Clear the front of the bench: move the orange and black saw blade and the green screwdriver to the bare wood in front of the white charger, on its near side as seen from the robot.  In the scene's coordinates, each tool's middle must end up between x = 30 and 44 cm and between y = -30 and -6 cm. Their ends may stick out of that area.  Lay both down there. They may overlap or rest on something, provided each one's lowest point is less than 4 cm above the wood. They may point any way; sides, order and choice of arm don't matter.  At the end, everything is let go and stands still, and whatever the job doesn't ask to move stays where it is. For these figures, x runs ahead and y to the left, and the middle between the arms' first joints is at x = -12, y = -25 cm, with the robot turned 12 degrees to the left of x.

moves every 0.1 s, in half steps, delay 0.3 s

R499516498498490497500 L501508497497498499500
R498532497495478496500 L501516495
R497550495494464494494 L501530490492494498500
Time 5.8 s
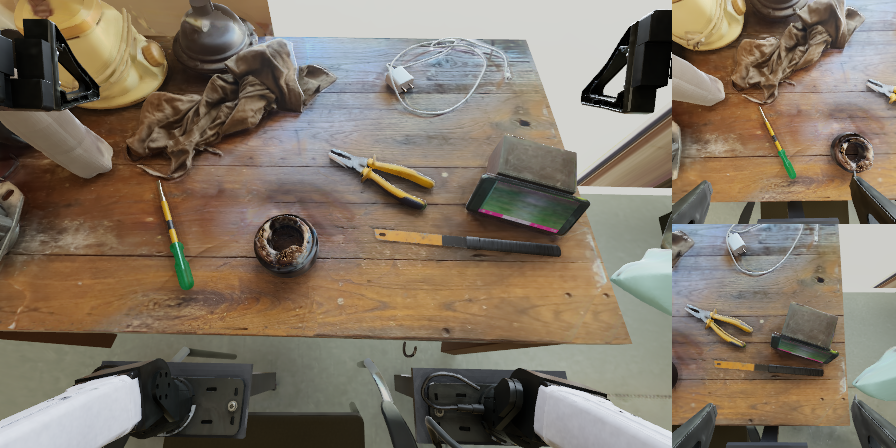C567 R569560303501587549600501498092 L432559306502587550600500496092

R496554493495456491494 L501536486492490498500
R494554490495450491493 L501544483492486498492
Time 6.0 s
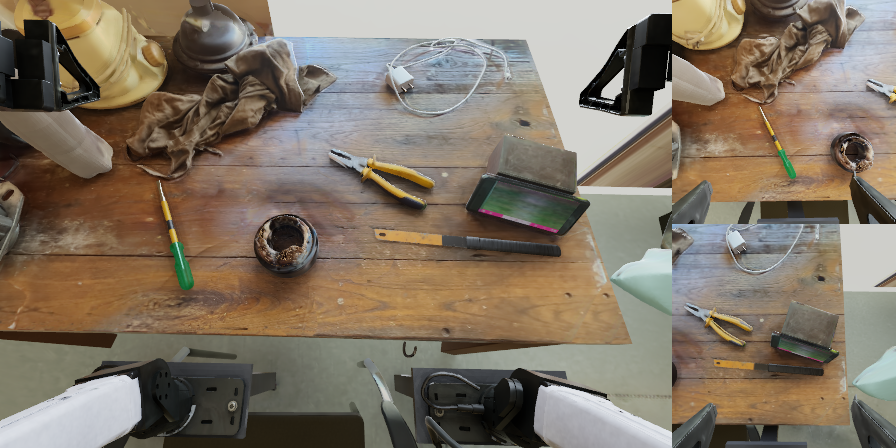C567 R569560303500587549600501498092 L432559306502587550600500496092

R491552489497446490500 L501552478490484499492
R492552491499446491494 L503558477490482499492
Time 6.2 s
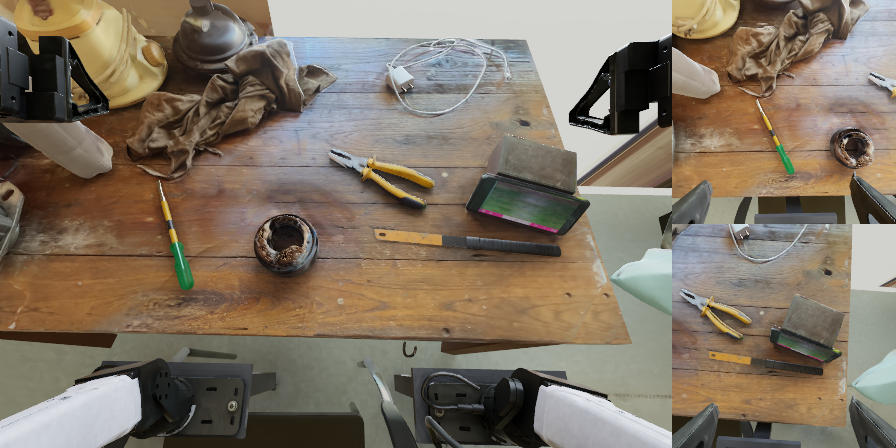C567 R569567303497590544600499507088 L433564305503589545600498497092

R490552492499444491500 L501562478488480500495
R492552491499444491495 L500564477488480500493
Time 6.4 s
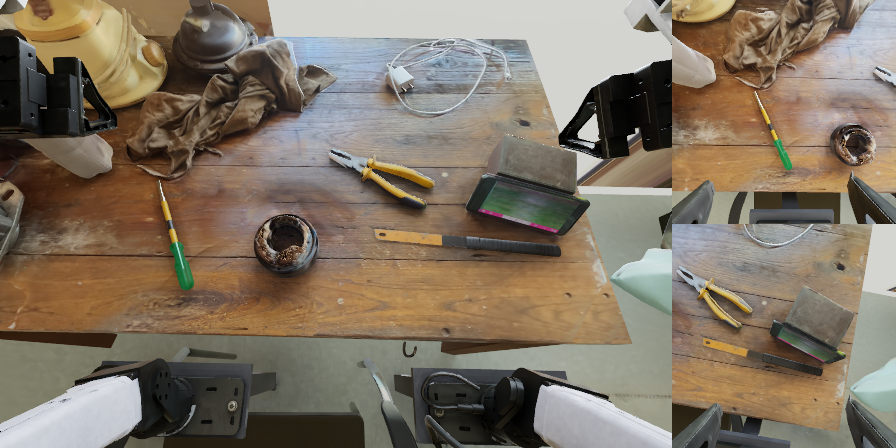C567 R569573302494591540598498519084 L433569303502591541600497501087

R493552492499444491500 L500566477487480498495
R493556492498446492494 L500566477486480499494
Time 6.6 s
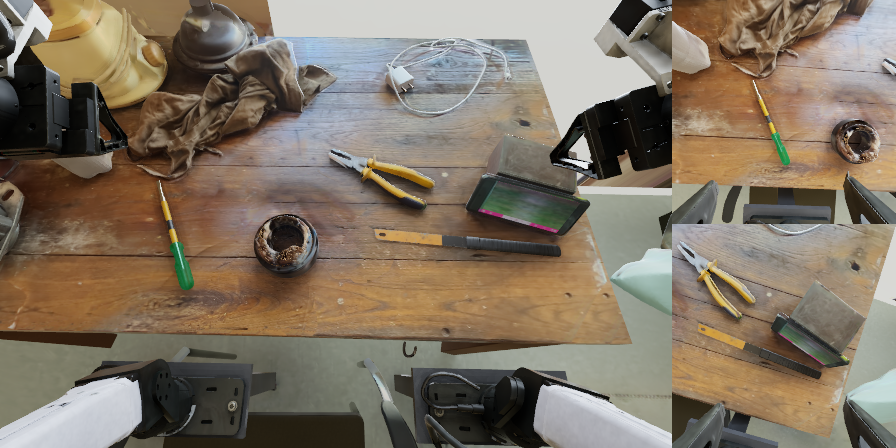C567 R569578301491593537595497531080 L433575301501593537600497505082

R494560494496446493500 L500564477486480499495
R494564494493446492495 L501564478488480500493
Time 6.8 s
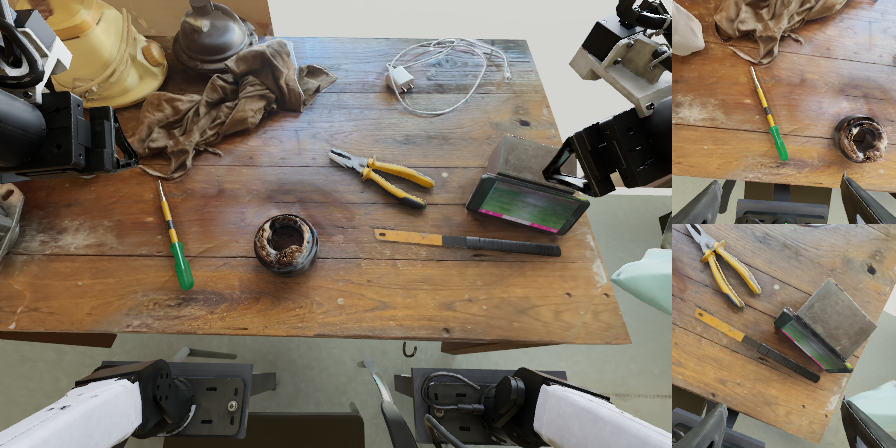C567 R569583300488593534590496543077 L433581298501595532599496510078

R494566494493446492500 L501566478488480500495
R494566494493446492494 L501566478487480501493
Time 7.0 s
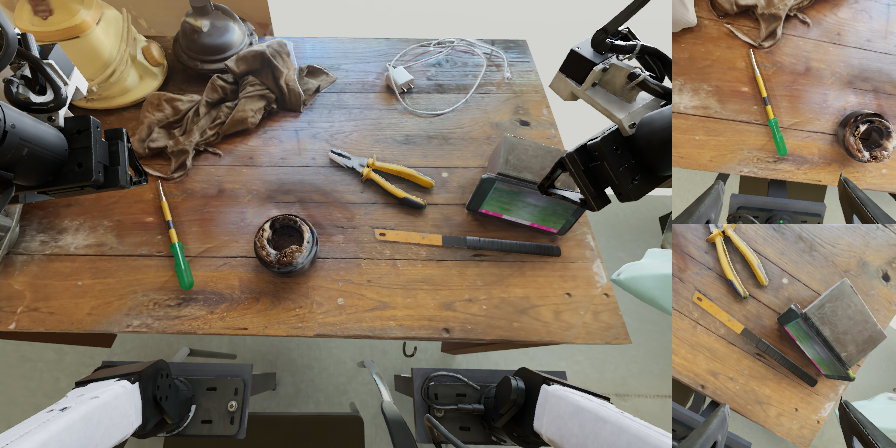C567 R568586300487594532585495552074 L434586297500596527599496513075

R496566493493446492495 L501566478486480499495
R496566493493446492494 L501568478486480499494
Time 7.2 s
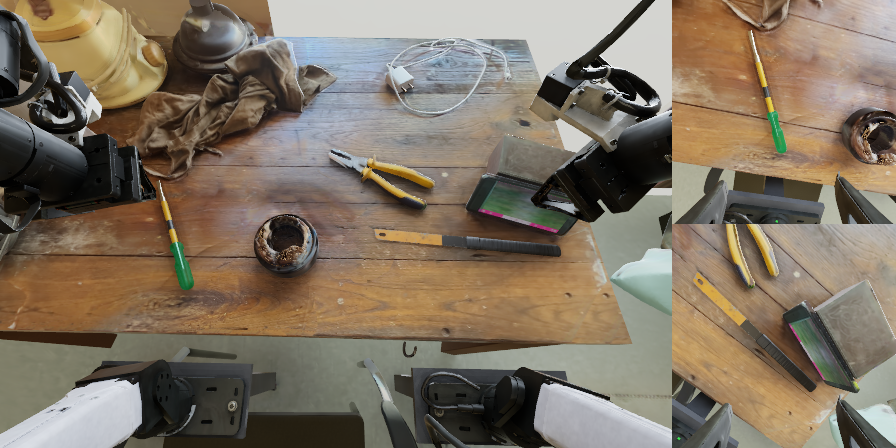C567 R568593299484595526576495565070 L434594294500598521598496520070

R498566492492446491500 L501572478484480500495
R499568491492446491495 L501572478484480500494
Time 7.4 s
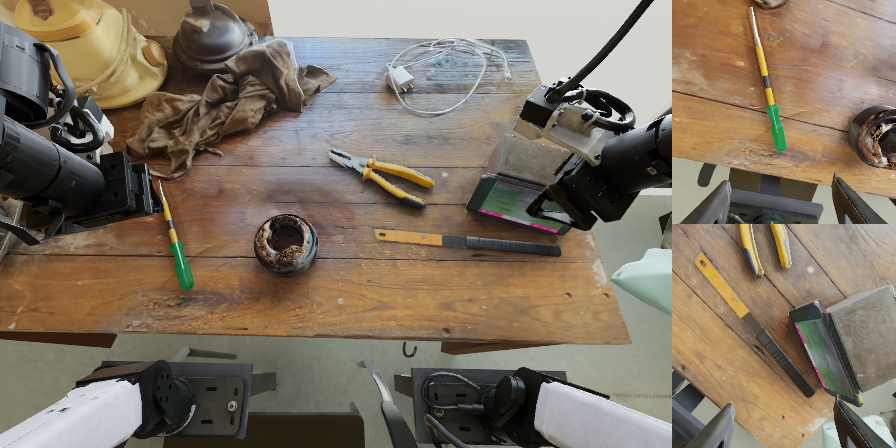C567 R568598298483596522567495574066 L434600292500599516597496524066

R497564490492448491500 L500566481486482499500
R495546491493458492500 L500544488491486501500
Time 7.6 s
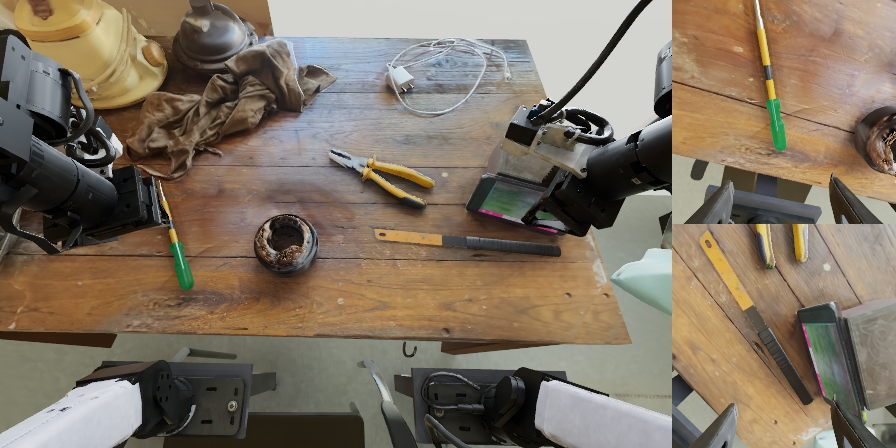C567 R568602298482597518560496580063 L435604290500599513596496528063

R496540493495462491500 L500532493494490501500
R497538495496466493500 L498526497494492501500
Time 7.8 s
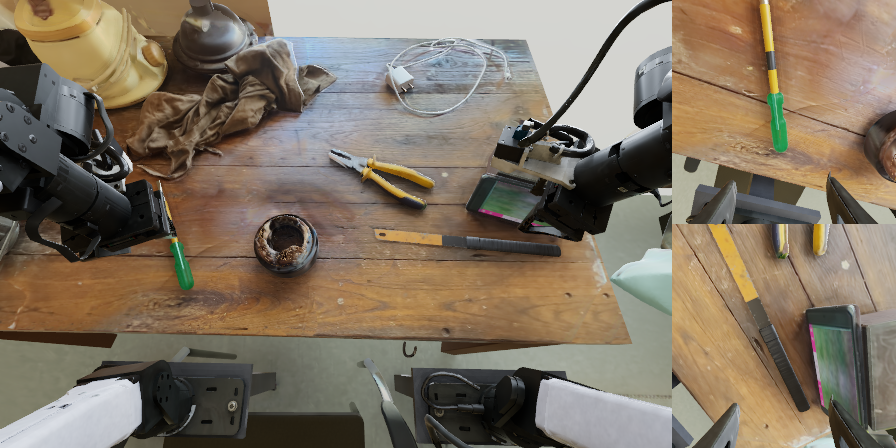C567 R568609297482597513547497588059 L435612287500600506594497534058

R496540493494468494500 L500526496494492501500
R496534493495472496500 L498522497497494502500
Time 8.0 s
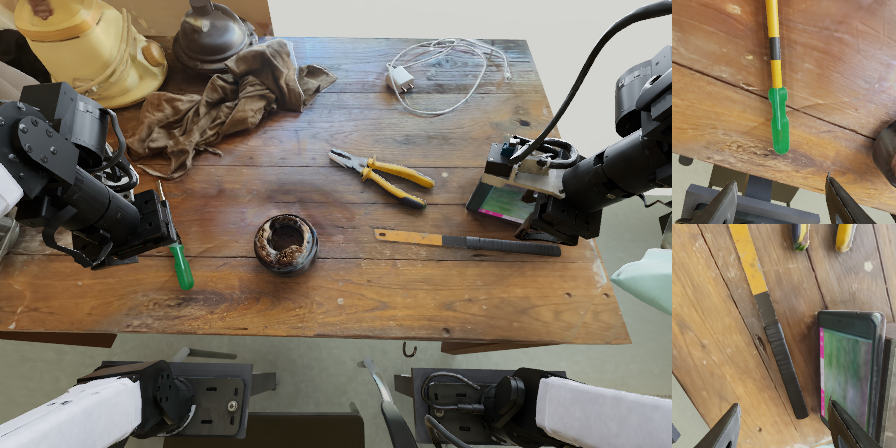C567 R568613297482598509538498593058 L435616286501600503593498537057

R495522496498480497500 L497512499
R496518498498482497494 L498510501499498503495
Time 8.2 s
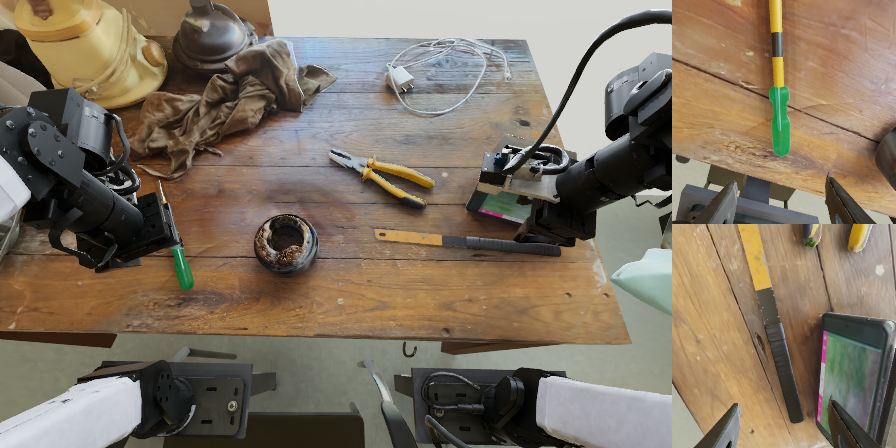C567 R568615296483598507531499595058 L435618285501600501592499539057

R496520498496484498494 L498508501499498503495
R495524496495482496500 L498510501
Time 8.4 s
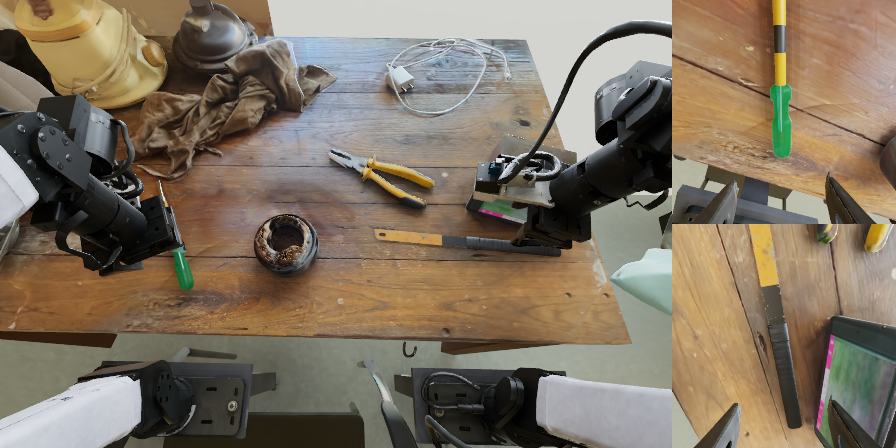C567 R568618296484599505525500597058 L435619285501600499592499540057

R494526494495482496500 L498510501499498503500
R494524494496482498500 L498512501
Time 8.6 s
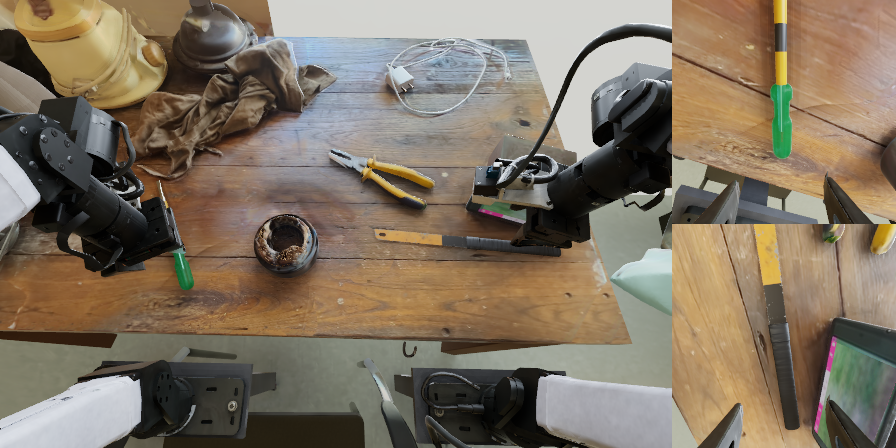C567 R568618296484599504522500597054 L435620285501600499591499541054

R497518495496486498500 L498508501
R497512495497490499500 L498506501
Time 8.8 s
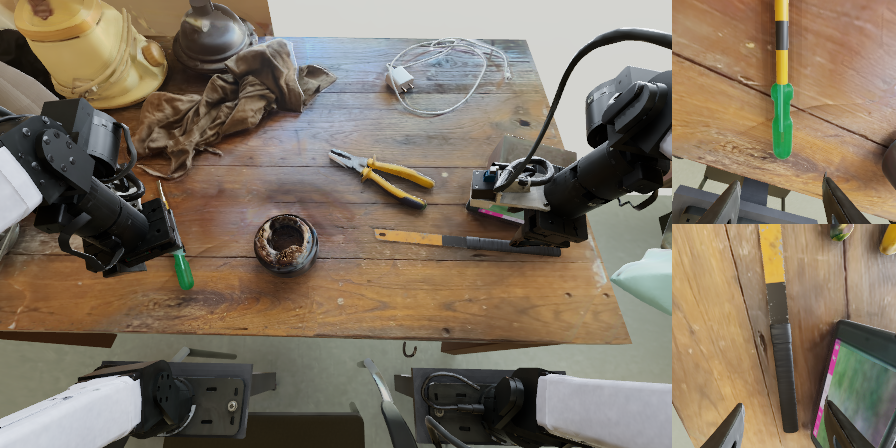C567 R568620296485599503519500598053 L435620284501600499591499541053

R496508498499492498500 L498504504
R496508498 L498504504
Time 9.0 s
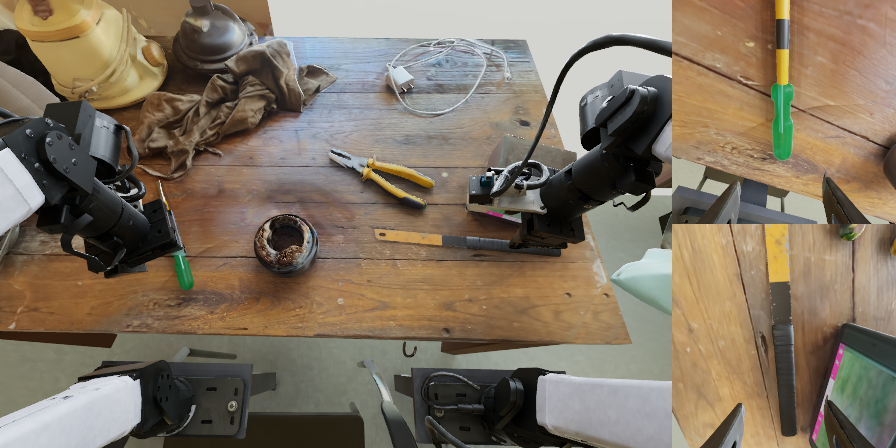C567 R568621296485599501516501599053 L435621284502600498591499542053

R496508498 L498504504
R495508499 L498504504
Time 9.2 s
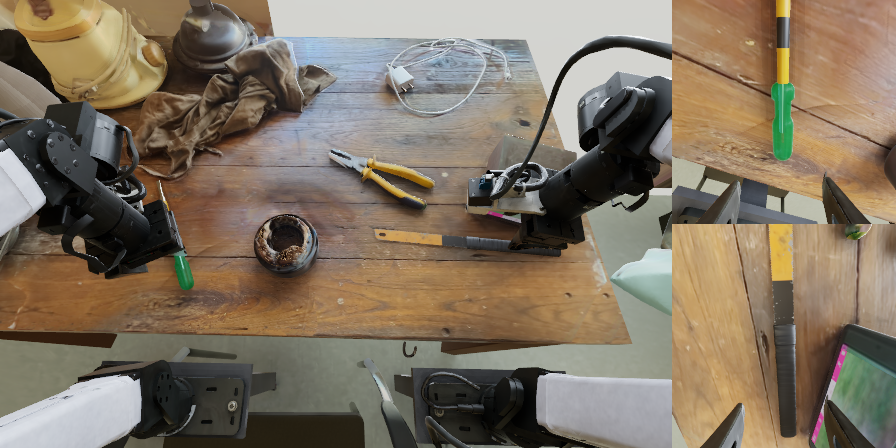C567 R568622296485599501514501599053 L435621284502600498591499542053

R496506498
R497504499
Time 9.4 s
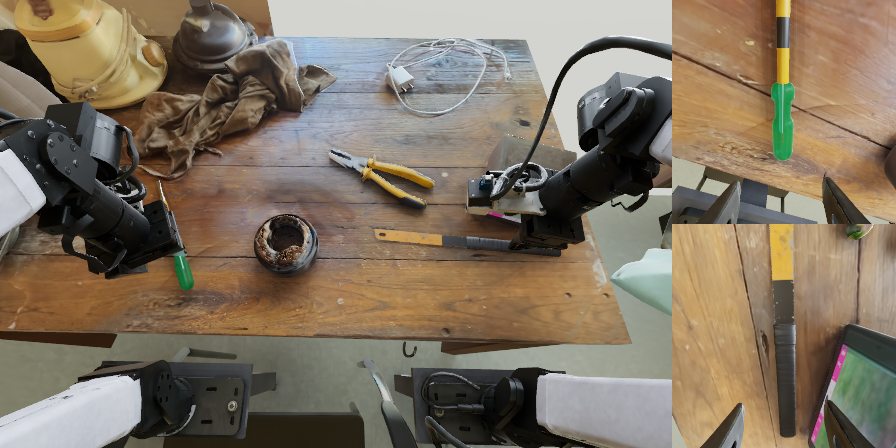C567 R568622296486599501514501599053 L435621284502600498591499542053

hold
hold
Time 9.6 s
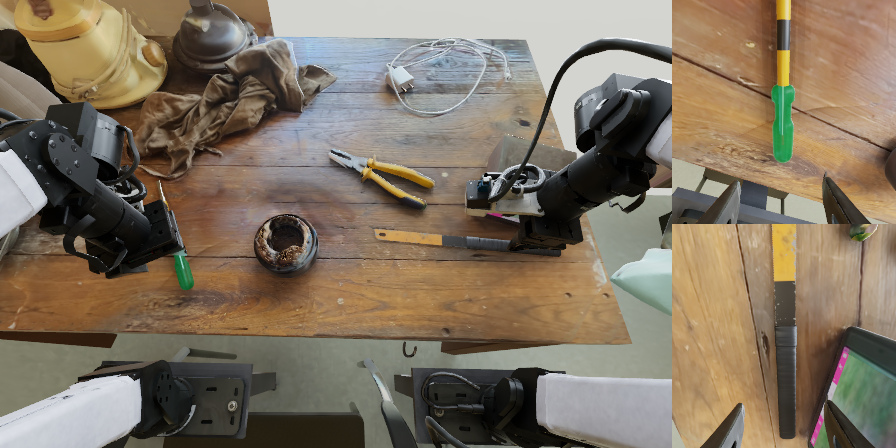C567 R567622295486599500512501599053 L435622284501600499591500542053

hold
hold
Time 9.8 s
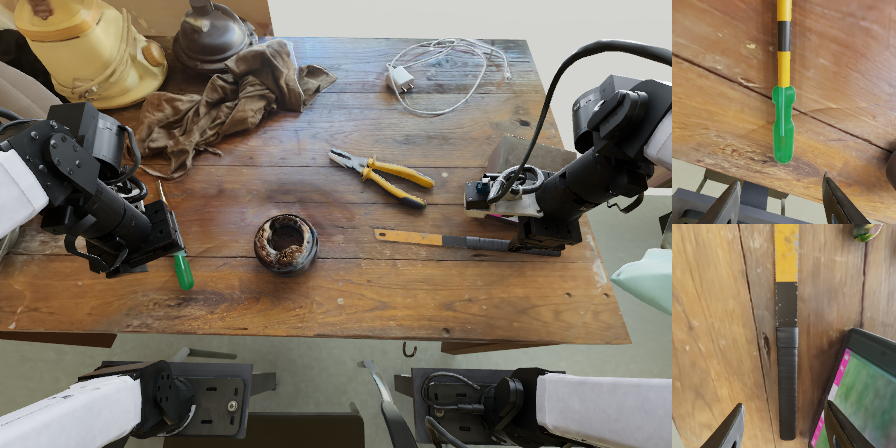C567 R567623295486599500512502599053 L435622284500600499591500542053

R500514500 L500512500
R500526500 L499526498499498498500
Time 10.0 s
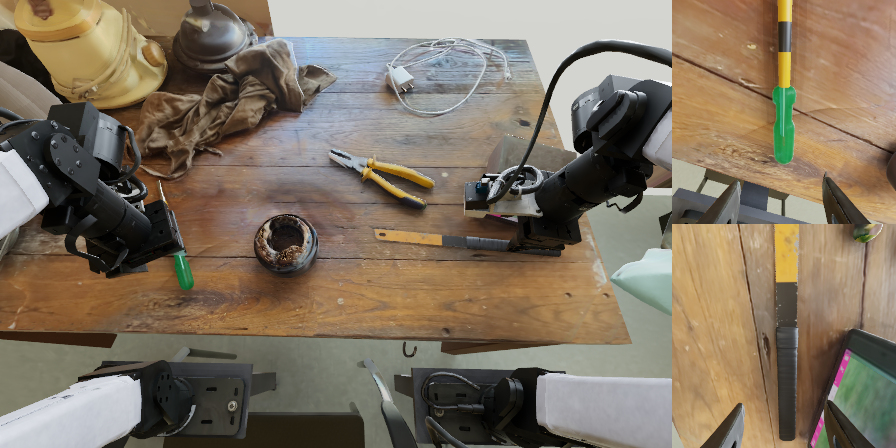C567 R567623295486599500512502599053 L435622285500600499591500542053

R498550497 L497546495
R498564497498498501500 L497562495
R498562492 L498560492
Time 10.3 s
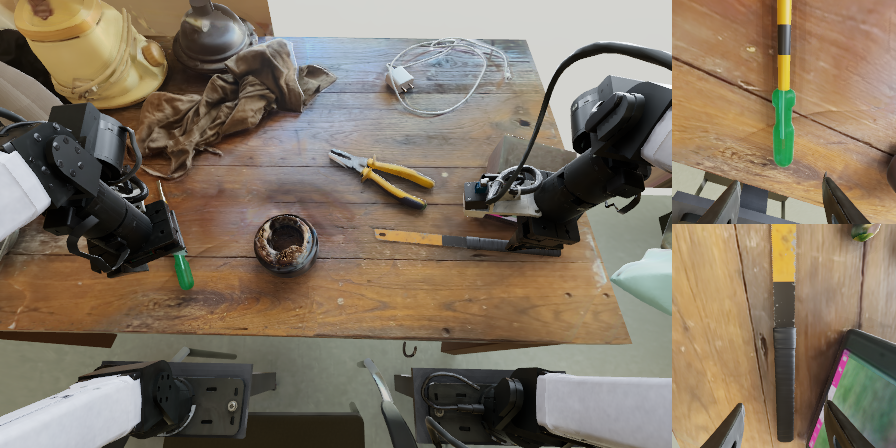C567 R567624296486599501512501599053 L435623285500600499591500542053

R498554492 L499552491
R497538495 L499538494
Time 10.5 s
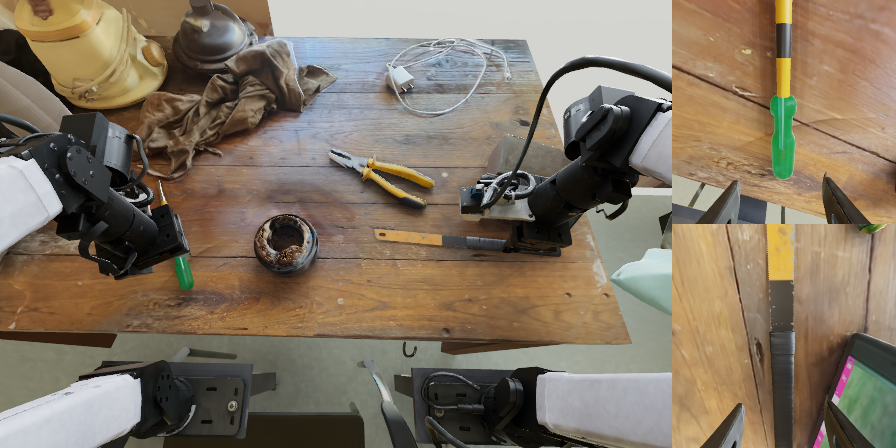C567 R567629296486599502512500599053 L435627285500600500591500542053

R498530497 L498528497
R498516497 L498516497
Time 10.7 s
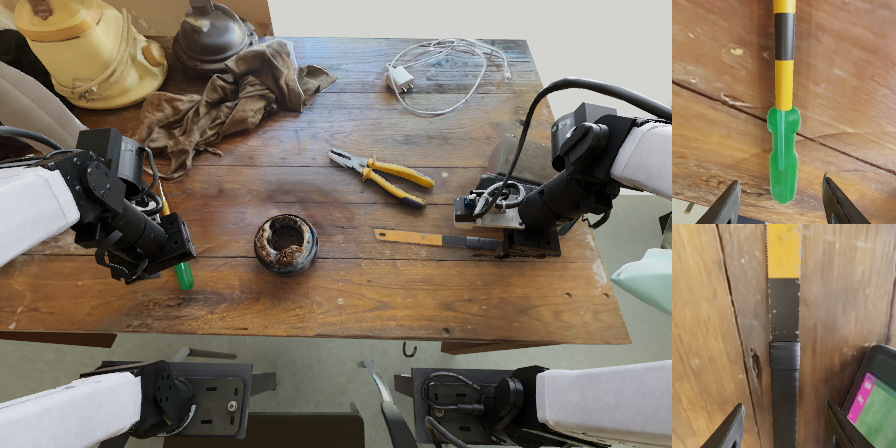C567 R567634296486599501511501599053 L435633285500600499591500542053

R499508498 L497506499
R499508498498500501495 L497500499500500500495
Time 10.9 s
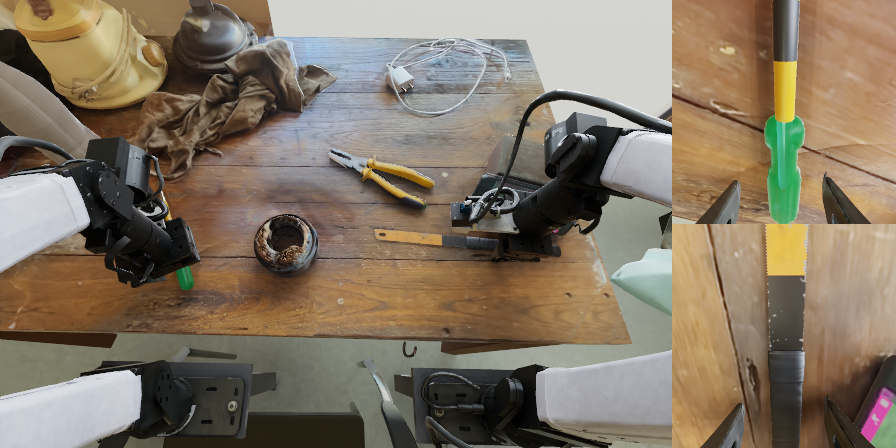C567 R567638295486599501511501599053 L435636284500600499591501542053

R499508498498500501495 L498500501500500500495
R500508496497500502490 L498500501502500499490
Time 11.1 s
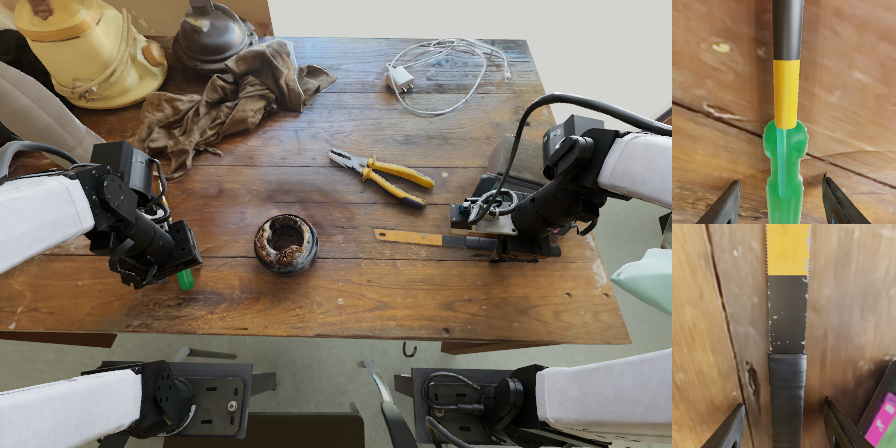C567 R567638295486599501511501599053 L435638284500600498591501542053

R499508494497502502490 L497498502502500499490
R498508492497502502490 L497498499500500500490
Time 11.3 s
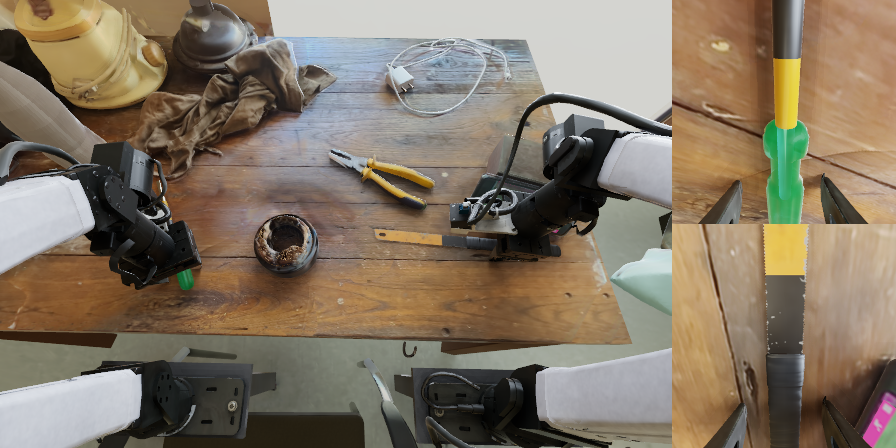C567 R567638296486599501510500599050 L435638284500600498591501542051

R499508491496502500490 L498498501500500500490
R499508491496502500490 L498498501500500500490
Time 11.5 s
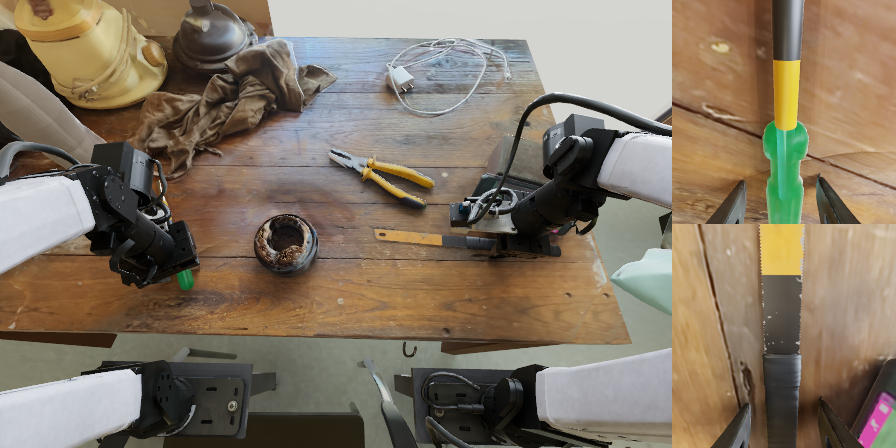C567 R567638296486599502510500599042 L435638284500600498591501542043

R499506491497502502490 L498498501500500500490
R499506494497502502490 L498498501500500500490
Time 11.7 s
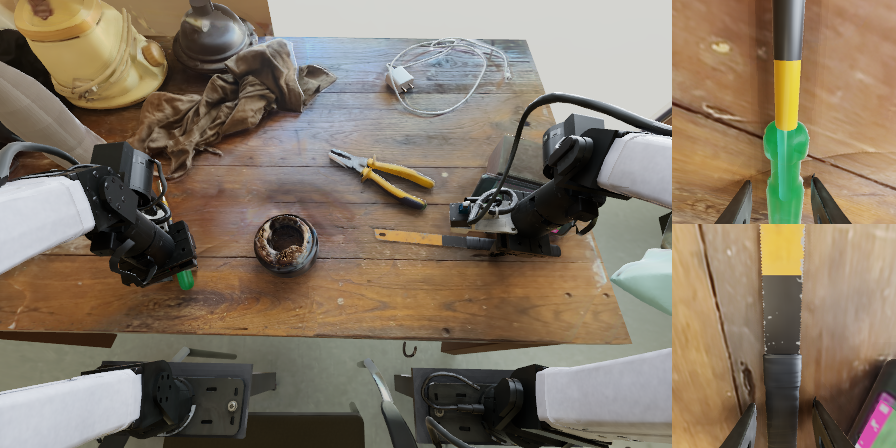C567 R567638296486599502510500599035 L435638284500600498591501542035

R499506494497502502490 L500498500500500500490
R499506494497502502490 L500498500500500500490
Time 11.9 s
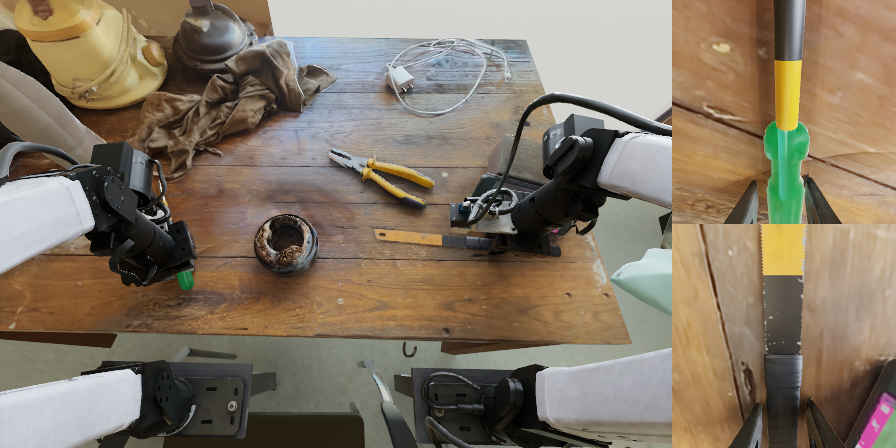C567 R567638296486599501510500599027 L435638284500600498591501542028

R499506494497502502495 L500498500500500500495
R499506494497502502495 L500498500500500500495
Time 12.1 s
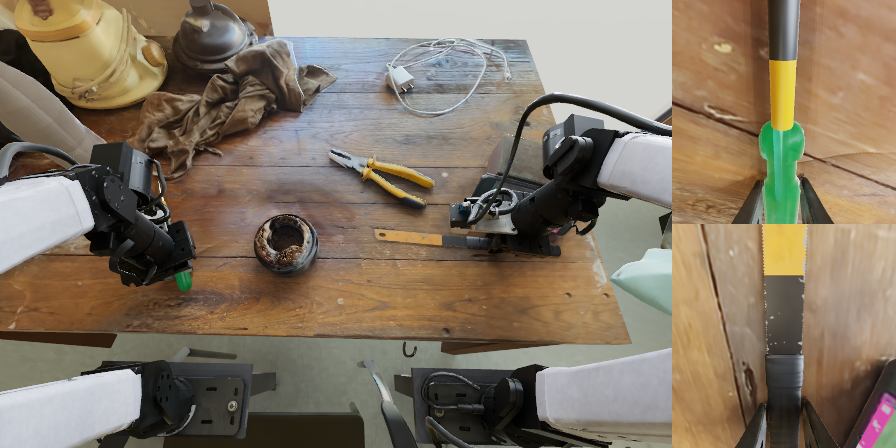C567 R567638296486599501510500599023 L435638284500600498591501542023

R499492494497502502495 L501484502502500499495
R499478494497502502505 L499470503502500499505
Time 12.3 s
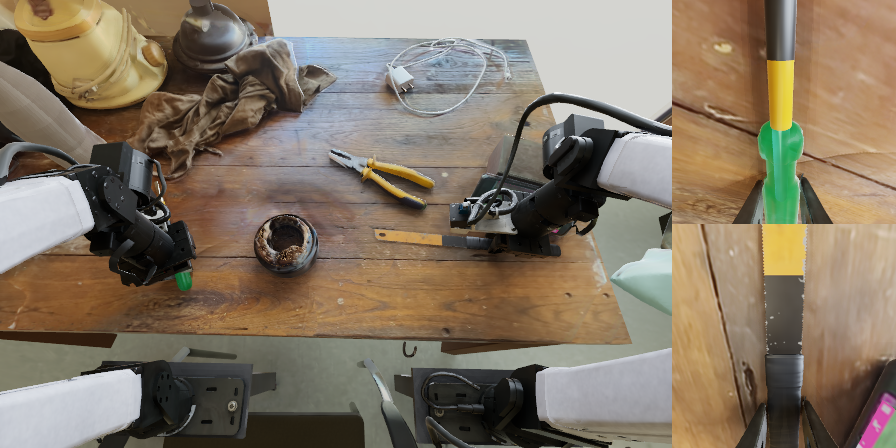C567 R567638296486599501510500599023 L435638284500600498591501542023

R501454497 L500446507
R502430508 L497426523510500501500
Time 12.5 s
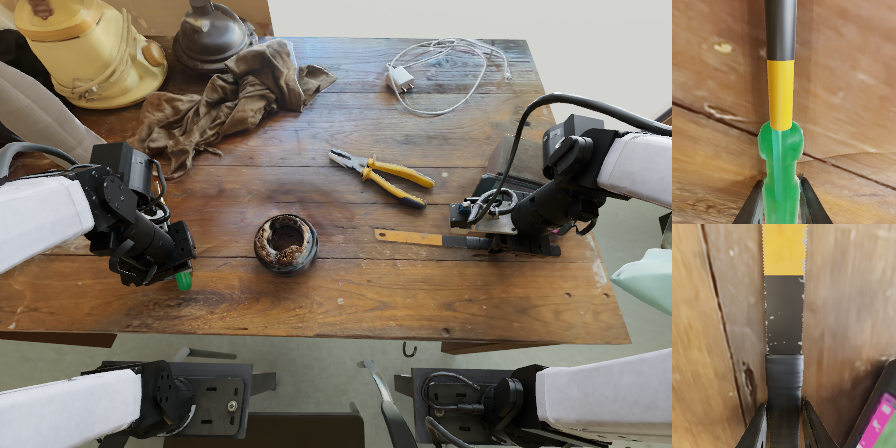C567 R567638296486599501510500599023 L435638284500600498591501542022

R507422526512502497500 L498426532513500502500
R509422534519502496500 L499438529512500500500
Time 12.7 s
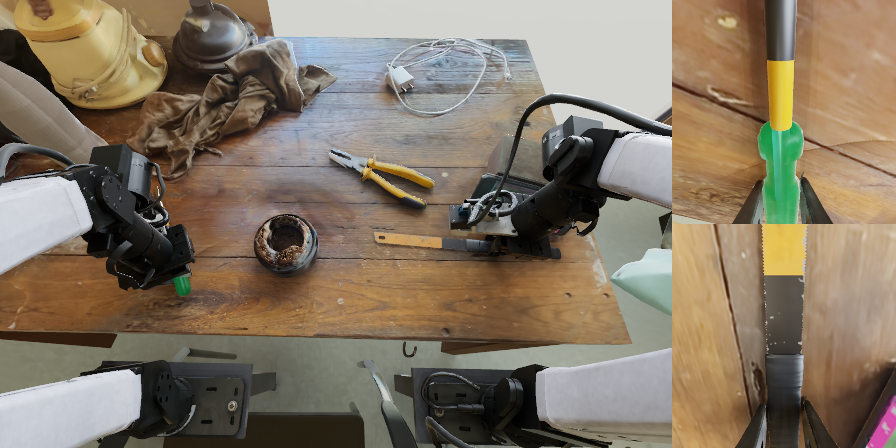C567 R566638293485599497510504599023 L435637281501600494591502542023

R508442528514502496500 L499460522510500501500
R507458524512502497500 L500476519510500501500
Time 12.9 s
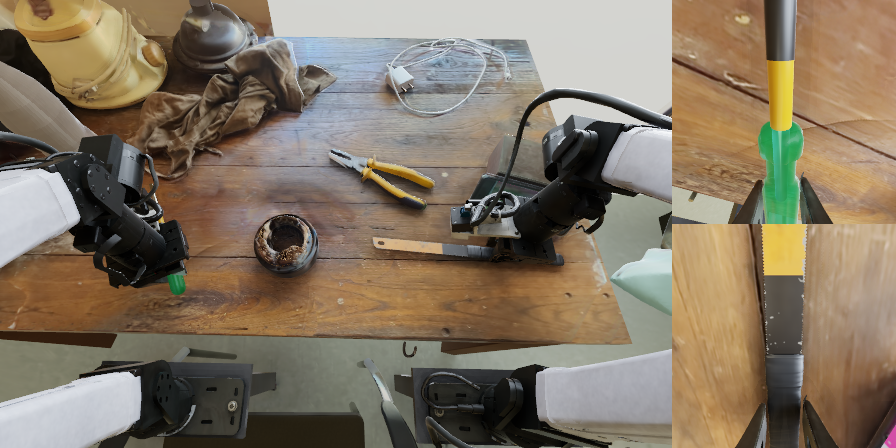C567 R566635292484598493510509599023 L435631282501600494591502542023

R506468522512502497500 L499482517509500499500
R505470520512500497500 L500484516507500500500
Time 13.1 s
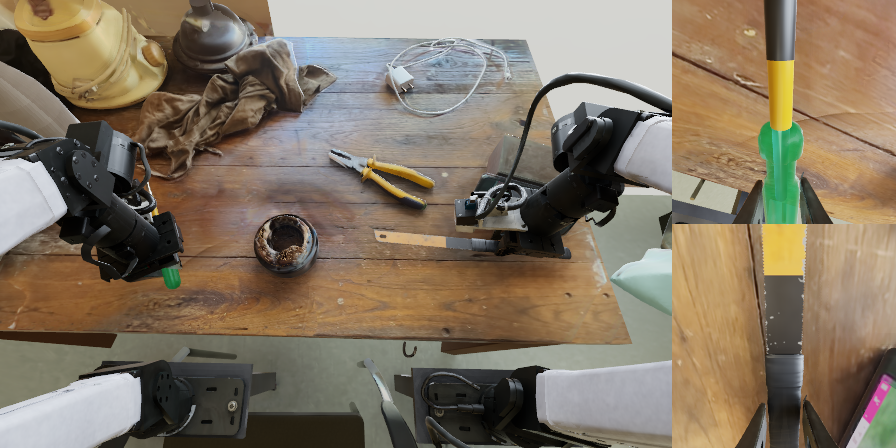C567 R566631293485599495510507599023 L435627283501600495591502542023

R505470520512502497500 L500484516507500500500
R505470520512502497500 L500484516507502500500
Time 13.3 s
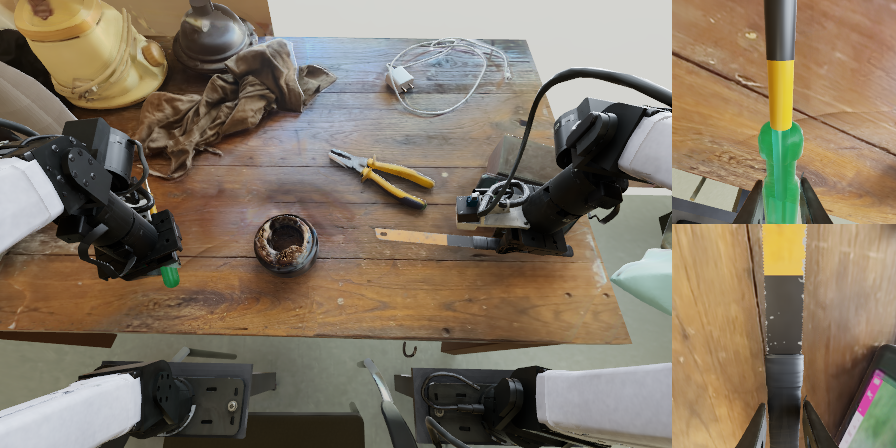C567 R566630293485599495510506599023 L435627283501600496591501542023

R506474517511502498500 L501486513507502500500
R504484511 L501492509
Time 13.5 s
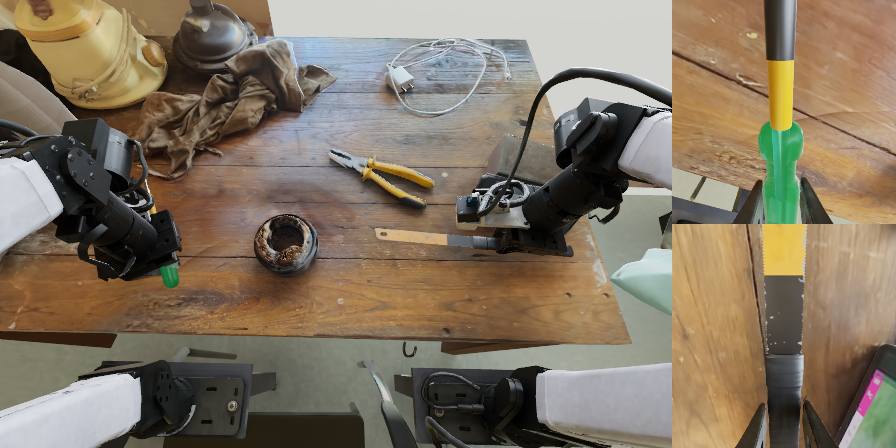C567 R566630293485599495510506599023 L435627283501600496591501542023

R502494503 L502496503
hold
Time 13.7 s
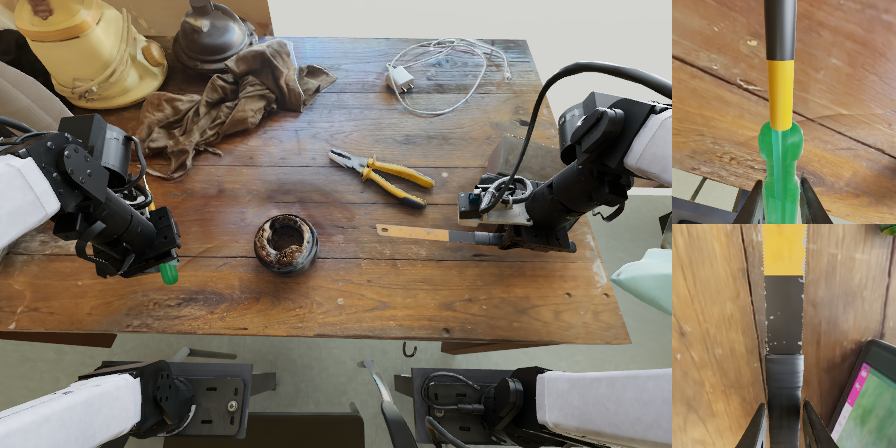C567 R567628295486599499510503599023 L434626284500600497591501543023

hold
hold
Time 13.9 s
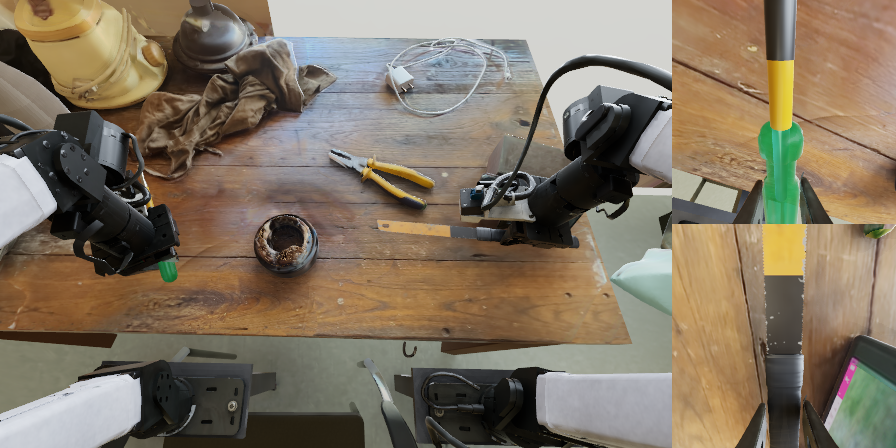C567 R567626295486599500510501599023 L434625285500600499591500542023

R484490505500506500500 L507486508
R468480510500510500500 L513472513500504500500
R444478520500520500500 L527464533502512499500
R429482526500530500500 L541466548502518499500
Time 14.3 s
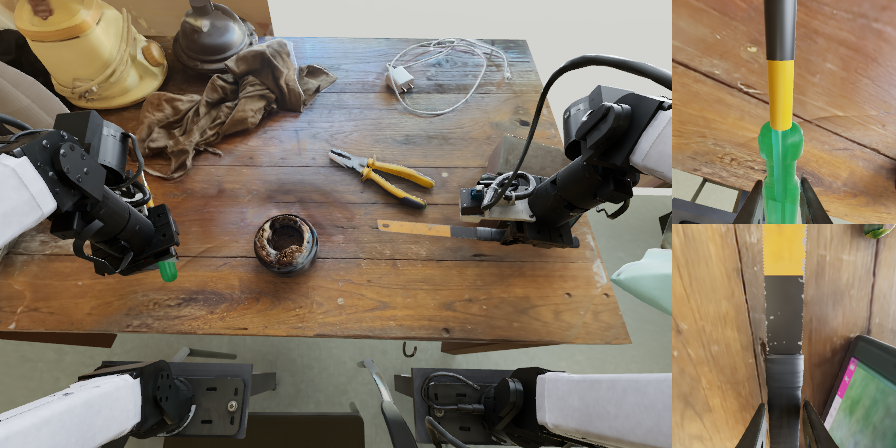C567 R567626295486599500510501599023 L434625285500600498591501542023

R427488523498534501500 L545476548499520498500
R429492526498540501500 L550490549496520500500
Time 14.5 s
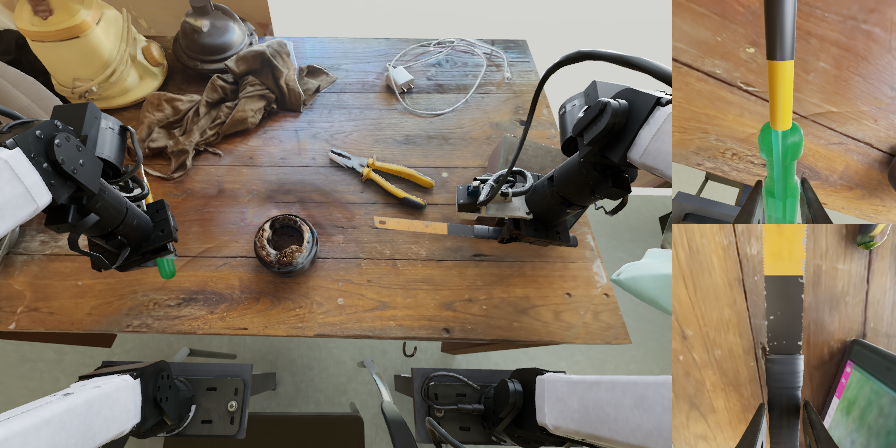C567 R564624296486599501512501599023 L435621286500600499592500540023

R430494535498544501500 L554498551495522499500
R431498537498544501500 L557502557496522500500
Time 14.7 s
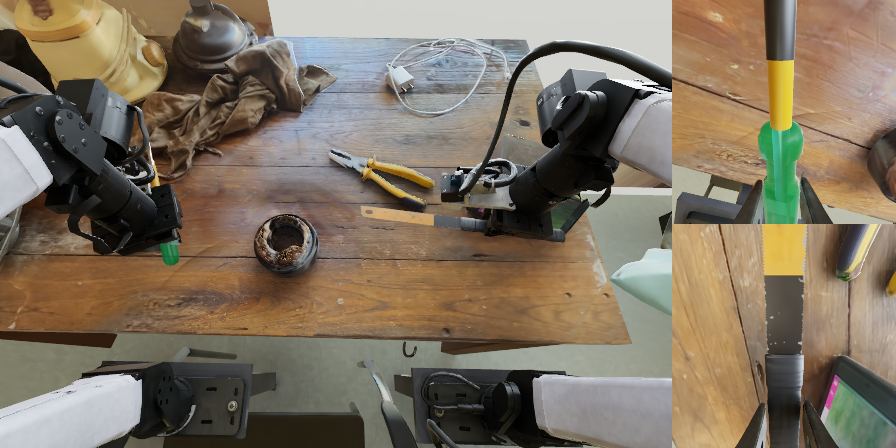C567 R558623299486599502516501599023 L439618291500600501594500534023

R436506545496546500500 L557506557496524500500
R443514548493546500500 L559508556496526500500
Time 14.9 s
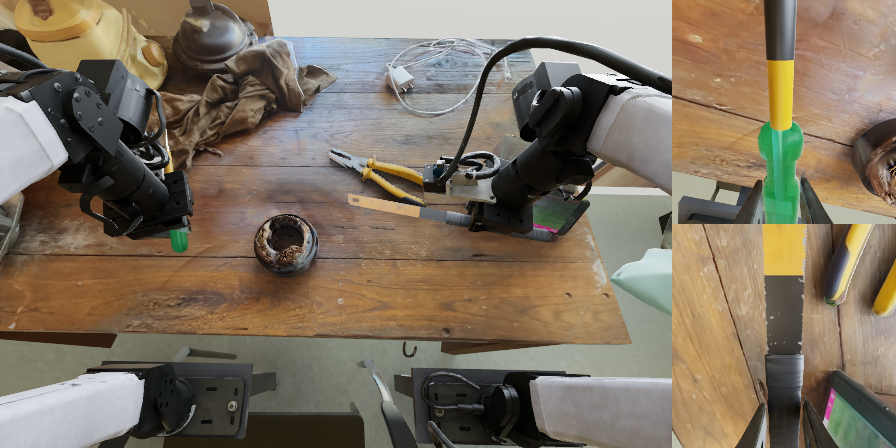C567 R552621300486599503524500597023 L443616295500600501596500527023

R447516551495544499500 L559510556496526500500
R454516560496544498500 L559512556496528500500
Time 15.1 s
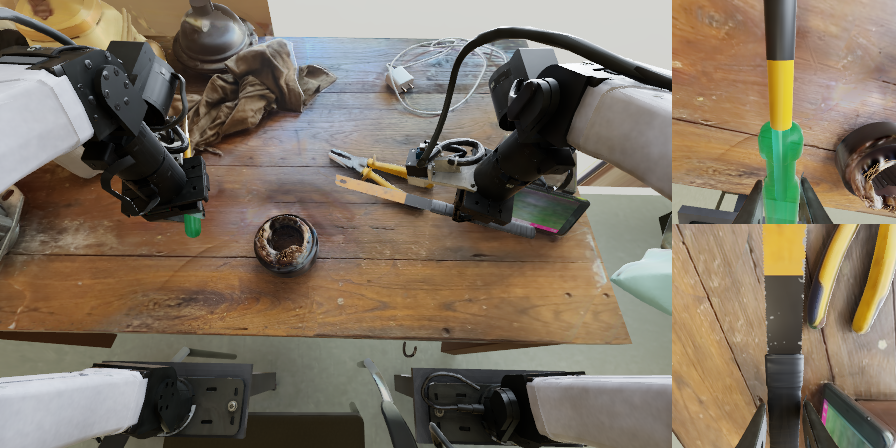C567 R548620303486599505530499595023 L446615299500600501598500522023

R460516569496544498500 L560512557496528500500
R464518573496544498500 L557514557494530501500
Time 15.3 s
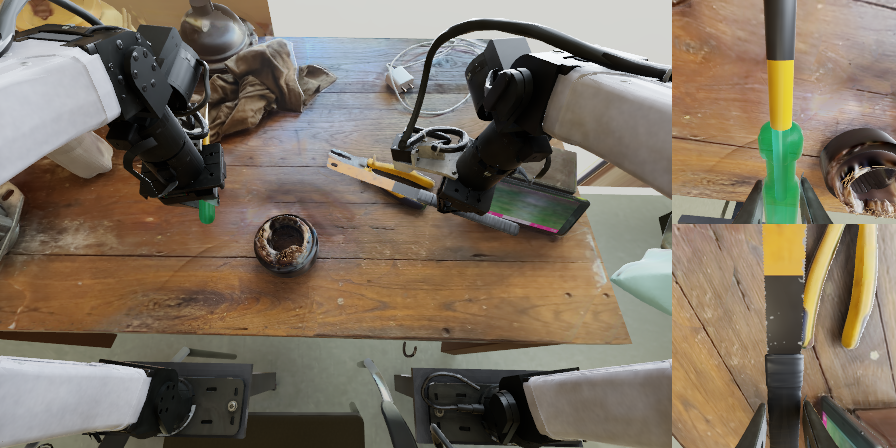C567 R541620308486599506542500591023 L452615306500600501599500513023

R475520575493540497500 L556516555494530501500
R487520580493536497500 L558516554496530500500
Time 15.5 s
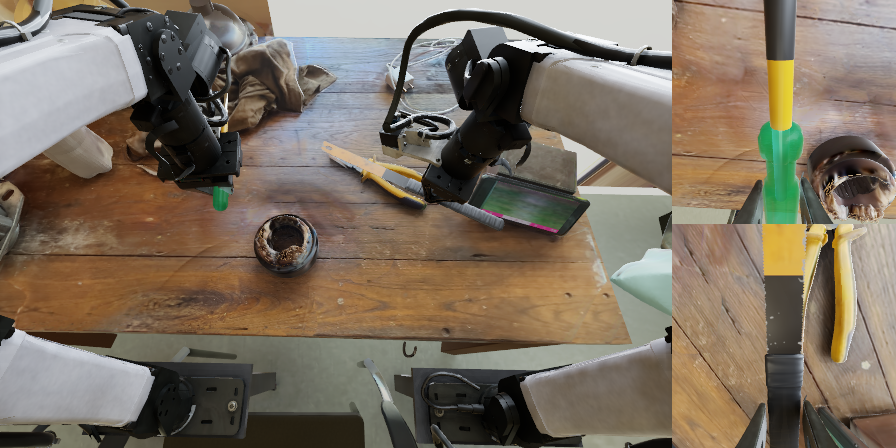C567 R537619313487599507550500587023 L457615311500600501600500506023

R494522583495534496500 L559516556496530500500
R498522555495526496500 L542516535496522500500
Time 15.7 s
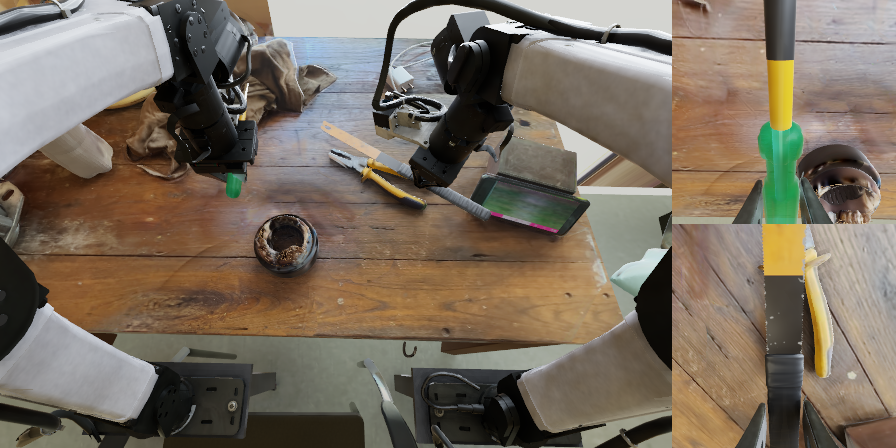C567 R535619320488599509559500581023 L462615317500600501600500498023

R509526553495522496500 L540526536496522500500
R517526562493520497500 L544532539494524501500
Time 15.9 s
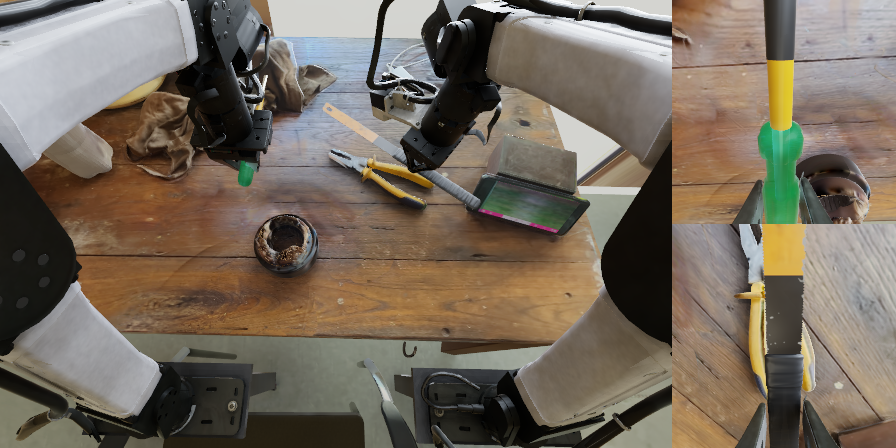C567 R533619327488599509565501576023 L466615322500600501600500491023

R521532581496520498500 L556538550494528501500
R522534557495516496500 L542536531494522501500
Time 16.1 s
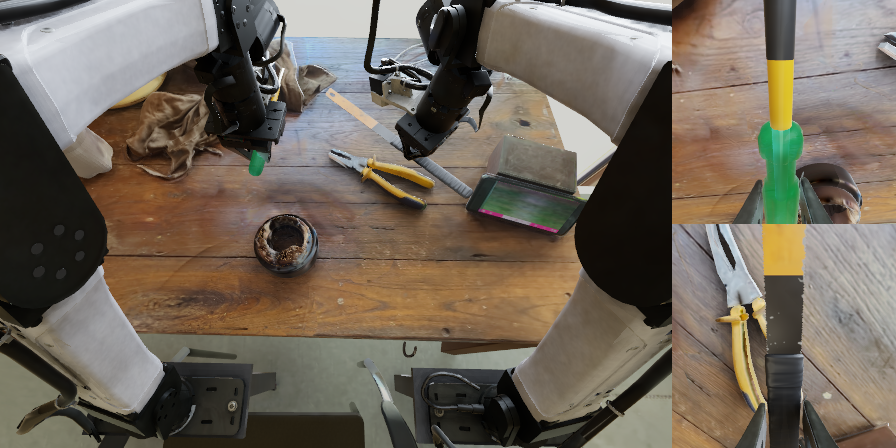C567 R532619332489599510570500572023 L469615325500600501599500485023

R529542552495514496500 L533550524494520501500
R531546556493512497500 L528560523496518500500
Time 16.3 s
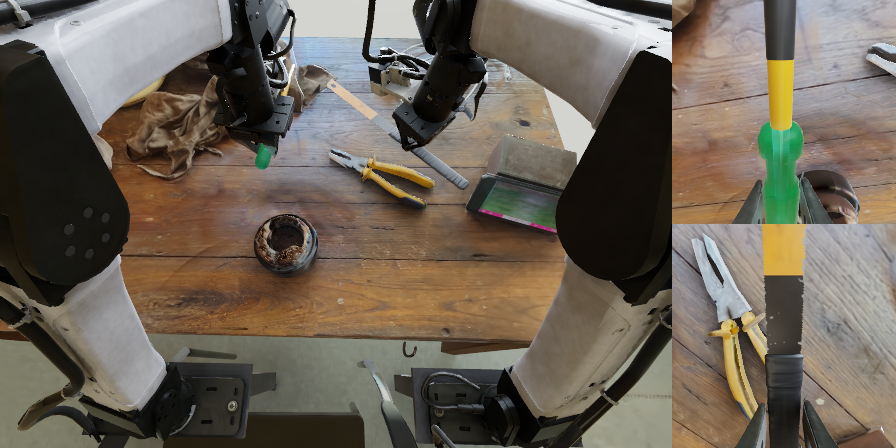C567 R532619338489599510572501569023 L473616330500600501598500479023

R534552564495510496500 L531568524494516501500
R533552548493510497500 L529564517494514501500
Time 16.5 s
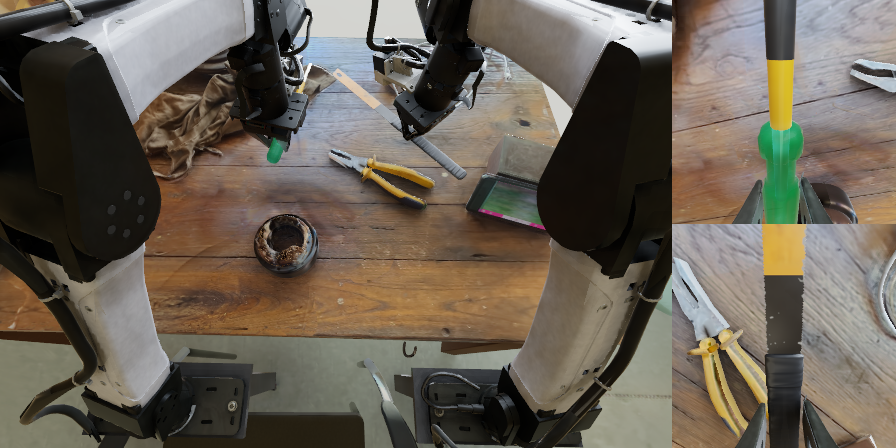C567 R534620343490599511575500567023 L476618333500600501596500473023

R523558526493506497500 L522558513496510500500
R514558512496504498500 L514552508500506500500
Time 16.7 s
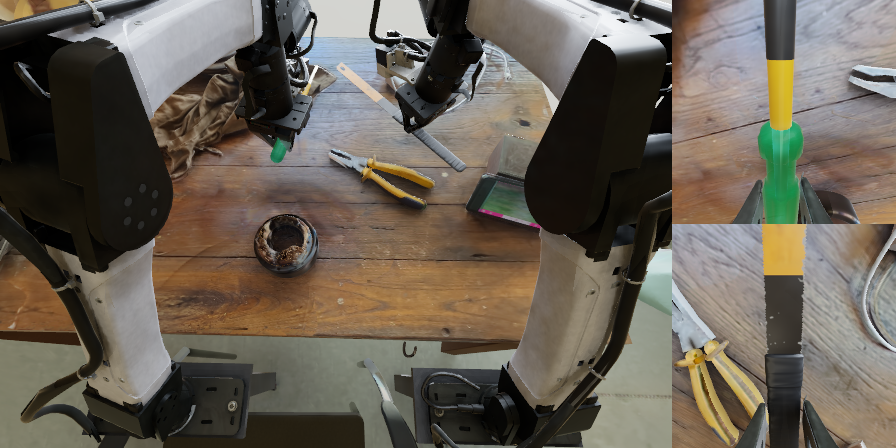C567 R534621347490599512576500565023 L477620334499600500595501470023

R511562507 L511550503
R512564497493502497500 L505552490494502501500
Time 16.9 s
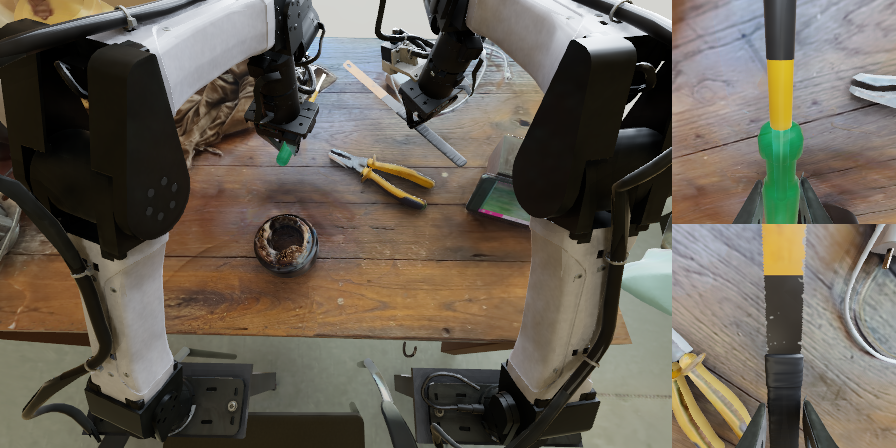C567 R537624352490599511577501563023 L479625336499600498594501466023

R514568489488502496500 L502558480489502504500
R513564487486502497500 L500554481489502504500
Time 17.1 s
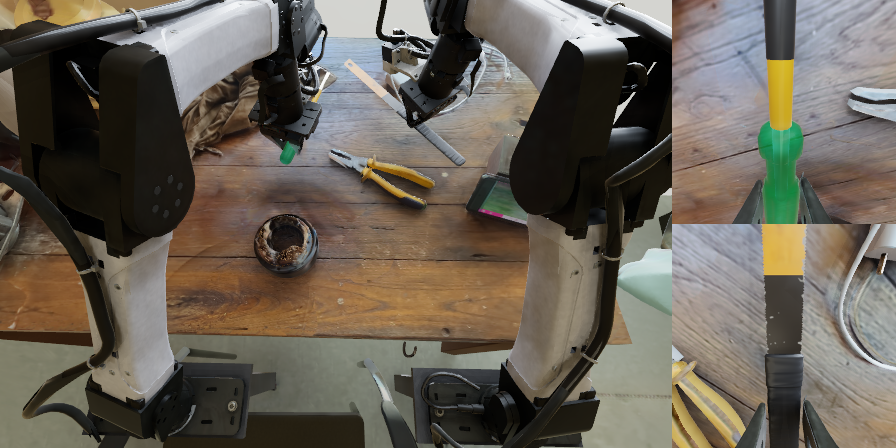C567 R537625354490599513578499563023 L480626339500600502594501465023

R514564489489502497500 L500556481490502503500
R513562490491502496500 L502556480490502503500
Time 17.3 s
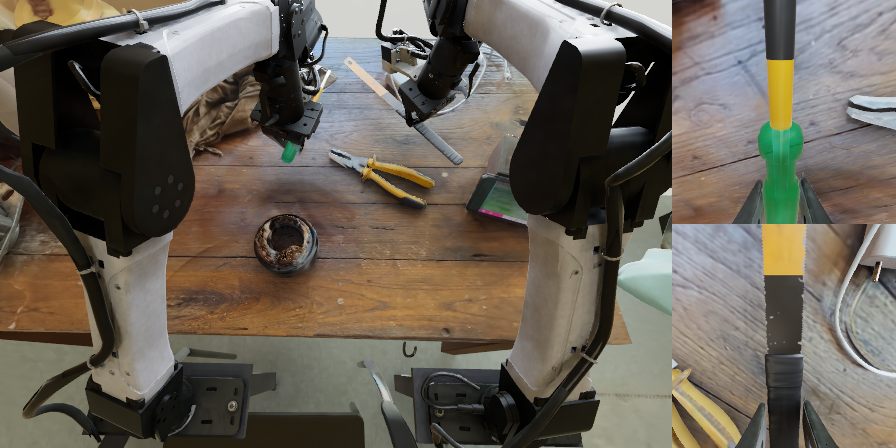C567 R537627354490598514578499563023 L481627339500600502594501465023

R513562487491502496500 L501556478489502502500
R512562486489502497500 L499556479489502502500
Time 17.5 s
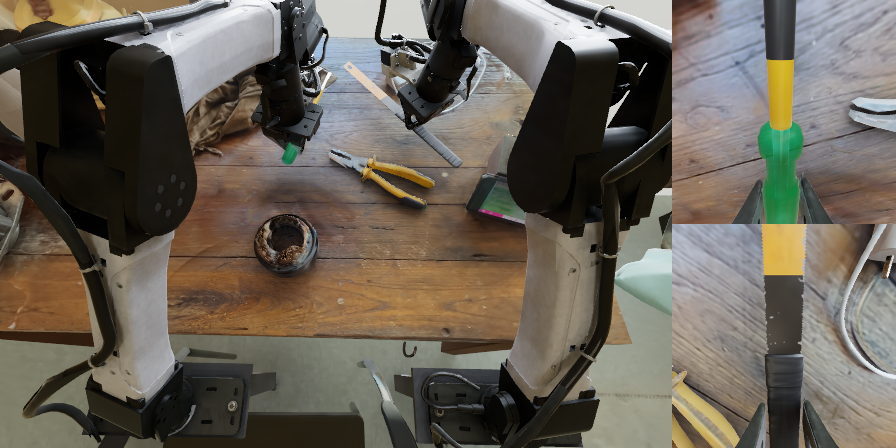C567 R537628354490599513578499563023 L481629339500600502594501465023

R512558486489502497500 L499552479489502504500
R513554487489502497500 L499548479489502504500
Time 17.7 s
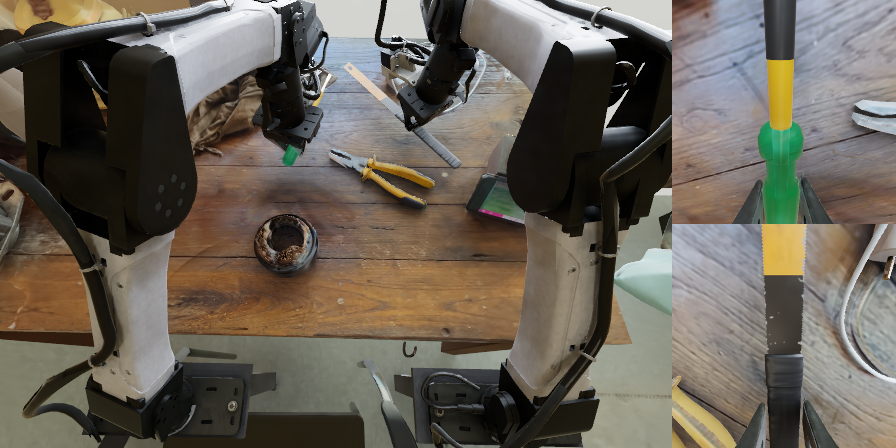C567 R537630355490599514578499563023 L481630339500600502594501465023

R512550486489502497500 L500542481490502503500
R512548486489502497500 L500540481490502503500
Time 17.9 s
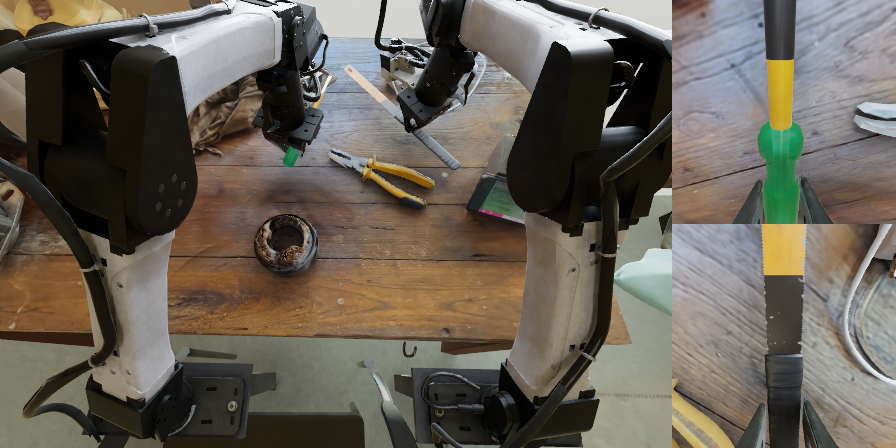C567 R537631355490599514578499563023 L481631339500600503594501465023

R513548487489502497500 L500538481490502503500
R512548488491502496500 L500538481490500503500
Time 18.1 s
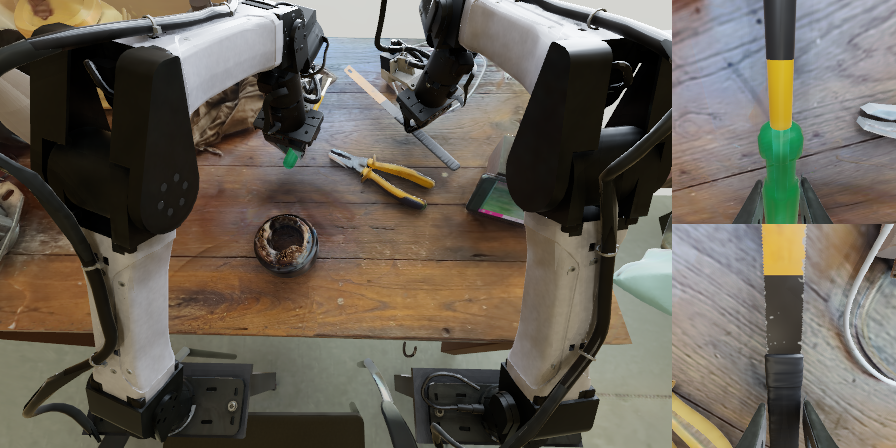C567 R537631355490599513578499563023 L481632339500600502594501465023

R512542488491502496500 L501534483492500502500
R507524491493500497500 L500522488
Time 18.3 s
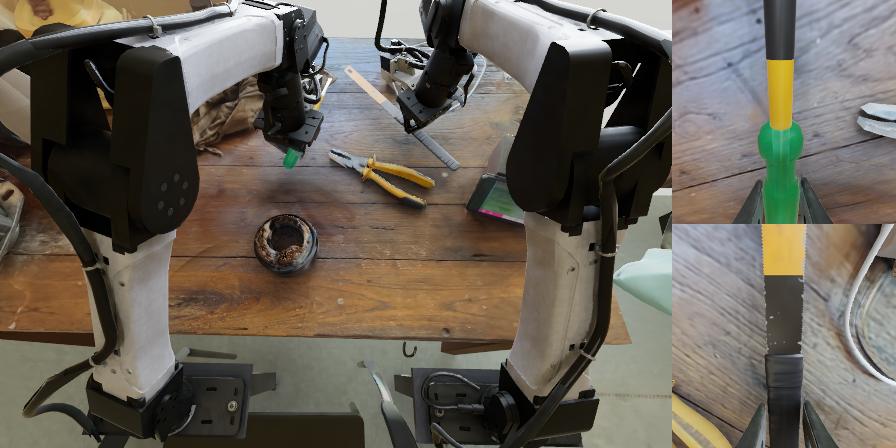C567 R537632355490599513578499563023 L481632339500600502594501465023

R503506498 L500508496
hold
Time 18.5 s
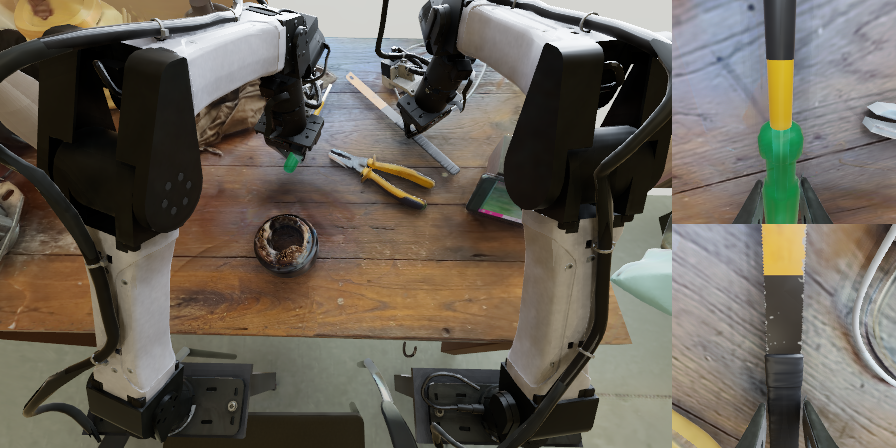C567 R538635354491599510578501562023 L481635338499600499593501464023

hold
hold
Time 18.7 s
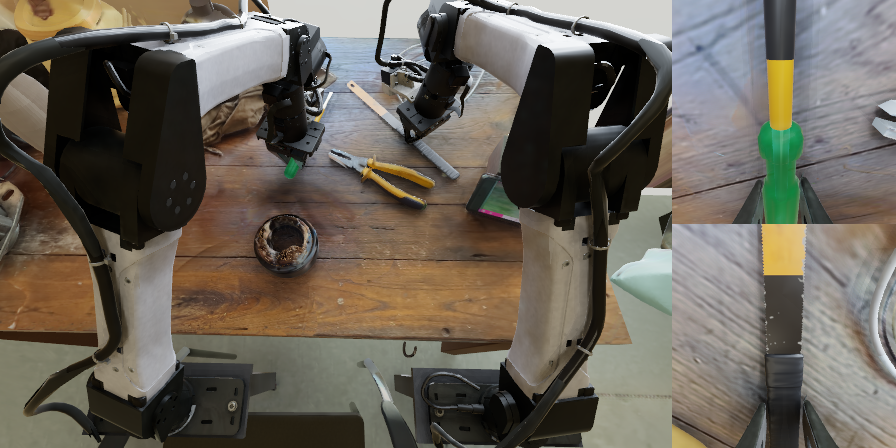C567 R539637353491599509578501562023 L481637337499600498593501464023

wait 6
R499496503
R499496503503500501517 L500498500500500500519
R499496503503500501517 L500498500500500500519
R500492500501500502522 L501492502500500500522
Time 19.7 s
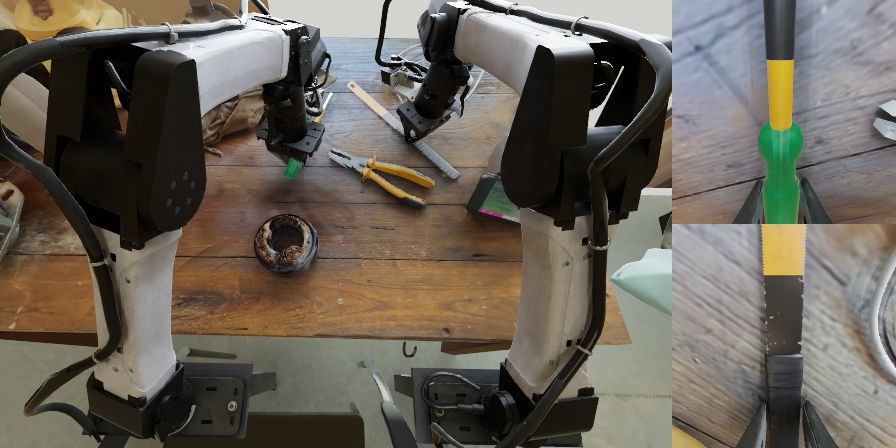C567 R539638353491599509578501562023 L481637337499600498593501464023

R501488502501500502513 L501488502500500500512
R499474503502500499505 L501474502500500500506
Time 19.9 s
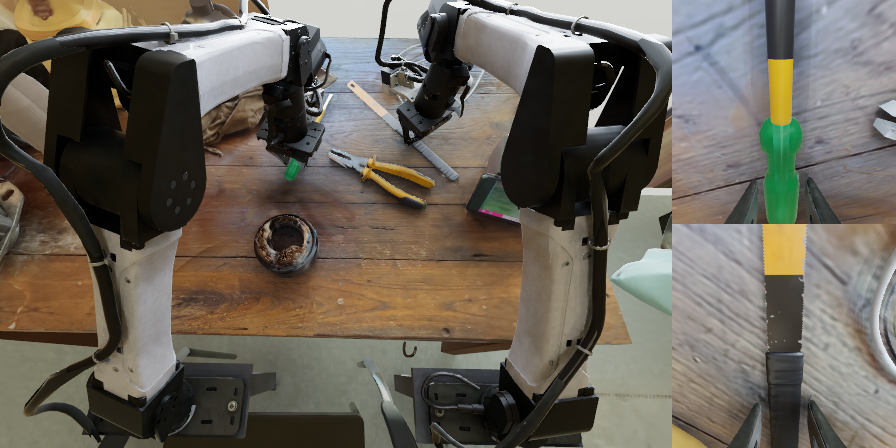C567 R539638353491599508578501562034 L481637337499600498593501464034

R499458505 L502460503
R500434507 L505434509
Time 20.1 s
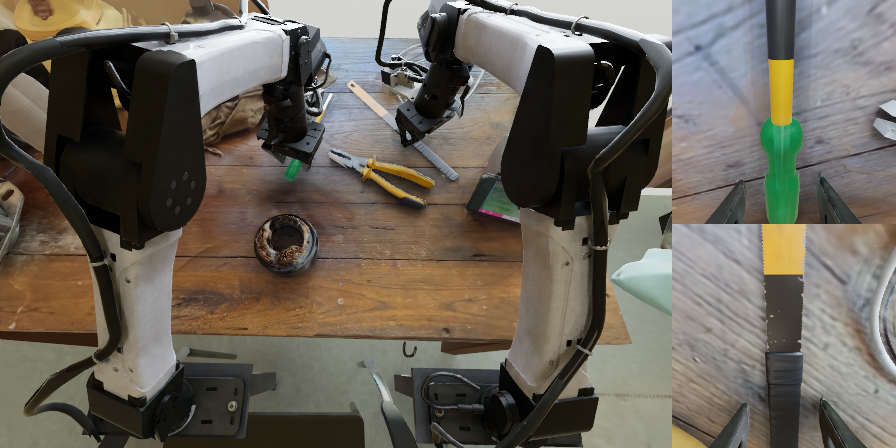C567 R539638352492599508578502562049 L481637337499600498593501464048

R500416504507500500500 L507412515507500496500
R507394496510500501500 L493390509509500495500
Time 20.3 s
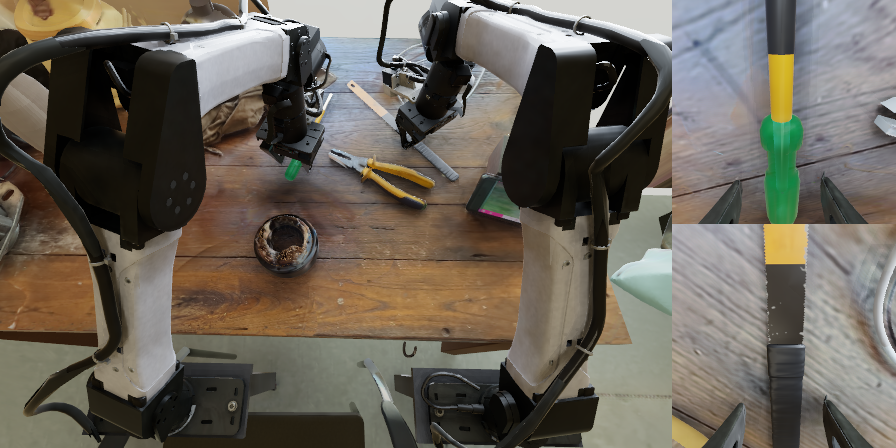C567 R539637352492599506578503562051 L480636336498600496593501464051

R515372486513500502500 L482372501511500496500
R526368473515500502500 L466372490513500495500
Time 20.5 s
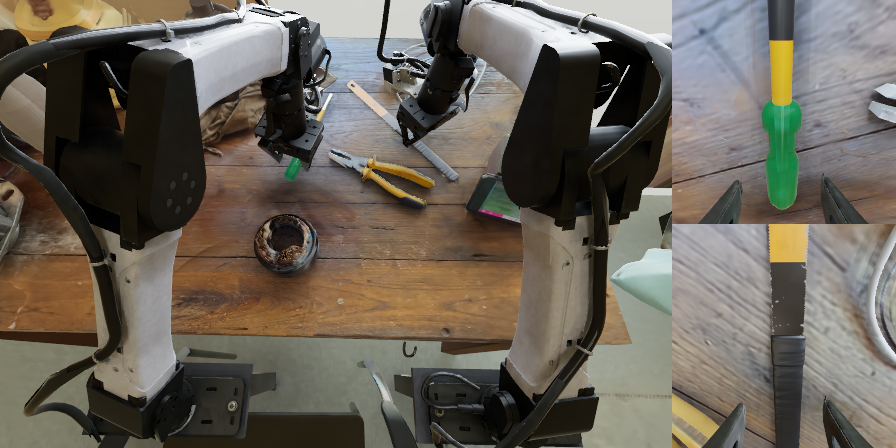C567 R539634351492600504578504562051 L480633335497600494593501464051

R532378467518498503500 L453382488515502493500
R527410463513498502500 L451410488511502496500
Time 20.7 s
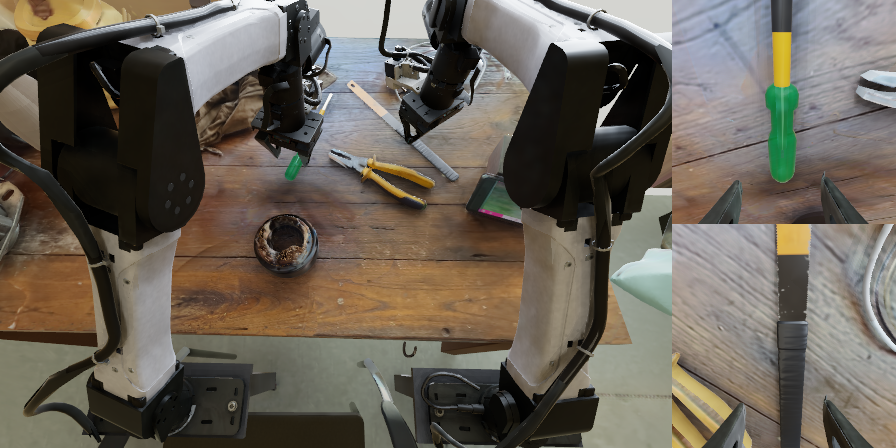C567 R540629349492600502579505562051 L480628334497600493593501464051

R518446461505496501500 L454440481505502497500
R507474473 L472470484
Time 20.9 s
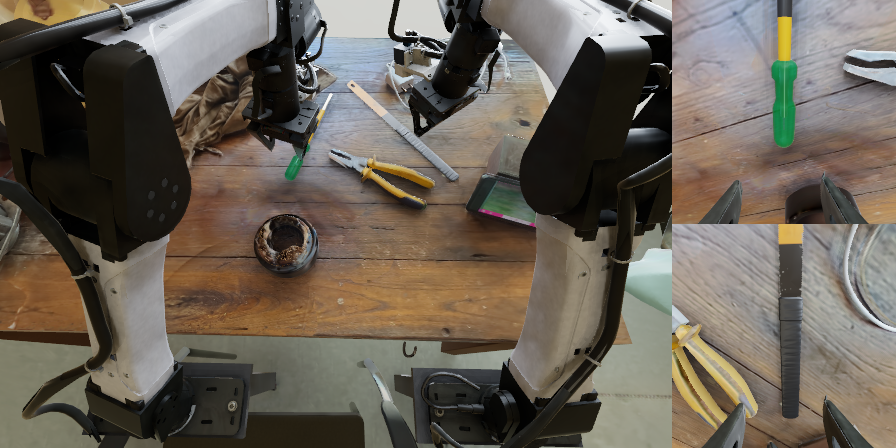C567 R543619347492600505579503561051 L478619333498600495594501465051

R501486483 L483482487
R498484489 L488484491
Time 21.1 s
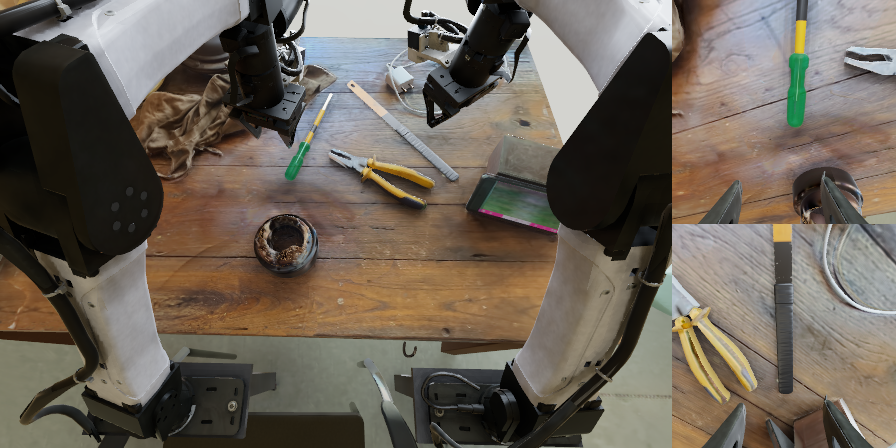C567 R546612344492599508579501561051 L474612332499600499594500466051

R497482490 L490482492
R497482490 L491480493
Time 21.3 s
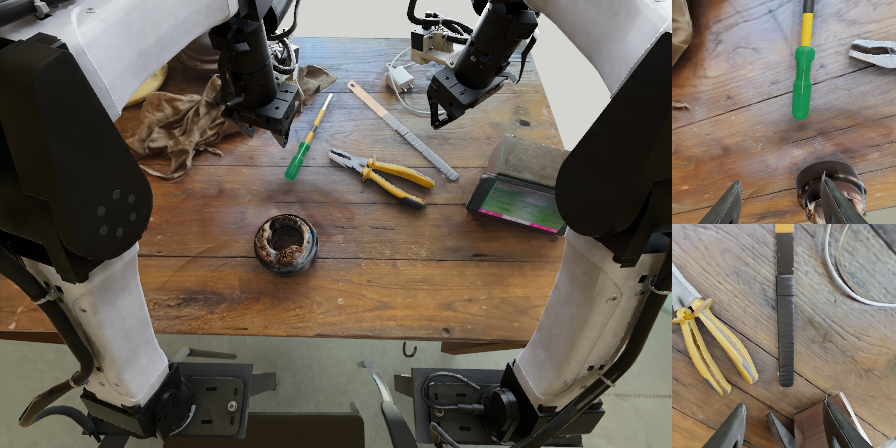C567 R546612343492599508579502561051 L473611332499600498594500465051

R498482492 L490480495
R497482495 L492482498
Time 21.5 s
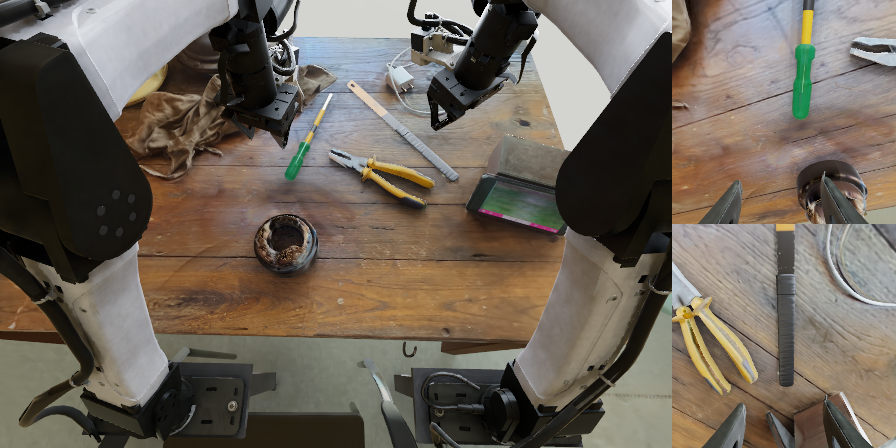C567 R546612342492599507579502561051 L473611331499600498594500465051

R496488498 L495486499
R496496498 L498496497
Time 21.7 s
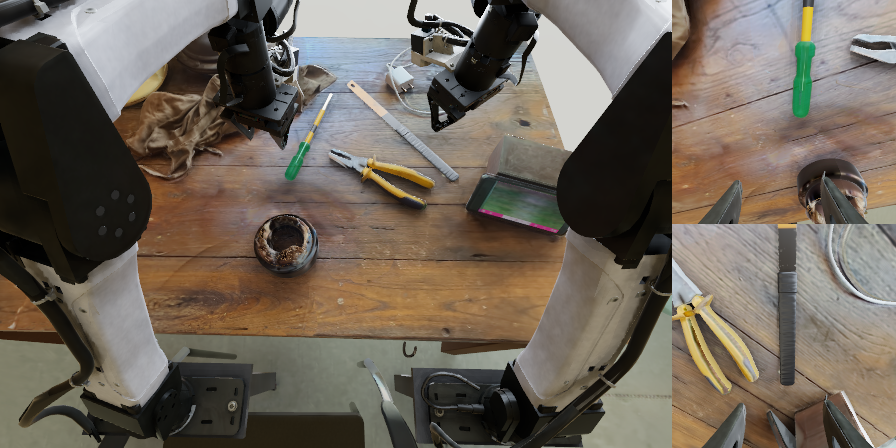C567 R546612342492599507579502562051 L472611331499600498594500465051

hold
hold
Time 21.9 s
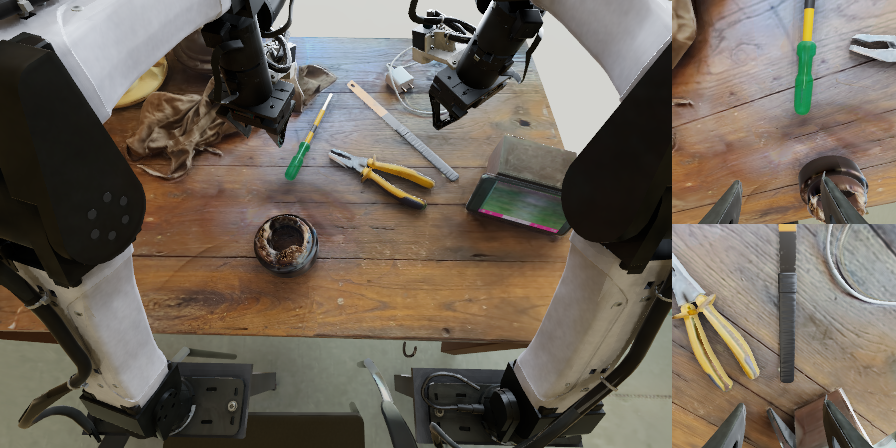C567 R546610342492599509578501562051 L471609331499600499593500464051

hold
hold
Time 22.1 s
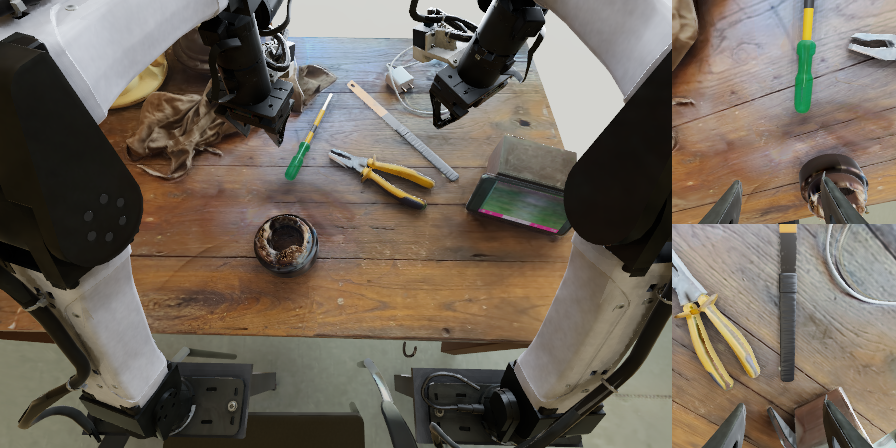C567 R546609341492599509578501562051 L471609331499600499593500464051

hold
hold
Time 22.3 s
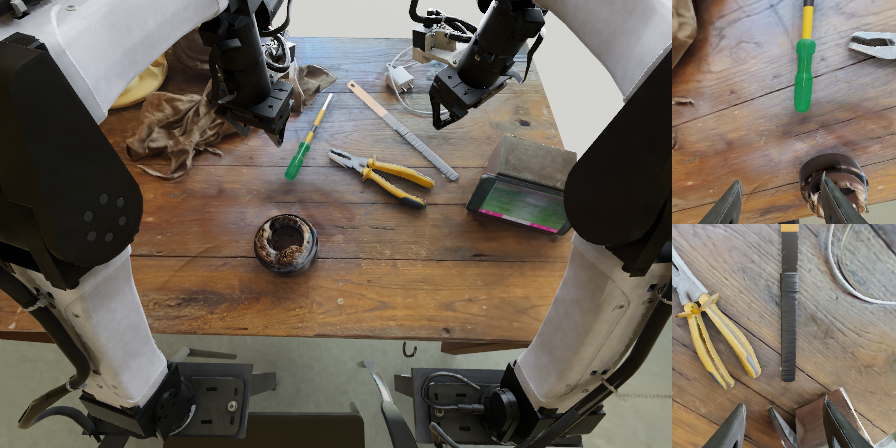C567 R546610341491599509578501562051 L471609330500600499593500464051

hold
hold
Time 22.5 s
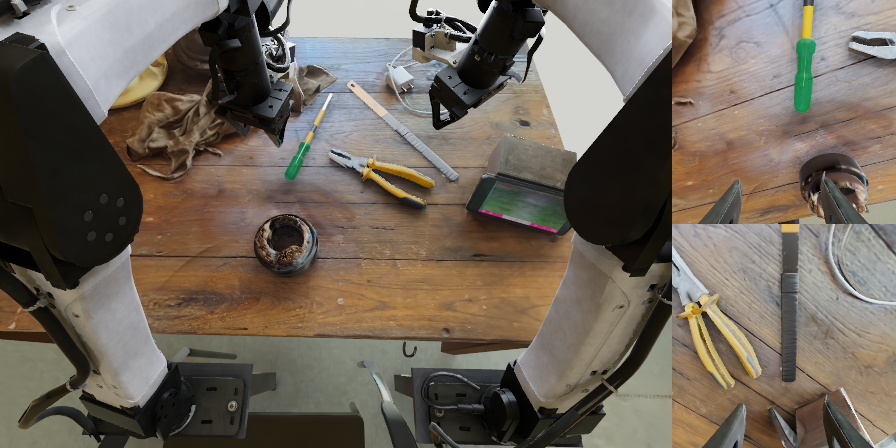C567 R546610341491599509578502562051 L471609330499600498593500464051

hold
hold
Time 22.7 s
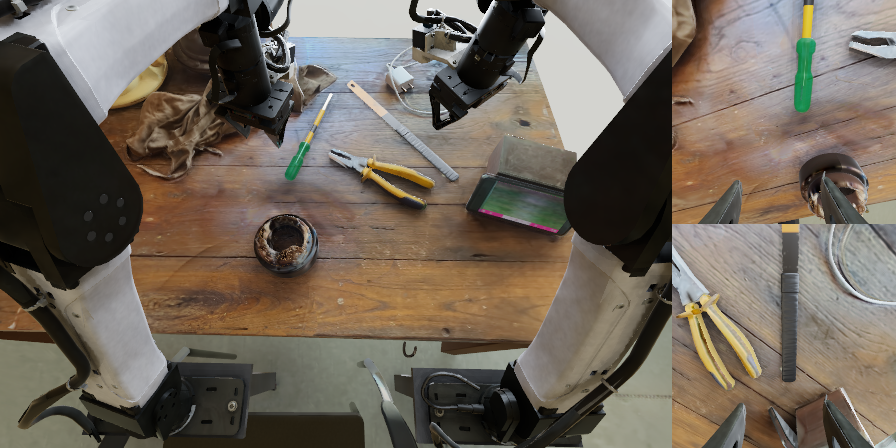C567 R546610341491599509578502562051 L471609330499600498593500464051

hold
hold
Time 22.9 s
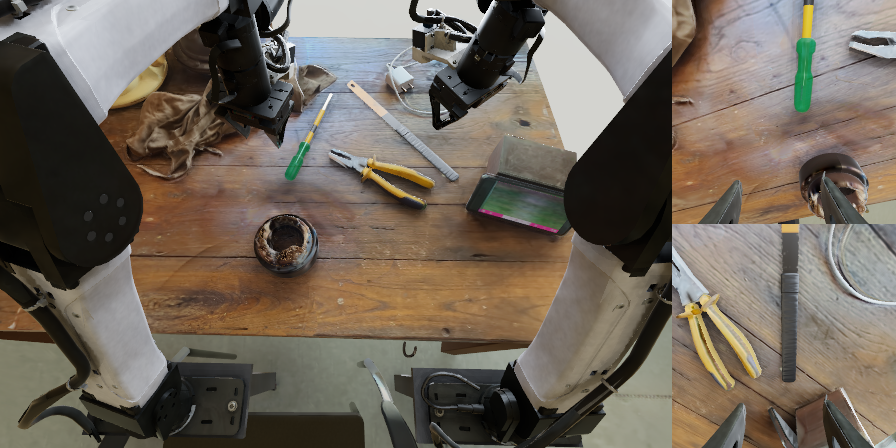C567 R546610341491599509578501562051 L471609330499600498593500464051

hold
hold
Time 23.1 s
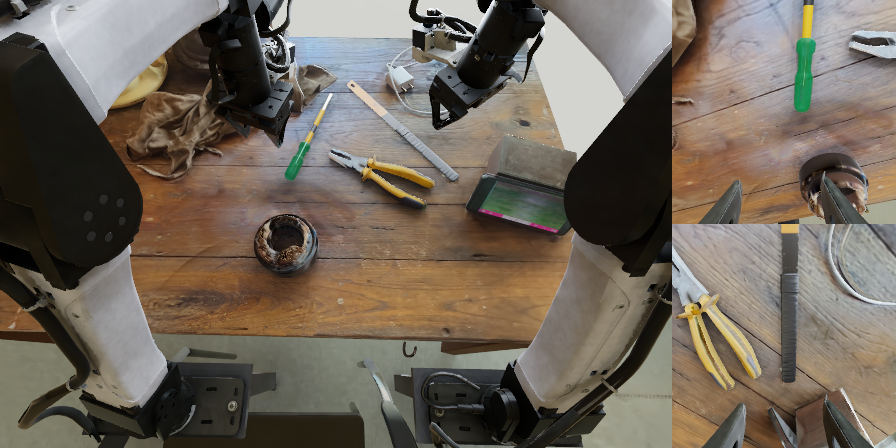C567 R546610341491599509578501562051 L471609330499600498593500464051

done
